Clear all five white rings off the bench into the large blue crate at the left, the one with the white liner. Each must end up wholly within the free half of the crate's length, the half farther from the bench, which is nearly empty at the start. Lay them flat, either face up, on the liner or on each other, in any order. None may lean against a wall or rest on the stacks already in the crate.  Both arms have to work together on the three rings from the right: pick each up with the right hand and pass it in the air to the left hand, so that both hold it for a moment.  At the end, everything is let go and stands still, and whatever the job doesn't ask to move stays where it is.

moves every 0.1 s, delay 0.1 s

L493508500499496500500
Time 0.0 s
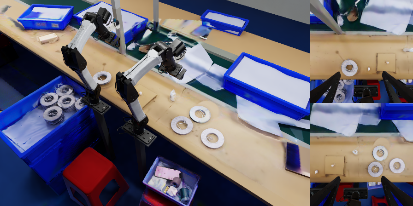C549 R528707479526590534579500438095 L436706550529587539580500440095

L487516500499493501500
L480524500499489501493
L476524502501485500493
L474523504503483500491
L474523506503482500495
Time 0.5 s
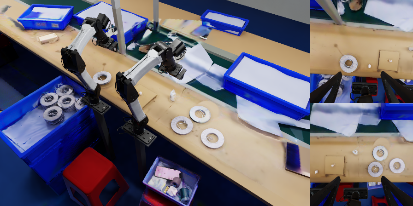C549 R528707479526590534579500438095 L429718548522591535586499449086

L474523508503482500493
L474524509503482500495
L474524508503483500493
L474524508503483500495
L474524508503483500493
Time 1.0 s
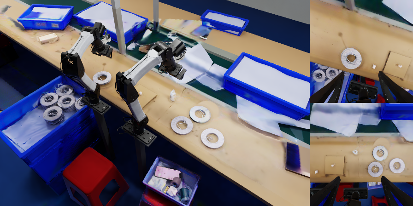C549 R528707479526590534579500438095 L418731547512593536595500469076

L474524508503483500495
L474525507503483500494
L473525507503483500500
L473525508504483500500
L473525508503483500500
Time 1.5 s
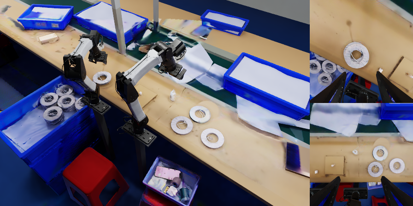C549 R528707479526590534579500438095 L409743547504594534599500488068

L473525509503483500500
L473524509503483501500
L481515509504488501500
L484514508503489501500
L485514508503490501500
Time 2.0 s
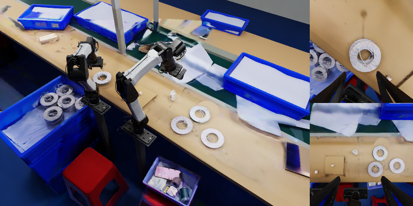C549 R528707479526590534579500438095 L400754547498594533600500507068

L484516506502490501500
L486515506502492501500
L489511507502494501500
L490509507502495500500
L491508506502495500500
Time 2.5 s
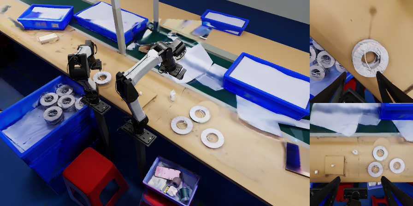C549 R528707479526590534579500438095 L395760548495595532599500515068

L493508504502495501500
L495508504502496501500
L495508504502496501500
L494507504501497501500
L495505504501497501500
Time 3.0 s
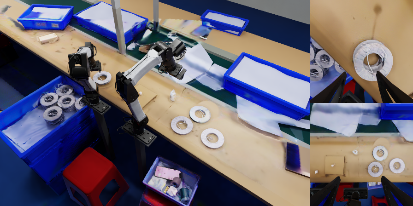C549 R528707479526590534579500438095 L394764548494595532598500519068

L495502504
L496501503
L496500503
L496500502
L496500502
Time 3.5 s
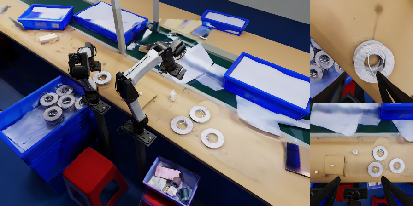C549 R528707479526590534579500438095 L393765549493594532598500519068

L497500501
L498500501
hold
hold
hold
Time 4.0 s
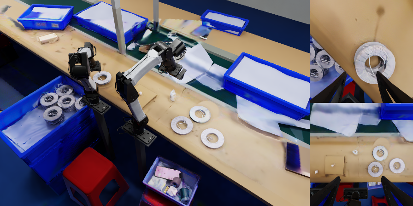C549 R528707479526590534579500438095 L393765549492594533598501521068

hold
L498509501
L496518502
L496523502
L497520504
L499512507503502500500
L499508508504503500500
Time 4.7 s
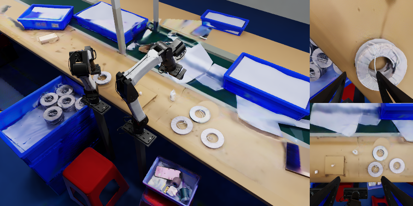C549 R528707479526590534579500438095 L391772548492595530597501524068

L500507507504503500500
L501508506503503500500
L502506505502503499500
L502506505501503499500
L502506504502503499500
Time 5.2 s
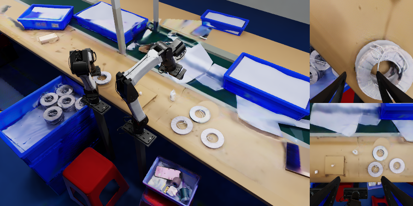C549 R528707479526590534579500438095 L390776549491594532597501524068

L503507503501503500500
L503504502501503500500
L503501504501503500500
L503499504501503499500
L503499502501503499500
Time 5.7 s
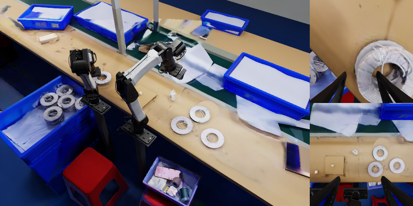C549 R528707479526590534579500438095 L390778549491594532597501524068

L504499502501504499500
L504499502501504499500
L503499501501503499500
L502499501
L502499501
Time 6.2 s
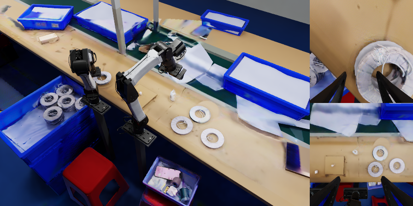C549 R528707479526590534579500438095 L390778549492594533598501522068

hold
hold
hold
L500499500500500500460
L500499500500500501460
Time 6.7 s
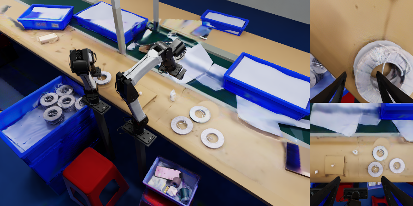C549 R528707479526590534579500438095 L391778550493594533598500521059

L499499500500500501460
L498499500500499501465
L498499500500499501466
L499499500500499501466
L496489498
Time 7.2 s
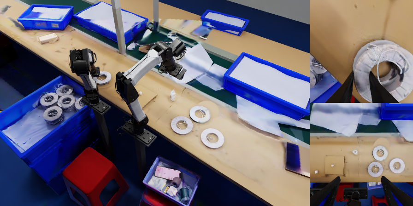C549 R528707479526590534579500438095 L391778549493594533598500520035

L493478496500497500490
L483475489500495500490
L473476485501492500490
L466485479501491500490
L467493476499492499490
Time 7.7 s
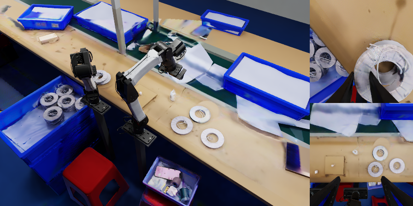C549 R528707479526590534579500438095 L382772544487594532595502532035

L469497476500494498490
L471500476500495498490
L472501476501496498490
L473502477501497498490
L473503478501497497490
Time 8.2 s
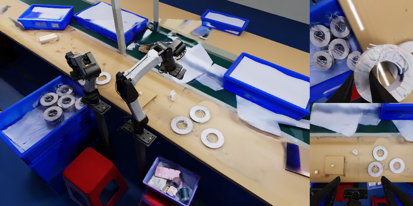C549 R528707479526590534579500438095 L368771534482594529589503546035

L473504479501497497490
L472506481502497497490
L469505483503497499490
L465503486504497500490
L462501487505496502490
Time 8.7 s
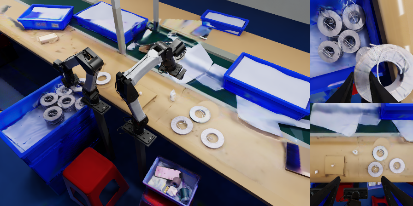C549 R528707479526590534579500438095 L355776520482596523581501559035

L459501488506496503490
L457501488506496503490
L456504488505496503490
L456505488505495503490
L456507487505495504490
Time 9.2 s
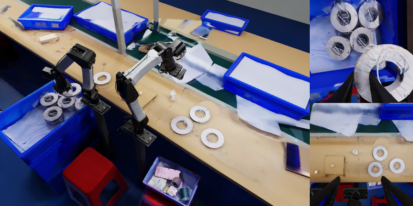C549 R528707479526590534579500438095 L343779511481596521574500568035

L457508486505494504490
L456508485505494504490
L456508485505494504490
L455509484505493504490
L455510484505493504490
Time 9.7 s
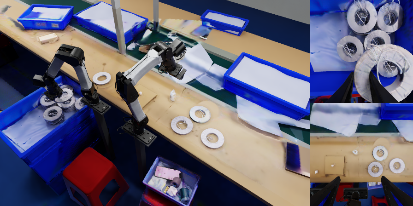C549 R528707479526590534579500438095 L327786501477596518564501577035

L456511483504493503490
L457511482504493503490
L457511482504492503490
L458512481504492503490
L459513480504491503490
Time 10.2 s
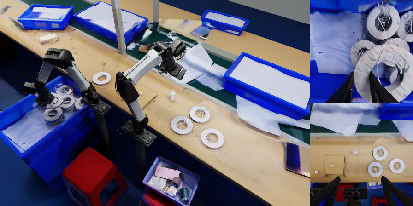C549 R528707479526590534579500438095 L312791492474595515554502584035

L459513479504490502490
L459514479504490502490
L459514478504489502490
L461515478503489502490
L462516477503489501490
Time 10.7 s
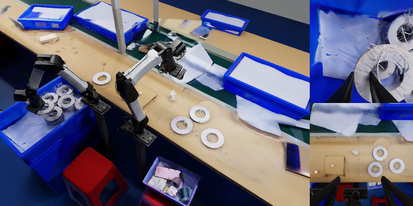C549 R528707479526590534579500438095 L299797483471595513545502589035

L462516477503489501490
L462517476503488501490
L465519476503488500490
L468522476503488499490
L473529479503489498490
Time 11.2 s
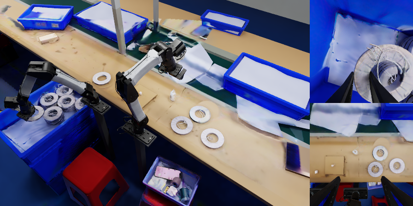C549 R528707479526590534579500438095 L283802474466594509533502594035

L477534481503490497490
L487527488503493497490
L491526491503494498490
L492524493502495499490
L489524493502495500490
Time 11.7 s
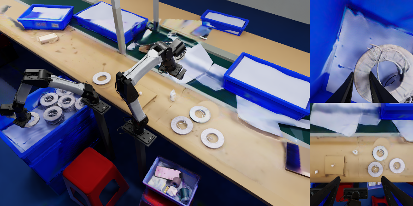C549 R528707479526590534579500438095 L275813468468594507524501597035

L489524493502496500490
L491521493502496501490
L490517494502496501490
L491514494502497502490
L491510496502498502490
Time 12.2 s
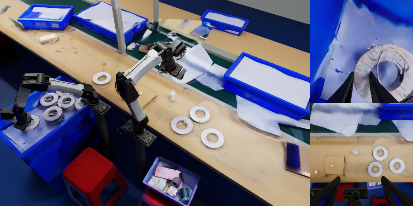C549 R528707479526590534579500438095 L274820466469595506521501598035

L493510496502498502490
L493511497502498501490
L493513497502498501490
L493514497502497501490
L495512497502498501490
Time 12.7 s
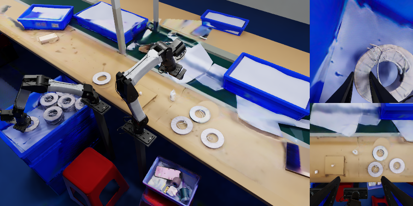C549 R528707479526590534579500438095 L273823465469595506521501598035

L495509497502498502490
L495506497501498502490
L494505498501498502490
L495505498
L496505499
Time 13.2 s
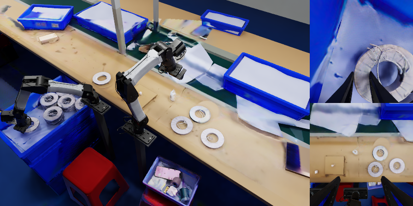C549 R528707479526590534579500438095 L272824465468595505520501598035

L497505499
L498503500
L498501500
L498499501
L498499501
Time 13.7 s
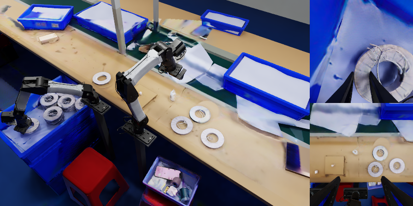C549 R528707479526590534579500438095 L272825464468595505518501598035

L499499502
hold
hold
hold
hold
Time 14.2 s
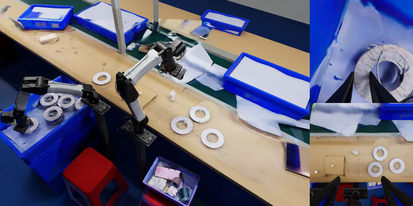C549 R528707479526590534579500438095 L271825465467594506518500598035

L501503500
L501506500
L501507500
L500509500
L500509500
L499507500
L499507499
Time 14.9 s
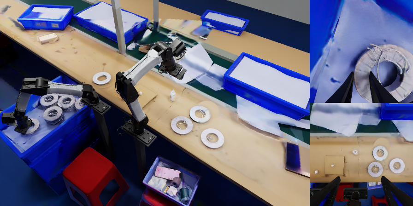C549 R528707479526590534579500438095 L272828465468594506518500598035

L499507499
L498506500
L499507500
L499508500
L499507500
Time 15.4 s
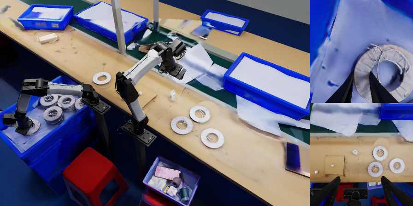C549 R528707479526590534579500438095 L272830465468594506518500598035

L499508500
L501511500
L500500500
hold
hold
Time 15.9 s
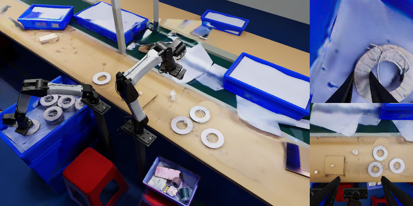C549 R528707479526590534579500438095 L271831465467594506518500598035

hold
L500501500500500500532
L500500500500500500532
L501501500500500500528
L503502500
L504502500
L504502500
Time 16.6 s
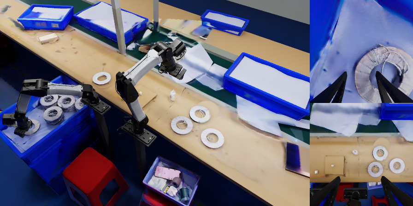C549 R528707479526590534579500438095 L270830465466594507518500598066

L504502500
L505491501
L505480501
L513464507500503499500
L515445512499505500500
L523434522499509502500
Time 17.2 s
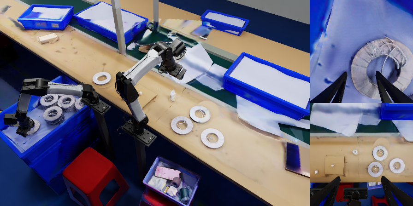C549 R528707479526590534579500438095 L275829466470595508518498598066

L529434529499512504500
L538442538499516503500
L539449542499517503500
L538451541499518503500
L538450539500517504500
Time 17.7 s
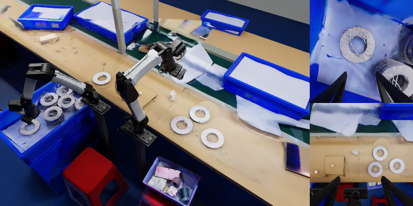C549 R528707479526590534579500438095 L292807477471595511530498595066

L539449538500517504500
L543451539500517502500
L547453540500517501500
L550456541500517500500
L552458539500517499500
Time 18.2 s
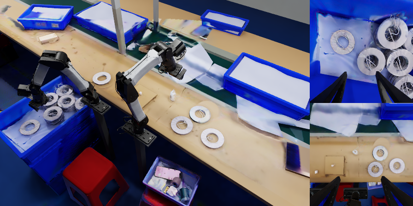C549 R528707479526590534579500438095 L307789492469594516548501588066

L552460538500516498500
L548465533500514497500
L546471529500513496500
L544477525500512495500
L544481524500511495500
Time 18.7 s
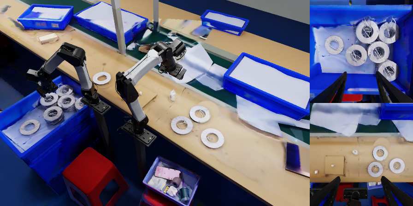C549 R528707479526590534579500438095 L324772506470593522563502577066

L545485525500511495500
L546487526500511496500
L546493526500511496500
L546497525500510496500
L545500524499509497500
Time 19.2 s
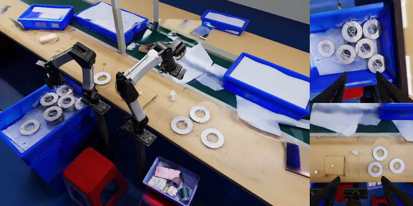C549 R528707479526590534579500438095 L337766516475593526574501567066

L543501523499508497500
L541500522499507498500
L540500521498507498500
L539501520498507499500
L539502519498506499500
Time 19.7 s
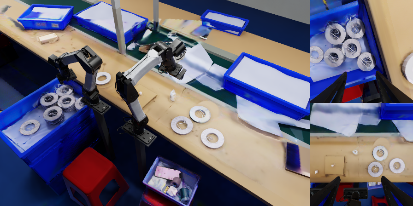C549 R528707479526590534579500438095 L353766528481593530584499554066

L538502518498506499500
L537501518498505499500
L535501519498505500500
L535502518497505500500
L534502518498505501500
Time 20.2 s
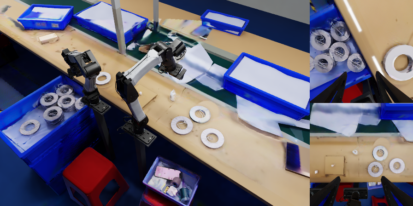C549 R528707479526590534579500438095 L369766539487594533591499541066

L532501518498504501500
L519501511
L515501511499500502500
L513499513500501502500
L514498515501502503500
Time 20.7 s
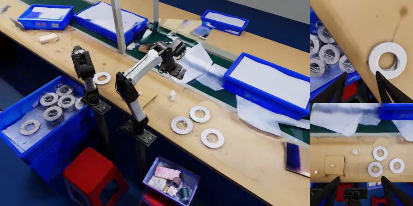C549 R528707479526590534579500438095 L381767545491595531594498533066

L511498515501502503500
L507497515502501503500
L505497514502501503500
L503497513503500503500
L501496511503500503500
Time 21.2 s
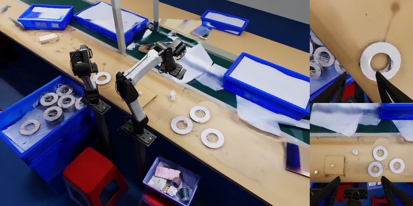C549 R528707479526590534579500438095 L387769548493595530596498528066

L500497510503500503500
L500499509502500503500
L501500509502501503500
L502501508502501503500
L500500506502501503500
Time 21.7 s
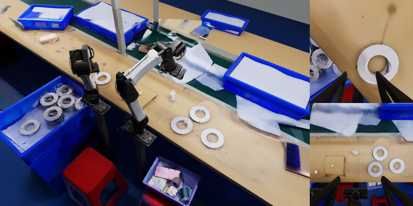C549 R528707479526590534579500438095 L389770551493595531596498527066

L499500504501500503500
L498500502
L498500501
L498499500
L497499500
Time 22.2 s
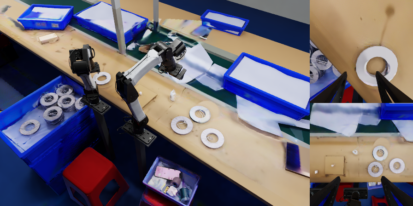C549 R528707479526590534579500438095 L389770552493595532596498527066

L498499501
hold
hold
hold
hold
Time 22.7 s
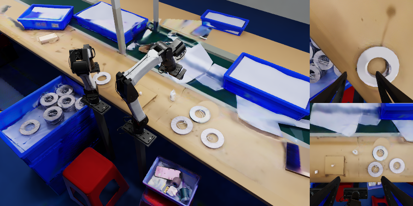C549 R528707479526590534579500438095 L389770552490594532596501527066

L500508500
L501516500
L501522499
L501523499
L501517501
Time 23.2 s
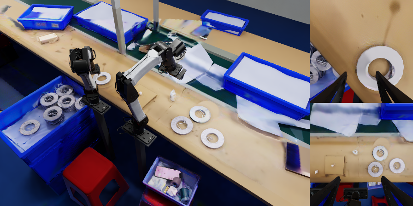C549 R528707479526590534579500438095 L389776551491595531596501527066

L501513503
L500511502
L500512501
L500510500
L500510500
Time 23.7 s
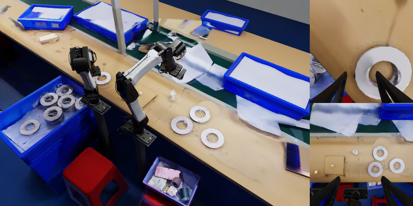C549 R528707479526590534579500438095 L389779552490594532596501527066

L500510500
L500511498
L500508498
L500505498
L500503499
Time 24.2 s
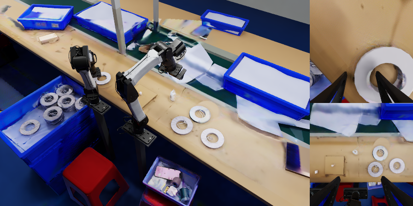C549 R528707479526590534579500438095 L389782552490594533596501527066

L501504498
L501504497
L501504497
L501503496
L500502497
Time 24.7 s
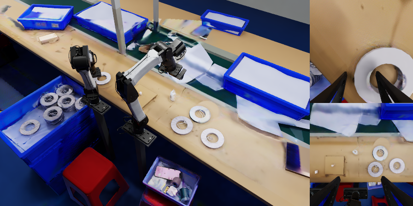C549 R528707479526590534579500438095 L389782552490594533596501527066

L500501498
hold
hold
L500500500500500500460
L500500500500500500460
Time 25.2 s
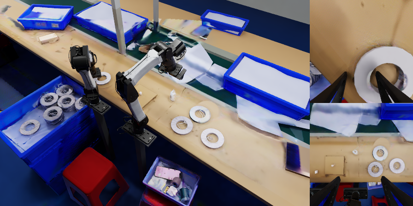C549 R528707479526590534579500438095 L389783552490594532596501527057

L500500500500500500460
L499500500500500500465
L499500500500500500465
L499500500500500500465
R501504499 L497490498500499500490
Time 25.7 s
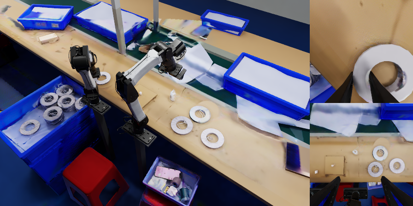C549 R528707479526590534579500438095 L390783552491594532596500526036

R501508497500501500500 L494480496
R502513495499502500500 L484476488500496500490
R503514493500503500500 L475473483501493500490
R504513492501504499494 L469478482503493500490
R505514492501504498494 L469484480502494500490
R505514493501504498494 L470489479502495500490
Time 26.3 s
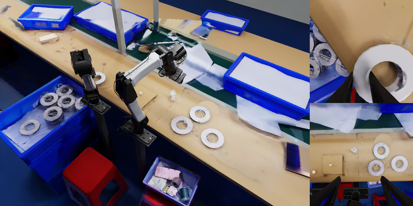C549 R528715476524592531577501436090 L378777543485595529592502540036

R506514493501504498500 L472493478502496499490
R507514493501504498495 L473495478503496498490
R507515493500505498500 L473496478503497498490
R507515493500504498500 L473495480503498498490
R507515493500504498500 L473494481504498499490
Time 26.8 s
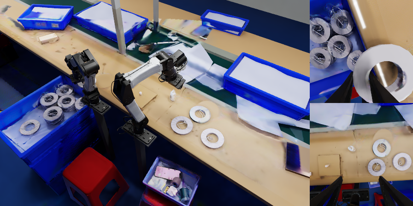C549 R529722474524592529575502433085 L365777533481595525585503552036

R507515492501505498495 L473495482504498499490
R507515492501505497495 L471494484504498499490
R507515492500505497494 L468493486505498500490
R507514492500505498500 L464490488506498502490
R508514492500505498500 L461490489506498503490
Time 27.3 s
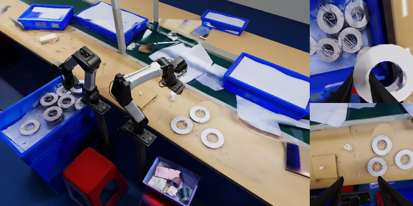C549 R530730471525593527571502430078 L354779520481596521578501563036

R507515491500505498500 L459491489506497504490
R506516491500505498495 L458495489506497504490
R507515492500505498495 L458497489507497505490
R507515492500505498495 L457500488507497505490
R508516492500505498500 L456500488506496505490
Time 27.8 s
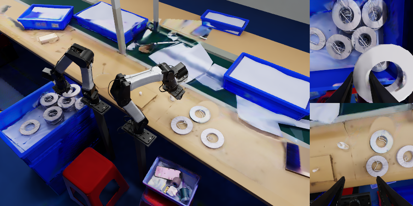C549 R531738468525594525568502426073 L341782510480596518569500572036

R507516491500505498500 L455501488506496506490
R507516491500505498500 L454501488506496506490
R507515492500504497500 L454502486506495506490
R507515492500504497500 L454503486505495506490
R507515492500504498495 L454503485505495506490
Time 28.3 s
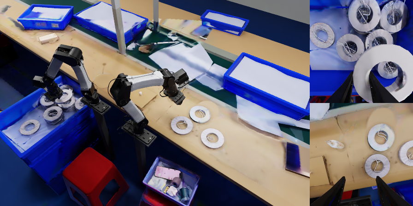C549 R532746465525594523564502423071 L329787502479596517561500579036

R508515491500505498495 L454503485505495506490
R508516492500505498500 L454503483505494506490
R507517492499504498500 L454503483505494506490
R507518492499504499500 L455504483505494506490
R507518492499504499500 L455505482505493505490
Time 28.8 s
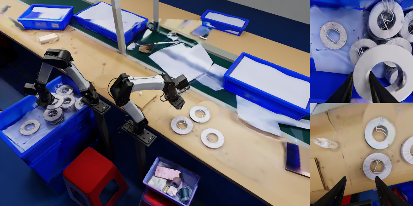C549 R533754462526594521560501420067 L313793491475596514551501586036

R507519491499505499500 L456505482505493505490
R506519492499504499500 L456505481504492505490
R507518493499504499500 L456505481504491505490
R507517493499504499500 L456505480504491504490
R506515494499503499500 L457506478504491504490
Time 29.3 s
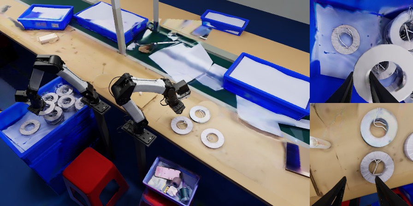C549 R534760459526595519557501418067 L300799483473595512543501590036

R505514494499503499500 L458506477504490503490
R505513495 L461507477503490502490
R505513495 L463508478503490502490
R504512495499502500500 L465511478503490501490
R503511496 L467514478503490501490
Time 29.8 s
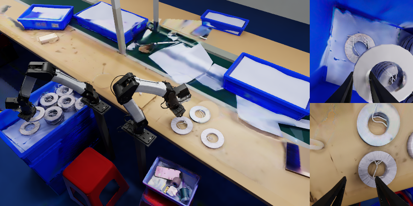C549 R535766458526595518555501417067 L285805474469595508532502595036

R503507497 L477509485503493501490
R502507497500502499500 L482509488503494501490
R502506496 L484509490503495500490
R501507496 L480509490503495501490
R501505497 L482510490502495502490
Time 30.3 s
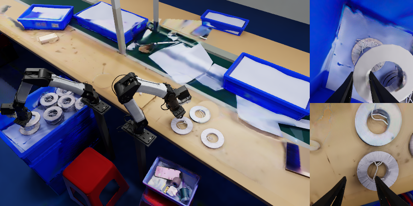C549 R536768457527595518554501416067 L276812468469595506524502597036

R501503498 L487508492502496501490
R500503498 L489506494502497502490
R500503497 L488504495503497502490
R499503497 L489499496503498503490
R499502497 L487499495502498503490
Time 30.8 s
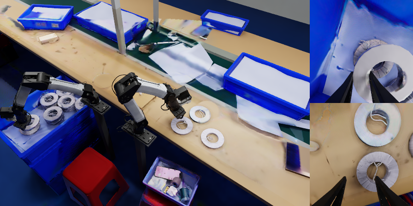C549 R536769457527594518554501416067 L275817466470595505521501598036

R499501498 L487499496502498503490
R500501499 L487501496502498503490
L489502496502498503490
L490500496502499503490
L489497497502499504490
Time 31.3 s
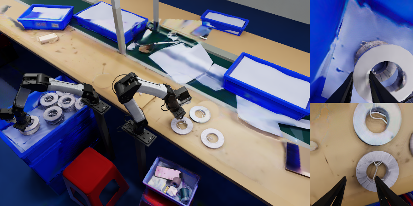C549 R536769457527595518554501416067 L274820466471595505520501598036

L488494496502499504490
L487492497502499504490
L488493497502499504490
L489493497502499504490
L492495498502499503490
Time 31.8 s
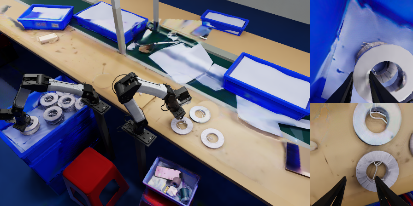C549 R536769457527595518554500416067 L273819465469595505519501598036

L495497500502500502490
L496498502
L497499503
L499500503
hold
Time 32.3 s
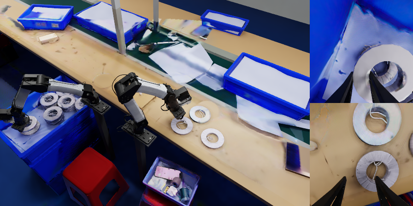C549 R536769457527595518554500416067 L271818464468594506518500598036

hold
hold
R501507500 L500505501
R501515501 L500511501
R501520501 L500514501
R502518501 L500514501
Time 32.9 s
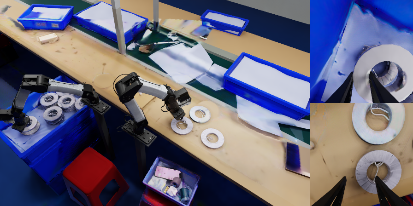C549 R535774456525595517553501416067 L272821464468594506518500598036

R506511502 L499509500
R507507503 L496505500
R506506503 L495503499
R504507502 L496504500
R503505502 L498503500
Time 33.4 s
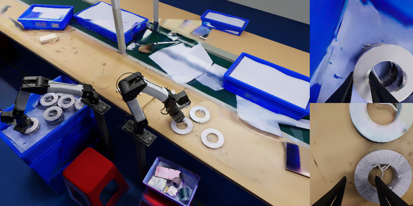C549 R536779456526595517553501416067 L272825464468594506519500598036

R503505502 L499504500
R503505502 L499505500
R502506501 L499505500
R502503501 L499504500
R502501501 L498501500
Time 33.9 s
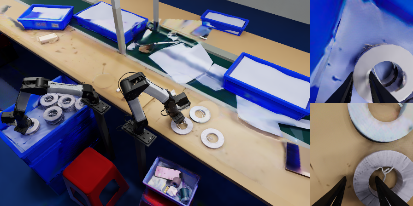C549 R536781456526595517553501415067 L272827465468594506519500598036

R502499501 L498500500
hold
hold
hold
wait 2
R501500501500500500460 L500500500500500500531
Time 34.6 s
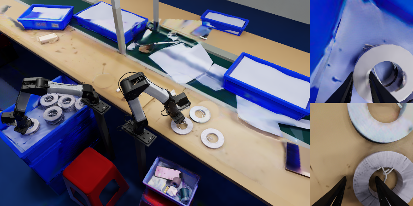C549 R536781457527595518553500415067 L271827464467594506519500598036

R501500501500500500460 L500500500500500500531
R500500501500500500460 L500500500500500500527
R500499501500500500466 L503502500
R500499501500500500466 L504502500
R500499501500500500466 L504502500
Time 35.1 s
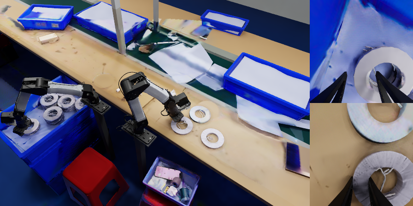C549 R536781456527595517553500415034 L270826464466594507519500598066

R499489502501500500490 L505491501
R497478504502499501490 L506480502
R488465512506497502490 L515464508503502500500
R483453521510495502490 L521447514506503501500
R472448534516492503490 L528435523510506505500
R461449542520490507490 L530432530514508508500
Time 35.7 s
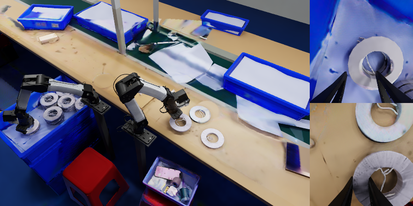C549 R533773459525594522555505417034 L277820468469595511520495598066

R453452545522489510490 L539439536516509507500
R450453546523489513490 L541445537517510507500
R451452547523490514490 L542448538517510506500
R451450548524490514490 L542447538517510505500
R451448548524491515490 L543446538517510504500
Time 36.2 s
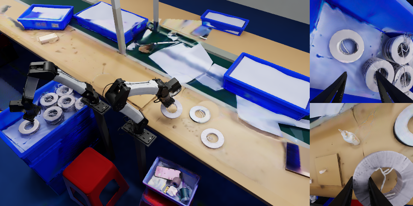C549 R517757475510588546564530429034 L294800481467589532528477593066

R451446547523491515490 L548447540518510501500
R452444547523491516490 L552449541518510498500
R453443548522491517490 L556451543517511496500
R460448541520493516490 L552457540515510494500
R467453536518494513490 L549463536513509493500
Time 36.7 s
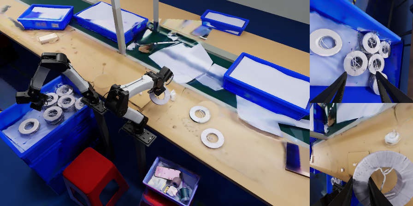C549 R499742492488576564564556446034 L311781494469581550536461585066

R474456532517495511490 L545468534512509493500
R481463526514496508490 L538477526509507493500
R484463525514496507490 L538476525509507493500
R485464525513495506490 L539474526509507493500
R482462526514494506490 L544471529509508492500
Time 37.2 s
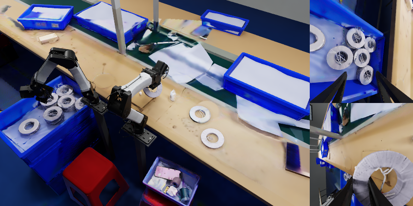C549 R490734500475567570556569454034 L323770504479576561539449577066

R486465522514494504490 L537475524508507493500
R485465522514494504490 L538475524507507492500
R484465523514494505490 L540475525507507491500
R480463526515493506490 L544471528507508490500
R484465521514494505490 L537475522507506492500
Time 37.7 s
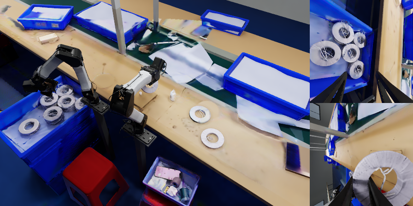C549 R485731505467561572552575460034 L332762511488574566541443571066

R481465525515493506490 L537476521507506491500
R476465529516492508490 L539474521506506490500
R478467527516492507490 L534476519505506492500
R475468529517491509490 L536473520505506491500
R472471531517490511490 L537472521505506490500
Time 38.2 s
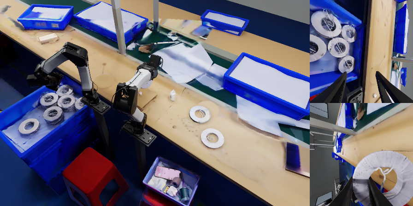C549 R477726514457552574546583468034 L344754518500572570541436565066

R466475535517488514490 L543472525505507488500
R462478535516487516490 L546473526505508487500
R463475535517487516490 L549478525505508485500
R463471535518487516490 L550484524504508484500
R463468534519486516490 L551488524503508483500
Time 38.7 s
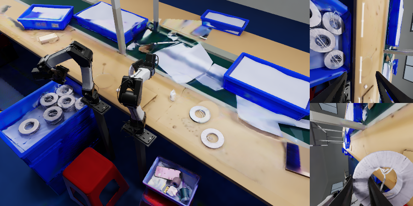C549 R466728525442539571533592477034 L356748526515569571541430559066

R463468533519486516490 L553491523502508482500
R463468532519485517490 L554493522501509480500
R463467530519485517490 L554494520500509480500
R464464528520486516490 L554494519499509480500
R465458527521486516490 L553494517498508481500
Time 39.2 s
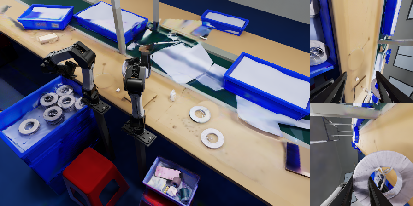C549 R452732539425519564512598485034 L375747537540564566537423553066

R469453524522487514490 L553493515497508481500
R474453521522488512490 L552493514497509481500
R479456515520490510490 L551493513496509481500
R481461511518491509490 L550493512495509481500
R486465505516493506490 L549494510494509481500
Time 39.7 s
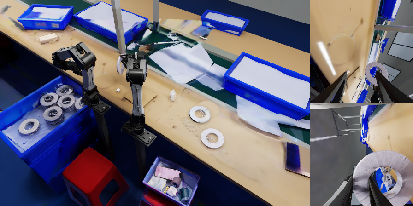C549 R443728548418503557499600493034 L392746543560558555532420551066

R491468500514495503490 L549495509494510481500
R495470498513497501490 L549496507493510480500
R496471498513498500490 L549496505492510481500
R497473499512498500490 L534496502494506485500
R497473499512498500490 L530495500494505487500
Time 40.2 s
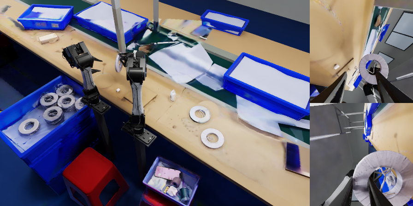C549 R441726549416497554495600497034 L413745547580549536527418551066

R497477499511499500490 L528496499494505487500
R498483498508499500490 L530496498494506488500
R498490498504500500490 L527497496494505489500
R499494498 L522496496495504490500
R500496499 L519496496495503491500
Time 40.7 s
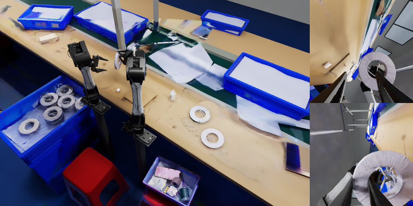C549 R440721549415493552495600505034 L421745547586542528523418553066

R501496500 L517497495495503491500
R501496500 L512496495496501493500
R501497500 L512497495496501493500
R501498500 L512497494495502494500
L514497494495503494500
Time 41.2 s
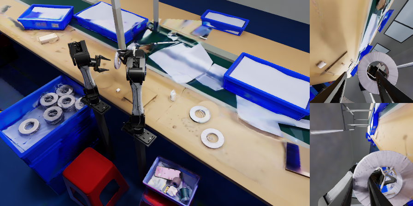C549 R440720549415492552495600506034 L425745548589539524522418554066

R501502501 L514497494495502493500
R501503501 L510496495496501494500
R501503501 L507496495497500495500
R501503501 L505497494497500496500
R501503501 L505497494497500496500
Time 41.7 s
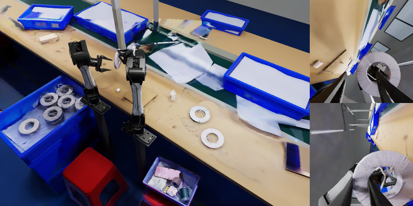C549 R440720549415492552495600507034 L427745547590537521521419555066

R501503501 L505497494497500496500
R501503501 L505498494497500496500
R500503500 L504498494497500497500
R500502500 L503498495497500498500
R500503500 L502498497
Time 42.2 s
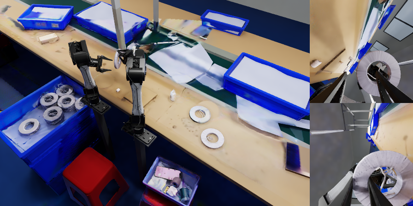C549 R440720549415492552495600506034 L428744547591535520519419556066

R500502500 L501498497
L501499498
hold
hold
hold
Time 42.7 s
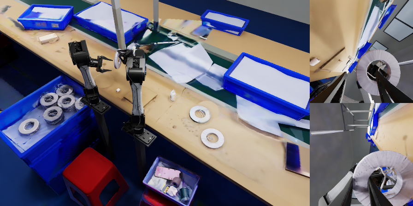C549 R440720549415492552495600506034 L428744546592535519518420558066

hold
hold
hold
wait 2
L508500498
L514500496
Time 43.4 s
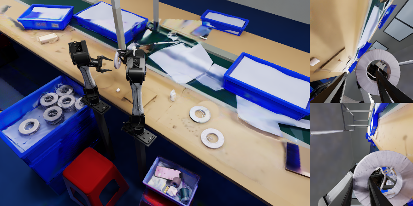C549 R440720549415492552495600506034 L429744546592535519518420558066

L514500497
L511499502
L509500506
L509501505
L505500506
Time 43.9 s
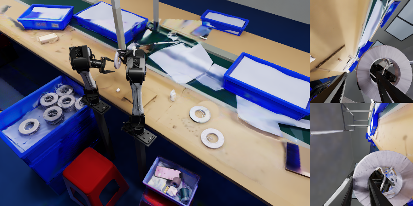C549 R440720549415492552495600506034 L435744542592536518520421558066

L504500507
L505500506
L506499505
L506499505503499499500
L505499506503499500500
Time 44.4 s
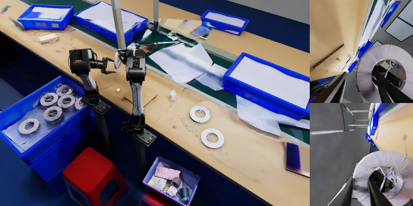C549 R440720549415492552495600506034 L438744541592536518519422559066

L503500506503499500460
L501499507503499500460
L499500507503499500460
R501499503 L499500506505500501466
R501499503 L499500506505500501466
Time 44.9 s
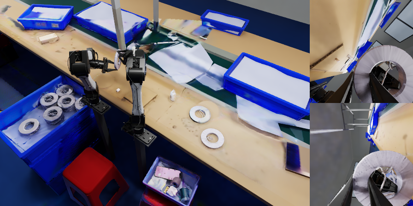C549 R440720548414492551495600506034 L439744542592535518517422561035

R501499503 L499500506505500501466
R501499503 L499500505504500501490
R501499503 L499500505504500501490
R501499502 L499500505504500501490
R501500502 L499500505504500501490
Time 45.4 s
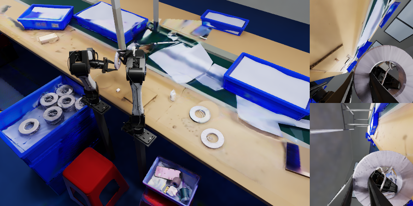C549 R440720548415492551495600507034 L439744542592535519517422560035

R501500502 L499500504503500501490
R501500502 L499500504503500501490
L499500503
L499500503
L499500502
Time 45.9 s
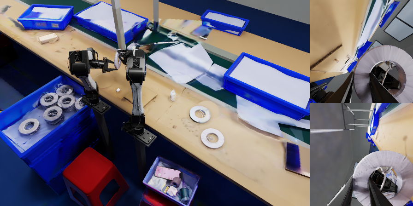C549 R440720548415492552496600508034 L439744542592534519517421559035

L499501502
L499501502
L499501502
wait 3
R500500501499499501532
R500500500499499501532
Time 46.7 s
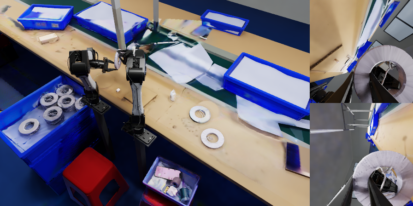C549 R440720549415492552495600507036 L439744543592534519517421559035

R499500500500499500528
R497506495503497497500 L502496495494500497490
R496508493504497495500 L503495493492499495490
R497508493504497495500 L503495493492499495490
R497508493504497496500 L503495493492499495490
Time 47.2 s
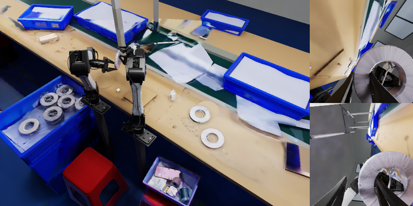C549 R441718550417491554492600504065 L438746544590537521522418552035

R506509491502499494500 L492499496495497498490
R514510490500501492500 L481502499499494501490
R524508487499503490500 L469506504504491506490
R532502485499504489500 L463510506507491509490
R534501483499504488500 L460514505508491512490
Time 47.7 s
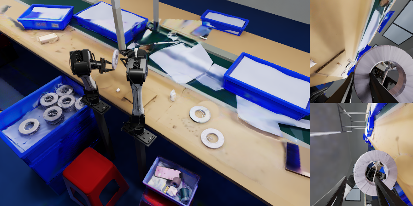C549 R447722547417499556501600503065 L430747545587539530516420557035

R532505482497504487500 L458517503507491514490
R530511480495504487500 L458518500506492515490
R530514479494504487500 L458518499506492516490
R530515478493504487500 L458518497505492516490
R530515477493503487500 L458519495505493516490
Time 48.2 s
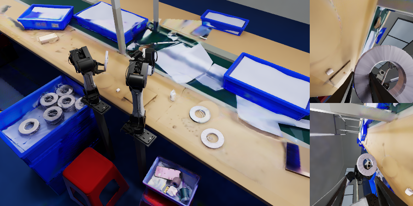C549 R459723542422512562516599501065 L414751548575546546518418554035

R530513476493503488500 L459520492503493516490
R530509477494503488500 L459520490503493516490
R529505477495503488500 L460519488502494516490
R529503478495503487500 L460520486501494515490
R530504478495503487500 L462521483500494514490
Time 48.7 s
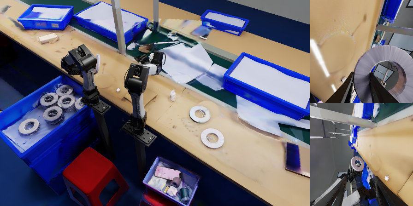C549 R473729534430530565531595490065 L394758546556555561524418552035

R531505478495504487500 L462520482500494514490
R531506476494505487500 L463519481500494515490
R530506476493505487500 L463520480500495515490
R530504477494504486500 L464520478499495515490
R530503477494504486500 L464521477498495514490
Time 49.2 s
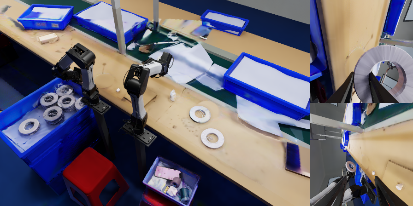C549 R485732528440543567542589481065 L379763541540561569528421554035

R530504476493504487500 L465521476498495514490
R530504476493505487500 L465520476497496514490
R531504476493505487500 L465520475497496514490
R531504476492505488500 L464519475496496514490
R531503476492504488500 L463519474496496514490
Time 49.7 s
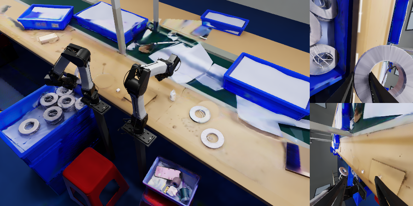C549 R500736519453558567554579469065 L363770531520566573533426558035

R531503477492504488500 L463519474495496514490
R530505477491504488500 L463519474495496513490
R530507476490505489500 L464519473494495513490
R531508476490505490500 L464519473494495512490
R532508477490505490500 L464519472493495512490
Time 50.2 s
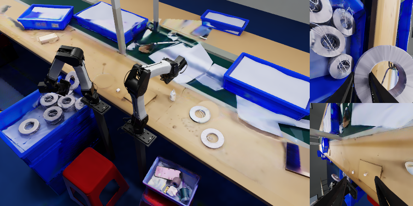C549 R512738511468569564562567459065 L348775522502570572538433564035

R532509477490505490500 L463519472493495511490
R531509477489505490500 L463519472492495511490
R531510477489506491500 L463519472492495510490
R532509477489506491500 L463519471491495510490
R533510477489506491500 L463519470491495510490
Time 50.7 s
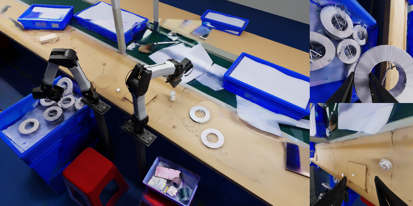C549 R524741505481578559566555449065 L335781514489572568539440570035

R533511477489506491500 L462519470490495510490
R533512477489506491500 L462520469490495509490
R532512477489506491500 L462520469489494508490
R533512478489506491500 L462520468489494508490
R534512480490506491500 L462519468488494507490
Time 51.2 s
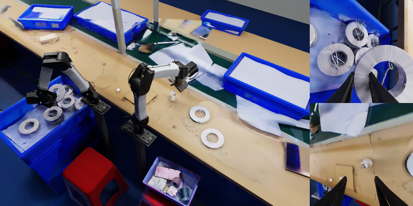C549 R536746496494587550567541438065 L321787504477576561540450577035

R536513481490506490500 L462519468488493507490
R536514481491506490500 L462519467488493506490
R536515481491506490500 L462520466488492506490
R535516480491506490500 L462520465487491505490
R534518480490506491500 L461520465487491504490
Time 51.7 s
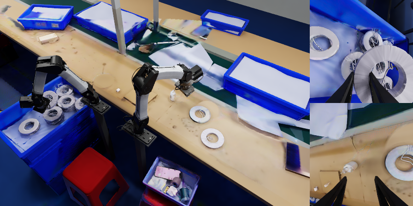C549 R548752489506592540566526429065 L307793494467579551538462584035

R533520480490506492500 L461519465487491504490
R532522480490506492500 L461519464486491504490
R531522479490506492500 L463519463486490503490
R528521481491506493500 L463519463486490502490
R525522482491505494500 L462519463486490502490
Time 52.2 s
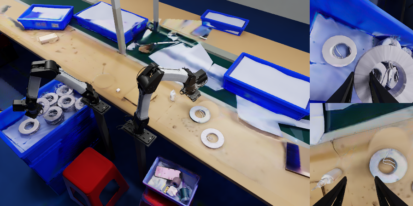C549 R560760483519594528563510423065 L291800483459584537533476591035

R520521484492505495500 L462519462485490502490
R516521486493504496500 L464520462485490501490
R511514489495503498500 L475515469488491501490
R509513491497503498500 L479516472489491500490
R507511492497503499500 L482516474490492500490
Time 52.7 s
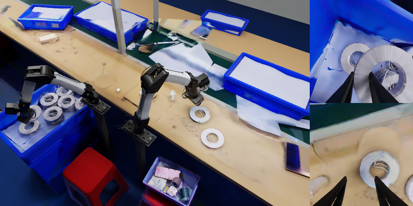C549 R566766479524595522561503421065 L280805474456586524528487595035

R505512493497503499500 L480516474490492500490
R503510494497502500500 L483517476491493500490
R502507494 L487515479492493499490
R501505495 L490514481493493499490
R500505495 L492513482493494499490
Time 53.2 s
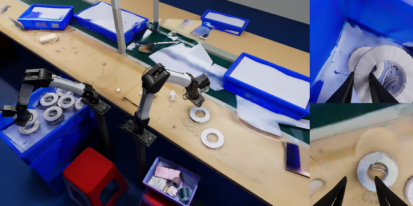C549 R567768479526594521561501420065 L273810470455588517524493597035

R500505495 L495510485494495499490
R500505495 L495511486494495500490
R500505495 L495511486495495500490
R499503496 L494512486495495500490
R499502498 L492512485494495500490
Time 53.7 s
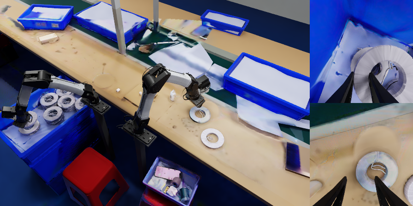C549 R567769478525595519560500420065 L272812468456588515523495597035

L493509486494495500490
L495507487495495501490
L497505489495495501490
L497505489496496500490
L497505489496496500490
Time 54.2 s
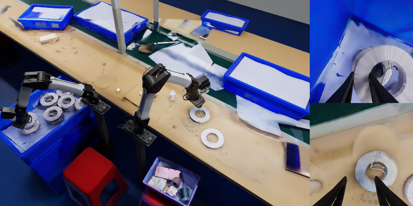C549 R567769478525595519560500420065 L271813467456589514522496597035

L497505489496496501490
L498505491496496501490
L498503493497497501490
L498501495
L500501498
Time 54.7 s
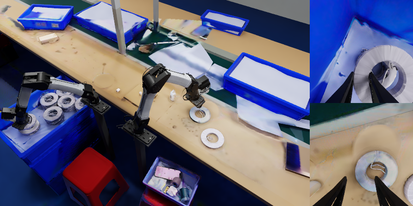C549 R567769478525595519560500420065 L270815465455589509519499598035

hold
hold
hold
L502501501
L502501501
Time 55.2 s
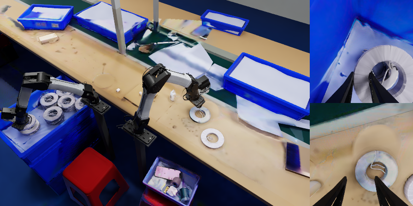C549 R567769478525595519559500420065 L270814465454589508518500598035

R500508500 L502506501
R500516501 L502511501
R501521501 L502515501
R503519502 L502515501
R506511503502500497500 L500510501
R508507504502500496500 L498506500
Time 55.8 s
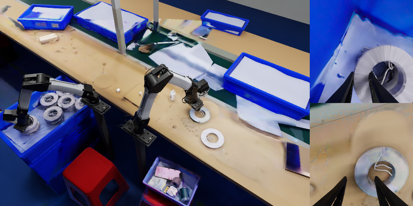C549 R565776477522596517559501420065 L271819465456589509518500598035

R508505505502500496500 L496503500
R507506504502500497500 L496504500
R506505503502500497500 L497503500
R505505503 L497503500
R505505503 L496502499
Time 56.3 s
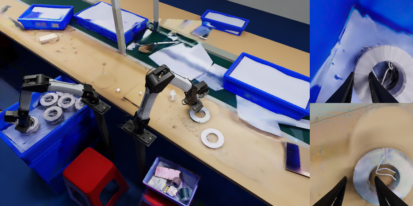C549 R566780477523596518559500419065 L272822465456589509518499598035

R505505503 L495502500
R505503503 L496501499
R505500503 L496500499
R506498503 L496499499
R505498503 L496499500
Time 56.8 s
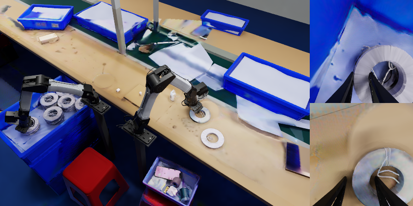C549 R566782477524595518559500419065 L272823465456589509518500598035

R504498503 L496499500
R504498503 L496499500
R504498502 L496499500
R503499501 L496499500
R502499501 L497499500
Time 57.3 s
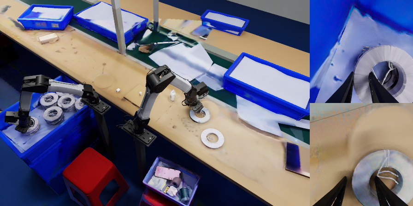C549 R567781477525595519559500419065 L271823465455589509518500598035

L498499500
hold
hold
R501499500500500500460 L499499500500501500532
R501499500500500500460 L500499500500501500532
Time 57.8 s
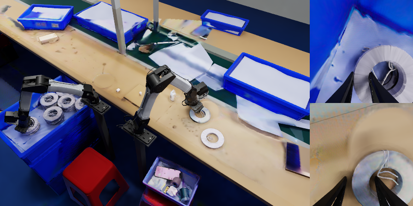C549 R567781477526595519559500419057 L271823465455589509518500598037

R500499501500500500460 L500499500500500500528
R500499501500500500463 L504502501
R500499501500500500463 L506503501
R501499500500500500463 L506503501
L506503501
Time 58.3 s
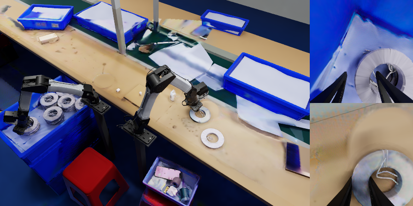C549 R567781477526595519559500419037 L269822464453588508518500598066

R499488501 L507492502
R497478503501499501490 L508481503501501498500
R488463508505498502490 L515463509504502499500
R481449513509496502490 L516443514506504503500
R469437521514494502490 L523432523510506506500
R462431528518493502490 L530433530513508507500
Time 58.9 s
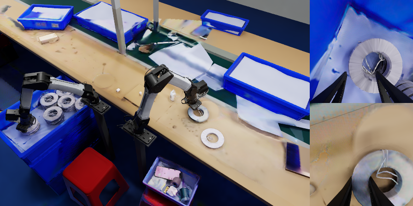C549 R563775478520596521560505420037 L277816468457589513519495598066

R455433533519492505490 L539441537516510506500
R450437533520492507490 L543447540517511504500
R447441532520492509490 L544448541517511503500
R445442532520492510490 L545447542517511502500
R445443532521492511490 L547447542517511500500
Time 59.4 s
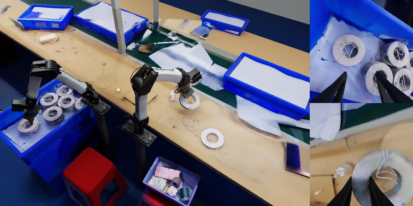C549 R546754489511590542566525429037 L294795481456583534528478593066

R445444533521492511490 L549448543517511499500
R454453527518493510490 L545455539515510497500
R463460522515495508490 L542462536514509495500
R471465518513496507490 L539468533512509495500
R479470514511497504490 L533477527510507495500
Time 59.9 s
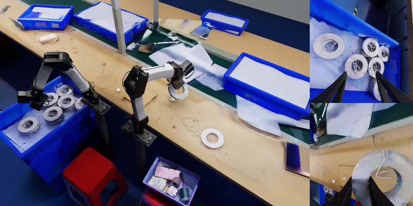C549 R530741498495582557566545440037 L309778493460576551536462585066

R479469514511496503490 L534476528509507494500
R479468515512496503490 L534474529509508494500
R476466516512496503490 L538470531509509494500
R480469514511496502490 L533474527508508495500
R479469514512496502490 L535475527508507493500
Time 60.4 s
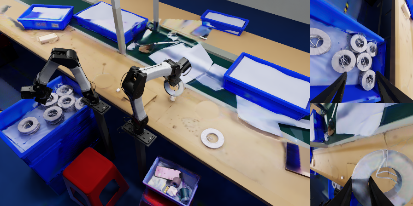C549 R522736503487578562564554445037 L320768501468573560539452579066

R478470514512496503490 L537475528508508492500
R475470516513495504490 L541472530508508491500
R478472514512496503490 L535475525507507493500
R476473515513495504490 L536475525507507492500
R473473517513495505490 L538474526507508491500
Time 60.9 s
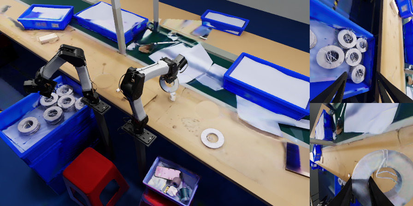C549 R516733506481573565561561450037 L329760508477571566540445573066

R473474518514495505490 L537474526506508491500
R467472519514494507490 L538471526506508491500
R464471520515494508490 L538469525506508490500
R460470523516492510490 L541468527506509489500
R458470524516492511490 L543469528506510488500
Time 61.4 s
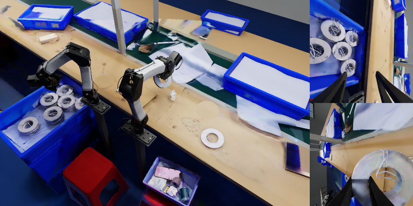C549 R504728514470565570557571459037 L342752517491570571540437567066

R458473524516492512490 L546474528506510487500
R457475524516492513490 L548479528505510485500
R457477524516491514490 L549484528504510484500
R457476525517491514490 L551488527503510483500
R458475525517491514490 L552491526502509482500
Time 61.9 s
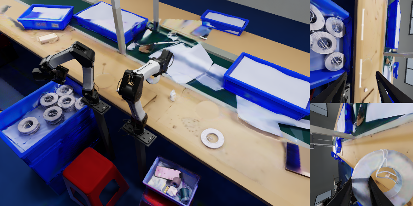C549 R488726522454552572546583470037 L357747527511567573541430558066

R458476525517490514490 L553493524502509481500
R459476526517490514490 L552493523501509481500
R459477526516489514490 L552493521500509481500
R459478525516489515490 L552493520499510481500
R459476524516489515490 L552493519498510480500
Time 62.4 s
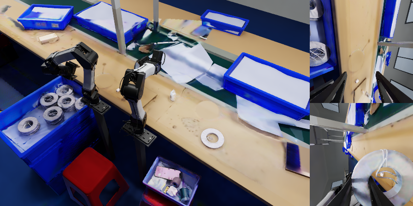C549 R472726531438536570532593481037 L375746536535564568537423553066

R459475523516489515490 L552493517497510480500
R459473523516488515490 L552493516496510479500
R459472522517488515490 L552493514495511480500
R459472520517488515490 L551493513494511480500
R460472517517488514490 L550494511493511480500
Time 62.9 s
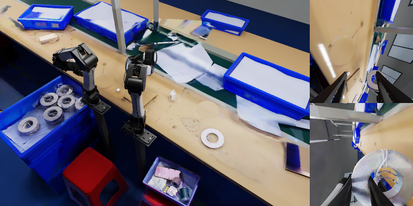C549 R456727541425518564515598489037 L394746543559558556532419550066

R462471515517489514490 L549495510493511480500
R467469513517490512490 L549496508492511480500
R472466511517491511490 L549495507492511480500
R482462507517494507490 L534495504494507485500
R487461504517495506490 L531494502494506486500
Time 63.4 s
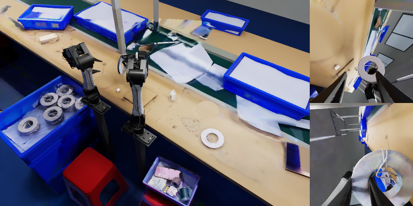C549 R445729547418505556501600492037 L411746546577550539527418551066

R489465502516496505490 L529494501494506487500
R489470503514496504490 L531495499494507488500
R491475501512497503490 L528495498494506488500
R494475498512498502490 L523495498494505490500
R497475498512499501490 L520495497495504491500
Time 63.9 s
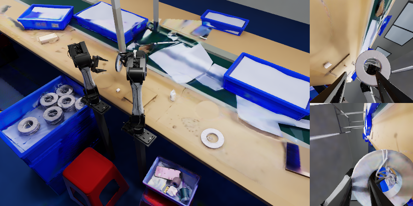C549 R441726550416498554495600496037 L421745547586542528523418553066

R497476497512499500490 L517495497495504492500
R497478498511499500490 L512495497496502493500
R497478498511499500490 L512495497496502493500
R498480498510499499490 L512495497496502494500
R499484498508500499490 L514495496496503494500
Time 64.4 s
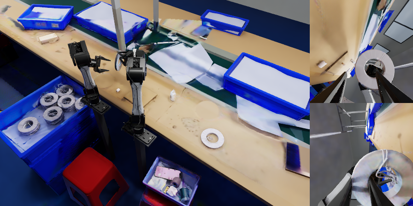C549 R440723549415494552494600502037 L425745547589539524521419554066

R500489498505500499490 L514495496496503493500
R500492498504501500490 L511496496496502494500
R500494498503501500490 L509496496496501495500
R500495499 L507496496497501496500
R501497499 L506496496497501496500
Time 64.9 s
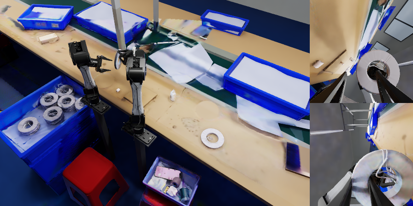C549 R440721549415492552494600505037 L427745547590537521521419555066

R501498499 L505496495497501496500
L505496495497501496500
L505496495497501497500
R501503501 L504497496
R501504501 L502498497
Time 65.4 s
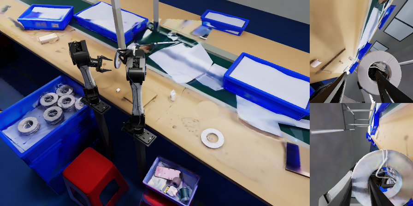C549 R440719549415492552495600507037 L428744546591535520519419556066

R501504501 L501499498
R500504500
R500504500
R500503500
hold
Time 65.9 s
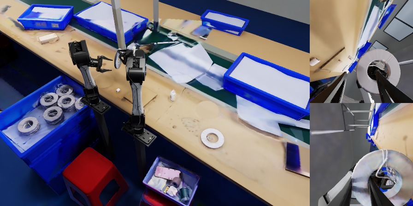C549 R440720549415492552495600507037 L429744546592535519518420557066

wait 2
L508500498
L514500497
L514499498
L511497503502497500500
L509498506501497500500
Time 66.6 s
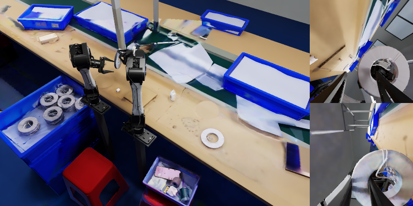C549 R440720549415492552495600507037 L433744543592535517520420557066

L509499506
L506498508
L505498508501497500500
L505498507502497500500
L505498506502498500500
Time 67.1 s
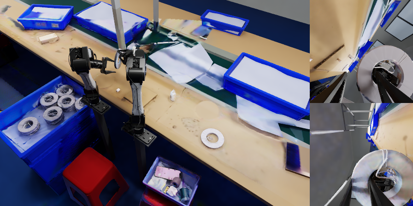C549 R440720549415492552495600507037 L437745542592535517519421559066

L505498506502498500500
L505498507
L503498507502498500460
L500497508503498501460
L498499507503498502460
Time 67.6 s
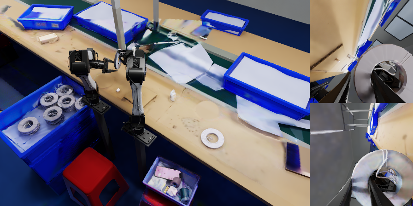C549 R440721548415493552495600505037 L439744542592534518518421559040

R502497502 L498500506502498502461
R502496502 L498500506502498502461
R502497502 L498500506503498502462
R502497502 L498500506503499502490
R501497502 L498500505503499502490
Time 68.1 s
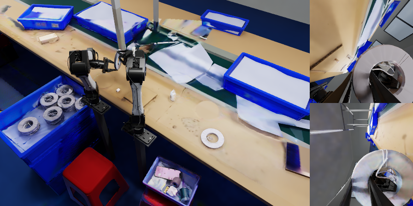C549 R440721548415493552495600506037 L439744542592534518517421559039

R501498502 L498500505502499502490
R501498502 L498500504
R501498502 L499500504
R500498501 L499500503
R500498501 L499500503
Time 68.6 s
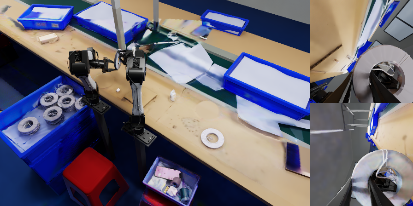C549 R440721548415492552495600507037 L439744543592534519517421559039

L499501503
L499501502
L499501502
L499501502
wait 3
R500500500499499500530
R500500500499499500530
R500500500499499500526
R498507497 L503495496498501496490
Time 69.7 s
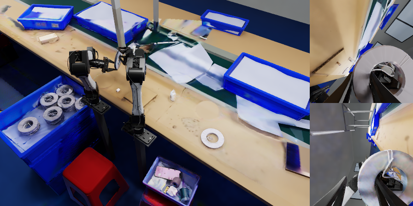C549 R440718550415491553493600506065 L438746544590538521521420556039

R498508496 L503495494497501495490
R498508496 L503496494497501495490
R499508497 L503496495497501495490
R509510492499500495500 L493499497499498498490
R518513487498502493500 L482502499501495501490
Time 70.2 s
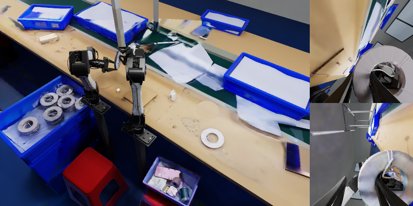C549 R440718549415491552494600507066 L438746544590538521521420556039

R529515481496504490500 L469507502503492504490
R536514478496506489500 L463510504505491507490
R536516475495505488500 L461512504506491510490
R534521473493505488500 L460512503507491512490
R532525471492504488500 L459513501507491514490
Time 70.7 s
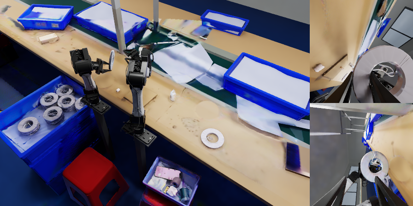C549 R453720543420501560506600507066 L425749546584542535517419556038

R532527470491504489500 L458514500506491514490
R532527469490504489500 L458515498505492514490
R531527468490504489500 L458515496504492514490
R530527466489504490500 L459515493503492514490
R529528464489503490500 L459514492503492514490
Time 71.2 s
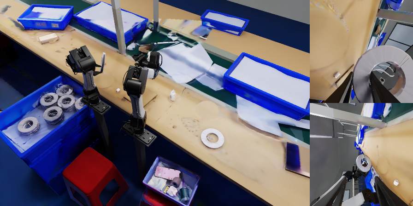C549 R470724533430518569524597500066 L405755547567552553522418552038

R528528463488503491500 L460515490502493514490
R527526463488503491500 L460515488502493513490
R526522463489503492500 L461515486501493513490
R527517464491503491500 L461515484501493513490
R528516465491503491500 L462515482500493513490
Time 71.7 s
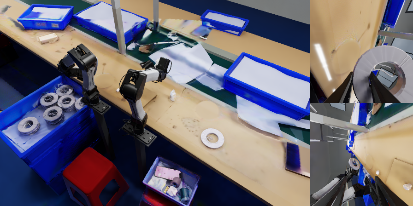C549 R484731521439534572536592487066 L388760544549559564527419553038

R528516465491504491500 L462515481500494513490
R527516465490504491500 L463516481500494513490
R526516464490504491500 L463516480499494513490
R526514465490504491500 L462515479499494513490
R526513465490504492500 L462515478499494513490
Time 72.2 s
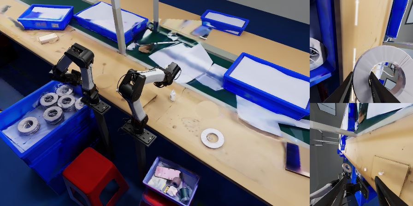C549 R498736509452548574546585475066 L373766536531564570532423556038

R526514465490504492500 L462515477498494513490
R526514465489504493500 L463515477498495513490
R525515465489504494500 L463515476497495513490
R525516465488504495500 L462515476497495513490
R525517466488504496500 L462515475496494512490
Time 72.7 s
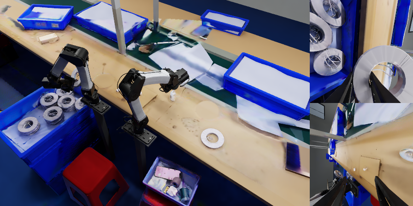C549 R511739498466559573554576464066 L359771528515568572536428560038

R525517466488504496500 L462515475496494512490
R525516466488504496500 L462515474495494511490
R525515466489504496500 L463515474495494511490
R525515467489505496500 L462515474494494510490
R525515467489505497500 L462515473494494510490
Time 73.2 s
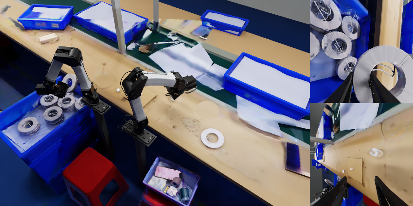C549 R525744486481570569559564451066 L345777519498571570540436566038

R525515468488505497500 L462516473493494510490
R526515468488505497500 L462516472493494509490
R526515468489505498500 L462516472492494509490
R526516467489506498500 L461516471492493508490
R527516468489506498500 L461516470491493508490
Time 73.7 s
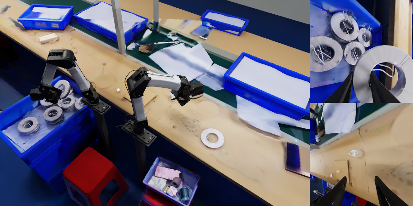C549 R538749474495580560560551438066 L331782510485574565541445573038

R528515468489506497500 L461516470491493508490
R530514469489506496500 L461516470491493507490
R531514468489507496500 L461516469491492507490
R530515468489507497500 L460516469490492507490
R531515468489507497500 L460516468490492506490
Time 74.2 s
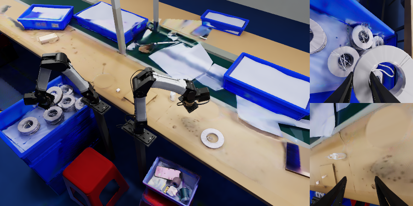C549 R550753462507587549557537426066 L317788500473578557541456580038

R531515468489507497500 L460516468489491505490
R531515468489507497500 L460516467489491505490
R531515468489507497500 L461516466489490504490
R532516468489508497500 L461516466489490504490
R532516468489508497500 L460516465489489503490
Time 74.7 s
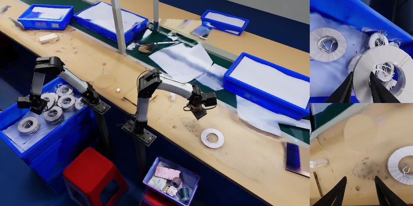C549 R564757450518592536552522417066 L303794490464581546538468587038

R532516467489508497500 L460516465488489503490
R531516468489508498500 L460516464488489503490
R530516468489508498500 L461516463487489503490
R525518473491507499500 L461516463487489502490
R520519477492506500500 L462515463487489502490
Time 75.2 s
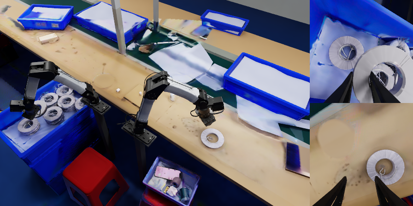C549 R577762439527594521545507411066 L288800481458585532532480593038

R511516484495504501500 L472511471490491501490
R508515488496503501500 L476510473491491500490
R505514491497503501500 L479511474492491500490
R504516492498503502500 L479511475492491500490
R500515494499502503500 L483513477493491499490
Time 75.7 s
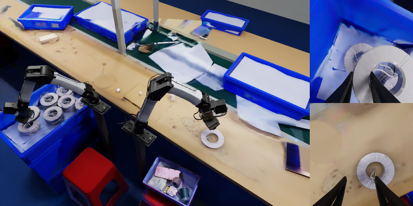C549 R583765434532594514542499409066 L276804472455587520527492596038

R497514495500502504500 L487512479494492499490
R495512496500502505500 L488511481494492499490
R494512497500502505500 L490510483495493499490
R494512498500502505500 L493507485496493499490
R494512498501501505500 L494507486496494500490
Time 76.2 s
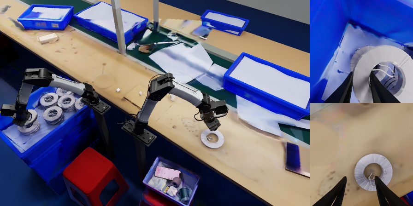C549 R584766433533594513541498409066 L273808469455588515524496597038

R494510498501501505500 L494508487496494500490
R495507499501501504500 L492509486496494500490
R496503500 L490510486496494500490
R497500502 L492506487497494500490
R498499502 L494504488497494500490
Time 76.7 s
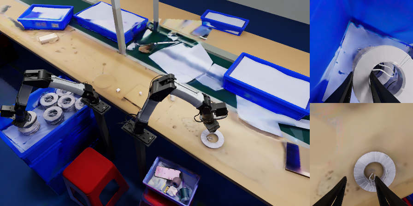C549 R582769432529595513540500408066 L272810468456589513523497597038

L496503490498495500490
L496502490498495500490
R501499501 L496503490498495500490
R501498501 L497503490498495500490
R501498501 L498503491498495500490
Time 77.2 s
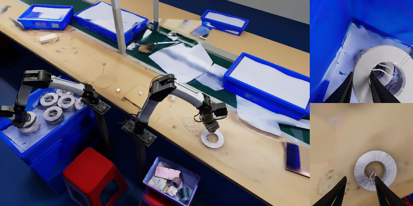C549 R582769432528595513540500408066 L271810467455589512522498598038

R501498501 L499502493498496501490
R502498501 L498500496
R502498501 L497499498
L498499500
hold
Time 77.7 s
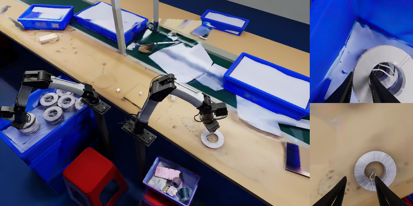C549 R582769432529595513540500408066 L270811465455589508518500598038

hold
L501501501
L502501502
L502501502
L502501502
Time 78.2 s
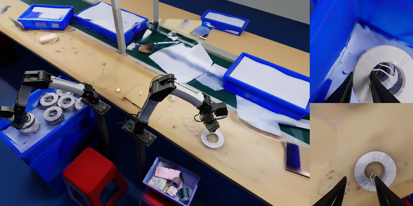C549 R582769432529595513540501408066 L270811464454588508518500598038

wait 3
R499509501 L500505501
R498517503 L500510501
R498524503 L500514501
R497527502 L501516501
R499523501 L501513501
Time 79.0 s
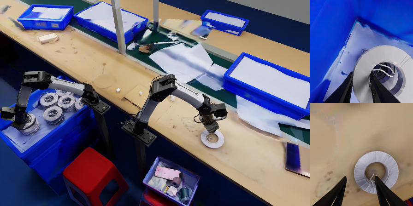C549 R582772433528595513540501408066 L270813465454589508518500598038

R500518501 L499510500
R501514501 L498508500
R500515501 L498508500
R499514501 L499507500
R498514501 L498507500
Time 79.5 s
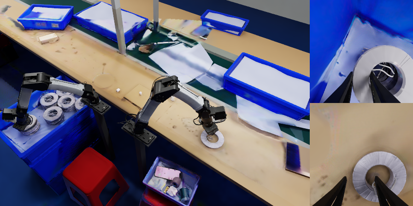C549 R582777432529595513539501408066 L271816465455589508518500598038

R497515501 L498507500
R497514502 L498507500
R497512502 L498505500
R497509501 L497503500
R498507501 L497501500
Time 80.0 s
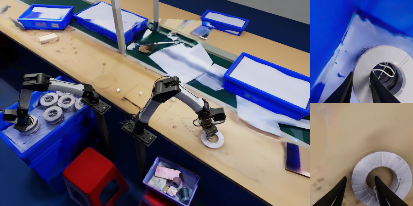C549 R582779432529595513539501408066 L271818465455589508518500598038

R497507502 L497501500
R497507502 L497501500
R497507501 L498500500
R498505500 L498500500
R499502500 L498499500
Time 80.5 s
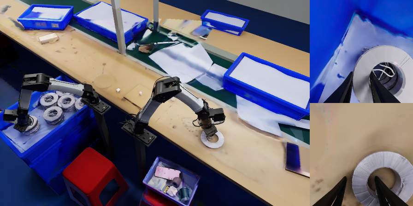C549 R582781433529595513540501408066 L271819465455589508518500598038

hold
hold
hold
hold
hold
R500499499499500500460 L500500500500501499529
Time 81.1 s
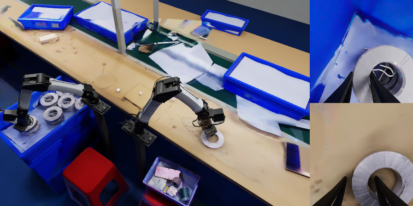C549 R582781433529595513540501408066 L270819465454589508518500598038

R500499499499500500460 L500500500500501499529
R500499499499500500460 L501500501501501499525
R500499499500500500464 L506504502
R500499499500500500463 L508506502
R500499499500500500464 L508506501
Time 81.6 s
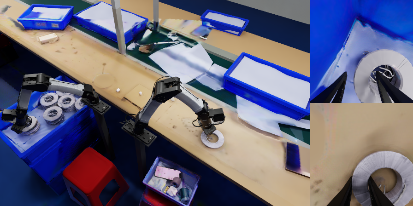C549 R582781433529595513540501408037 L268817465453588509518500598066

R498488501 L508495502
R496477503501499500490 L508483502
R486463511505497501490 L514467508503501500500
R477449520508495500490 L517448512505503502500
R469439532513493499490 L523434521509505506500
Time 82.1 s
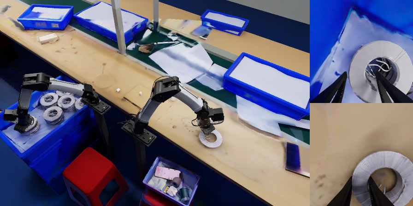C549 R578779434525596514540503408037 L275817467458590511519496598066

R463437540517491498490 L526430527512507509500
R454443545519490501490 L536436533515508508500
R449449546520489504490 L539444535516509506500
R447451547521489506490 L541446536517509504500
R447449547521490506490 L542446537517509503500
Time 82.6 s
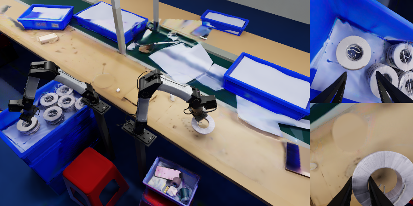C549 R564759447522592533549518415037 L289796478456585529527482594066

R446448547521490506490 L544446538517509501500
R445448547521491507490 L547447539517509500500
R444448547521491509490 L549449540516509497500
R444448546521491510490 L553451541516509495500
R453452540519493509490 L549457537514508494500
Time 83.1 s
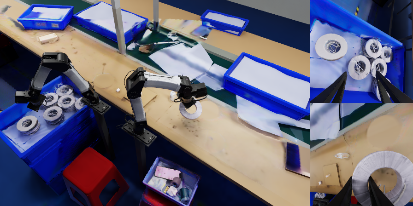C549 R544743464509585552557539427037 L306778491460578548536465586066

R463455533517494507490 L546463535513508493500
R470458528515496505490 L543468533512507493500
R480466520512497503490 L533477526509506494500
R481468519511497502490 L533476525508506494500
R481467519511497502490 L534474525508506493500
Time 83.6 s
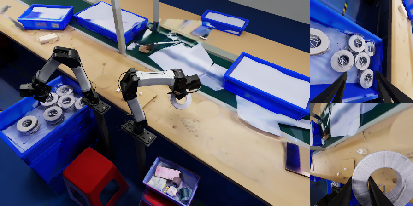C549 R532733474497578562557553437037 L320765501469573560539452579066

R479465522512496502490 L538469528508507493500
R484468518511497500490 L530474522506505495500
R480468520512497502490 L531474522506505494500
R475468523513496503490 L533474522506506493500
R477470522513496503490 L529476520506505494500
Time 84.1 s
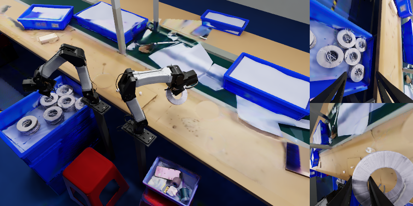C549 R526728479491574566556559442037 L330758508478572566540445573066

R473472525514496504490 L530473521506506494500
R469476528514495506490 L531471522506506493500
R463480533515494508490 L536470525506507492500
R462482534516493509490 L540471527506508491500
R464482534516494509490 L543477527505508489500
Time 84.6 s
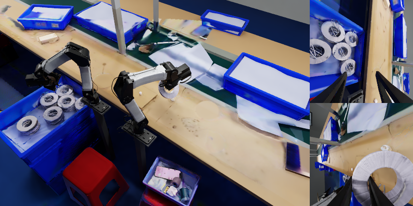C549 R512725489479567572554569452037 L342750517492569571541437566066

R466481535517494509490 L544482527505508488500
R466480535517494509490 L545486526504508487500
R466479535517494510490 L547490526504508485500
R467478535517493510490 L549493525503508483500
R467477536517493510490 L550495524502508482500
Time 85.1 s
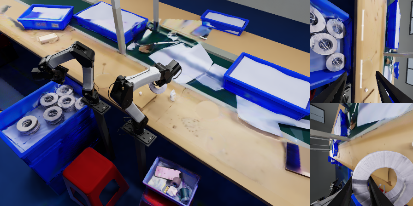C549 R499726499466557574549579462037 L355746526509568573541431559066

R467476536517492510490 L550494523501508483500
R467475536517492510490 L550494522501508483500
R467473536517492510490 L549493520500508482500
R467473536517492511490 L548494519499508481500
R467474536517491511490 L548494518498508481500
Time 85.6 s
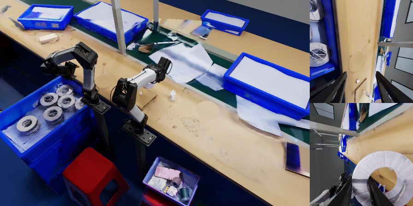C549 R483726512450544575539588474037 L373746535534564569537424553066

R467475536516490512490 L549494517497508481500
R467474535516490511490 L549494515496508481500
R466472535517490511490 L549493514496508481500
R466471534517490511490 L549493513495509481500
R465470533517489512490 L548494512495509482500
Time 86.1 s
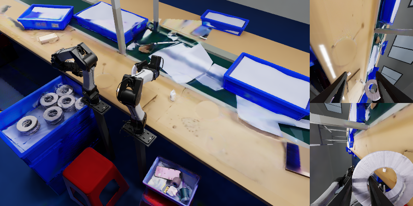C549 R470727523438532571527594481037 L390746542555559559532420550066

R465470533517489512490 L547495511494509482500
R465469531518489512490 L546496510493509482500
R465468530518489512490 L545496508492510481500
R465466529518489512490 L545496507492510482500
R476463521518491508490 L531496504494506486500
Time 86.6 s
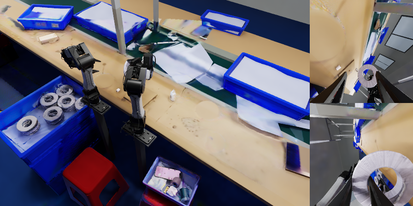C549 R456730536426518565512598486037 L408745546575551542527418551066

R479459520519492507490 L528495502494505488500
R481456519520493507490 L526495500494504488500
R481460519519493506490 L527495499494505489500
R481465515517493506490 L525495498494505489500
R485466512516494505490 L520496498495504491500
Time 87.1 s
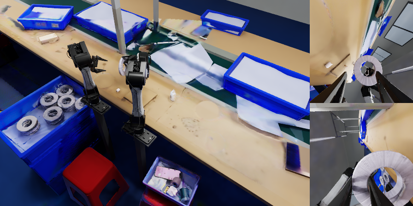C549 R447729543420507559503600492037 L419745547585544530523418553066

R488466510516495504490 L518496498495503492500
R490467509515495504490 L515496498496502493500
R493469505514496502490 L511496498496501494500
R493471505514497502490 L510497497496501494500
R493471505514497502490 L511497497496501494500
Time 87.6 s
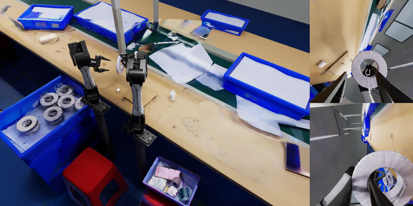C549 R443727547417501556497600495037 L425745547589539524521419554066

R492472507514497502490 L513496496496502494500
R492473507513497502490 L513496496496502494500
R494473505513497502490 L510497496496501495500
R497473503513498501490 L506497496496500496500
R499474501513499500490 L504497496496500496500
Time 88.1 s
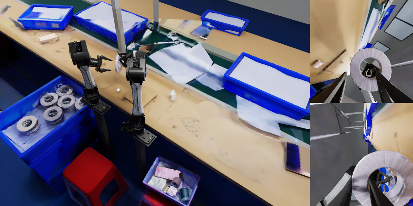C549 R441727549416498554495600496037 L427745547591537521521419554066

R499474501512499500490 L504497496497500496500
R499474501512499500490 L504497496497500497500
R499474501512499500490 L504495496498500497500
R500477500511499500490 L504496496498500497500
R500483499509499500490 L503497496
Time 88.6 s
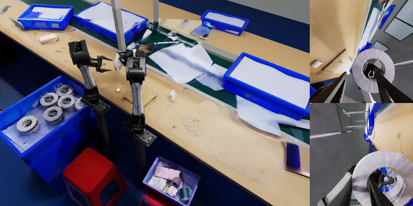C549 R441723549416495553494600500037 L428745547591536520519419556066

R500490499505500500490 L502498497
R500494499 L501499498
R501497500
R501498500
R500498500
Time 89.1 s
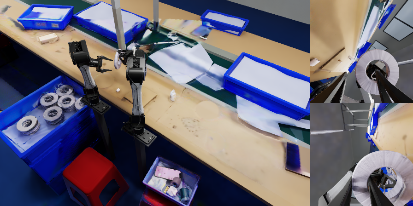C549 R440721549415492552495600506037 L428744546592534520518420557066

R500498500
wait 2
L508501497
L514502495
L514501497
L511500503
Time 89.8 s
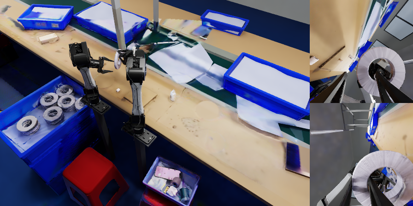C549 R440720549415492552495600506037 L432744543592535518519420557066

L509501506
L509502505
R501502501 L505501507
R500502501 L504500508
L505500508
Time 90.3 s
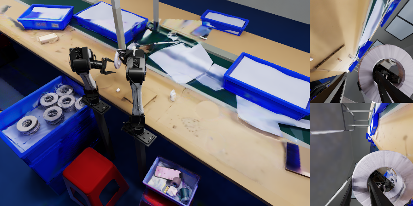C549 R440720549415492552494600506037 L436745541592535518519421558066

L506500506
L505500507
L504500508502498501500
L502500508502498501460
L500500508502498501460
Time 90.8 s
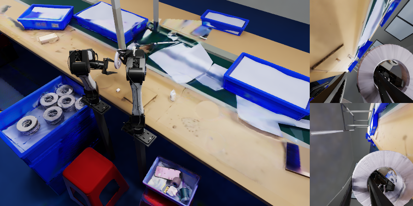C549 R440720549415493552494600505037 L439745541592534518518421558057

R501499501 L498503507501498502460
R503499503 L499504504503499503462
R503499504 L499503504504500503463
R503500504 L499503504505500503463
R503500504 L499503504505501503490
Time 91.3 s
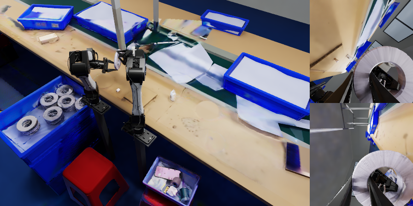C549 R439720548414493550495600507037 L439744542592533519516422561037

R503500504 L499503504505501503490
R503500504 L499503504505500503490
R503500504 L499503504504500503490
R503500503 L499503503504500503490
R502501503 L498504502503500503490
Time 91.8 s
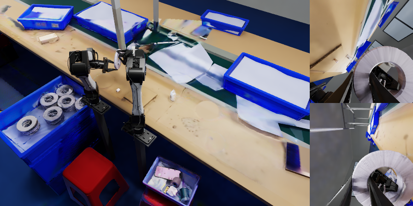C549 R440720548414492550496600508037 L439744542593533519516421560037

R502501503 L498504502503500503490
R502501503 L498504502503500503490
R502501503 L498504502503500503490
R501501503498501501530 L498504502503500503490
R501501502498501501530 L498504502503500503490
R501501502499501500526 L498504501502500503490
R496504494502496497500 L500497500
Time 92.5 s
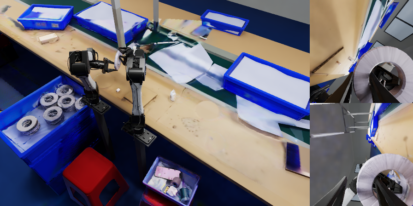C549 R441719550417491555492600504064 L438746543591536521520419556037

R495504493503495496500 L501496498496500497490
R495504493503495496500 L501495497495500496490
R496504493503495496500 L502495497495500496490
R506504491502496497500 L491498500498497499490
R517503489501496497500 L479501504501493502490
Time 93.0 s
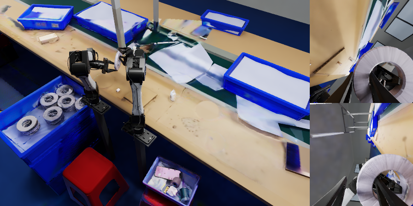C549 R441720550416492554494600505065 L438747543591537520520420556037

R530503486499498495500 L467505507504490506490
R541503483498501494500 L459508509505488509490
R539504477495501491500 L457509508507489512490
R534509473492500489500 L457509507508490513490
R531515472488501487500 L457510504508491514490
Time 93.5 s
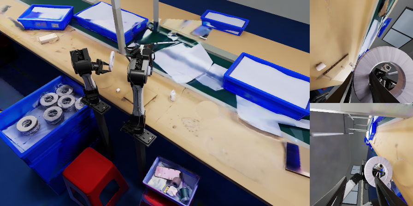C549 R455716547419496559502599510065 L425750545583543535518420557037

R531520470485502485500 L456510503508491514490
R530521471483503484500 L456511501507491514490
R528519470483503484500 L456511499507491514490
R523519470484503485500 L456511497506491514490
R519522470483504487500 L456510495505491514490
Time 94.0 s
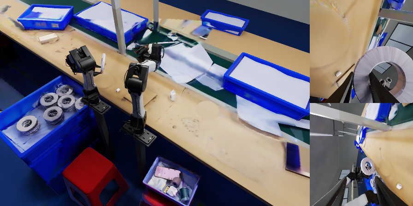C549 R471714539428520566528596502065 L405755546567553552522419554037

R514522473484504489500 L456510493504491515490
R512518476486504491500 L456510491504492515490
R507514481489502495500 L456511489503492514490
R502511486491500499500 L456511487503492514490
R499509490493499501500 L458511485502492514490
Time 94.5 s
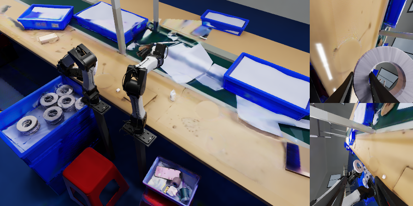C549 R476717534435535567540591491065 L389760543551559563527420554037

R497506492494499503500 L458511484502492514490
R497504493495499503500 L458511483501493514490
R497504494496499504500 L457511482501493515490
R498502495497499503500 L456511481501493516490
R498501496498499503500 L456511479500493515490
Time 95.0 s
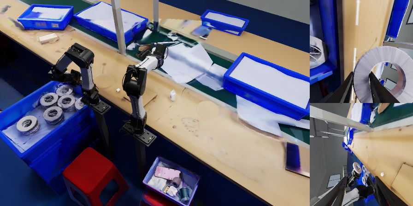C549 R476719532435538566541590487065 L374765536533565569531424556037

R498500497 L457512478499493515490
R498499498 L457512478499493515490
R498499499 L457512477498493515490
L456512476498493514490
L455511475497493514490
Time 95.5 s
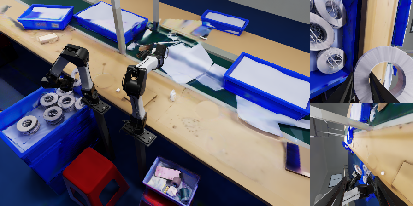C549 R476719531434538565539591486065 L359770527514569571536429561037

L456511475496493514490
L457511474496493513490
L457512474495493513490
L456512473495492512490
L455512472494492512490
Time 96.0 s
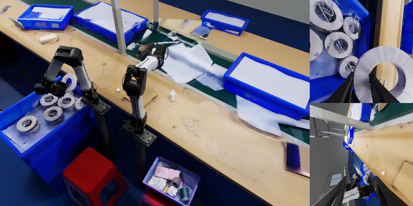C549 R476719531434538565539591486065 L344775518498572569540437567037

L454511471494492512490
L454511471493492512490
L454511470493492512490
L455512470492492511490
L454512469492492510490
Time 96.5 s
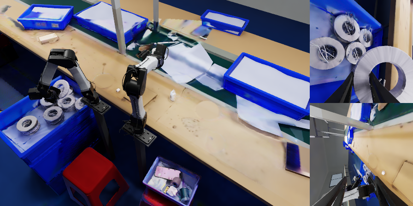C549 R476719531434538565538591486065 L330780508484576563540447574037

L453511468491492510490
L453511468491492510490
L453510467490491510490
L454511467490491509490
L453510466490490508490
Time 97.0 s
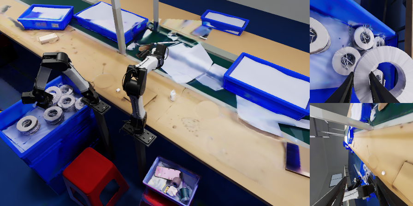C549 R476719531434538565538591486065 L314786497472580553540459582037

L452510465490490508490
L453510464490489507490
L453510463489489507490
L454510463489489506490
L453510463488488506490
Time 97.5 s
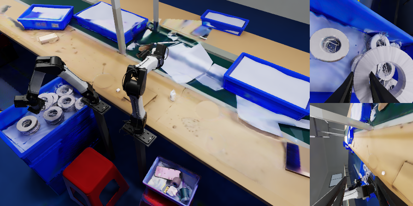C549 R476719531434538565539591487065 L301791488465583543537470588037

L453509462488488506490
L454509462488488505490
L454509461488488505490
L454510460487487504490
L455512460487487504490
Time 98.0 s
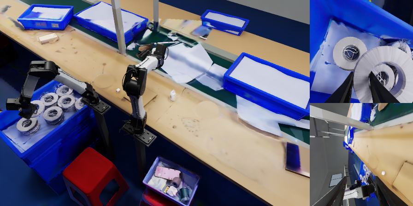C549 R476719531434538565539591487065 L286797478460587529531484594037

L456512460487487503490
L465518466489489503490
L475521473492490502490
L483522478494491502490
L484519481495492503490
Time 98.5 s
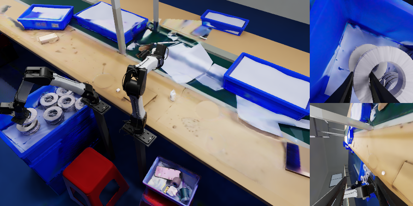C549 R476719531434538565538591486065 L275806469460590515525495597037

L482513483496492505490
L481507484496493507490
L481503485497493507490
L482502486497494507490
L483503487497494506490
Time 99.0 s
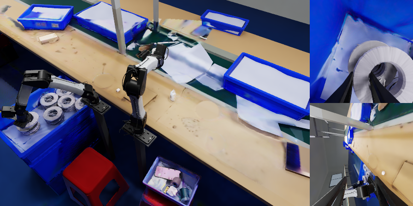C549 R476719531434538565538591486065 L274812468460591513524496597037

L484504487497494506490
L484504487498494506490
L485502488498494506490
L485499488498494506490
L485498488498494506490
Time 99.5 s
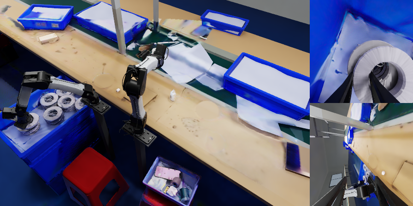C549 R476719531434538565538591486065 L274815468460591513524497597037

L485498488498494506490
L486498488498494506490
L488498489498495505490
L490497490498496504490
L494497492498497503490
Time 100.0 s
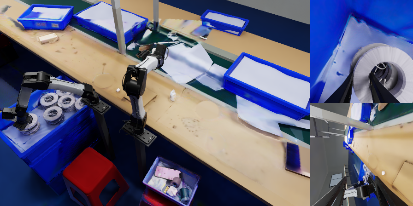C549 R476719531434538565538591486065 L271815466456589511520498598037

L496497495
L499499499
L502500502
L502500504
L502500504
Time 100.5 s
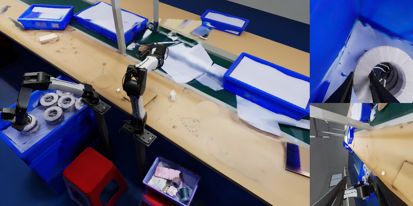C549 R476719531434538565538591486065 L270814464454588508517501598037

L503500504
L503500503
L502500503
L502500503
L502500503
L503500503
L502500502
L502500502
L501500501
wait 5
L500499500500500500530
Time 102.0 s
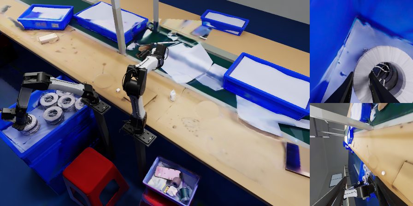C549 R476719531434538565538591486065 L270815464455589508518500598037

L500499500500500500530
L500499500500500500526
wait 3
L500491498
L500481499
L501468499
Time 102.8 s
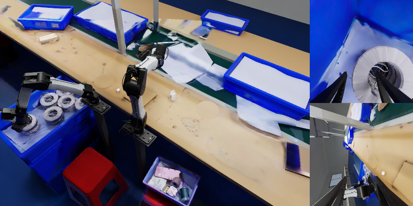C549 R476719531434538565538591486065 L270814465455589510518499598066

L501456499
L503454501
L507459503
L513470505
L516479507500499496500
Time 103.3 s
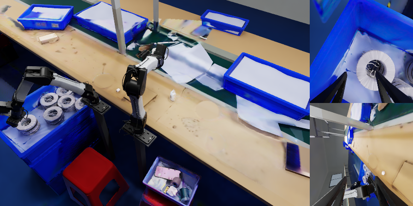C549 R476719531434538565538591486065 L270797465452587509518500598066

L513489506500499496500
L508495504500500497500
L505499502
L504500501
L503499501
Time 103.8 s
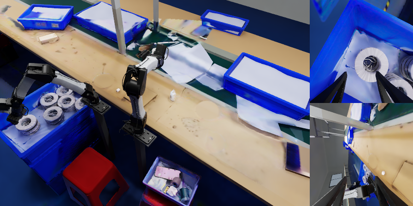C549 R476719531434538565538591486065 L273794466454588510519499598066

L502499501
L502499501
L501498501
hold
L499498499
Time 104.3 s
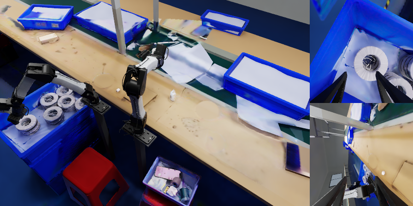C549 R476719531434538565538591486065 L274794466455589510519499598066

L499499499
hold
hold
hold
hold
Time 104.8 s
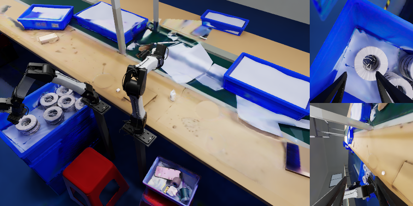C549 R476719531434538565538591486065 L274794466455589509519499598066

hold
hold
hold
hold
hold
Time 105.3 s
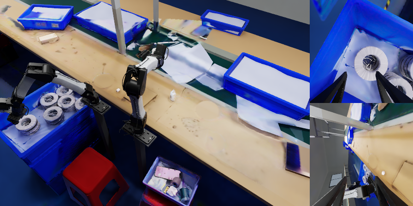C549 R476719531434538565538591486065 L274794466455589509518499598066

hold
hold
hold
hold
hold
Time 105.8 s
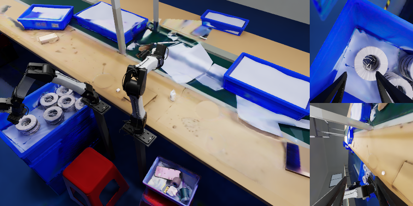C549 R476719531434538565538591486065 L274794466455589509518499598066

done
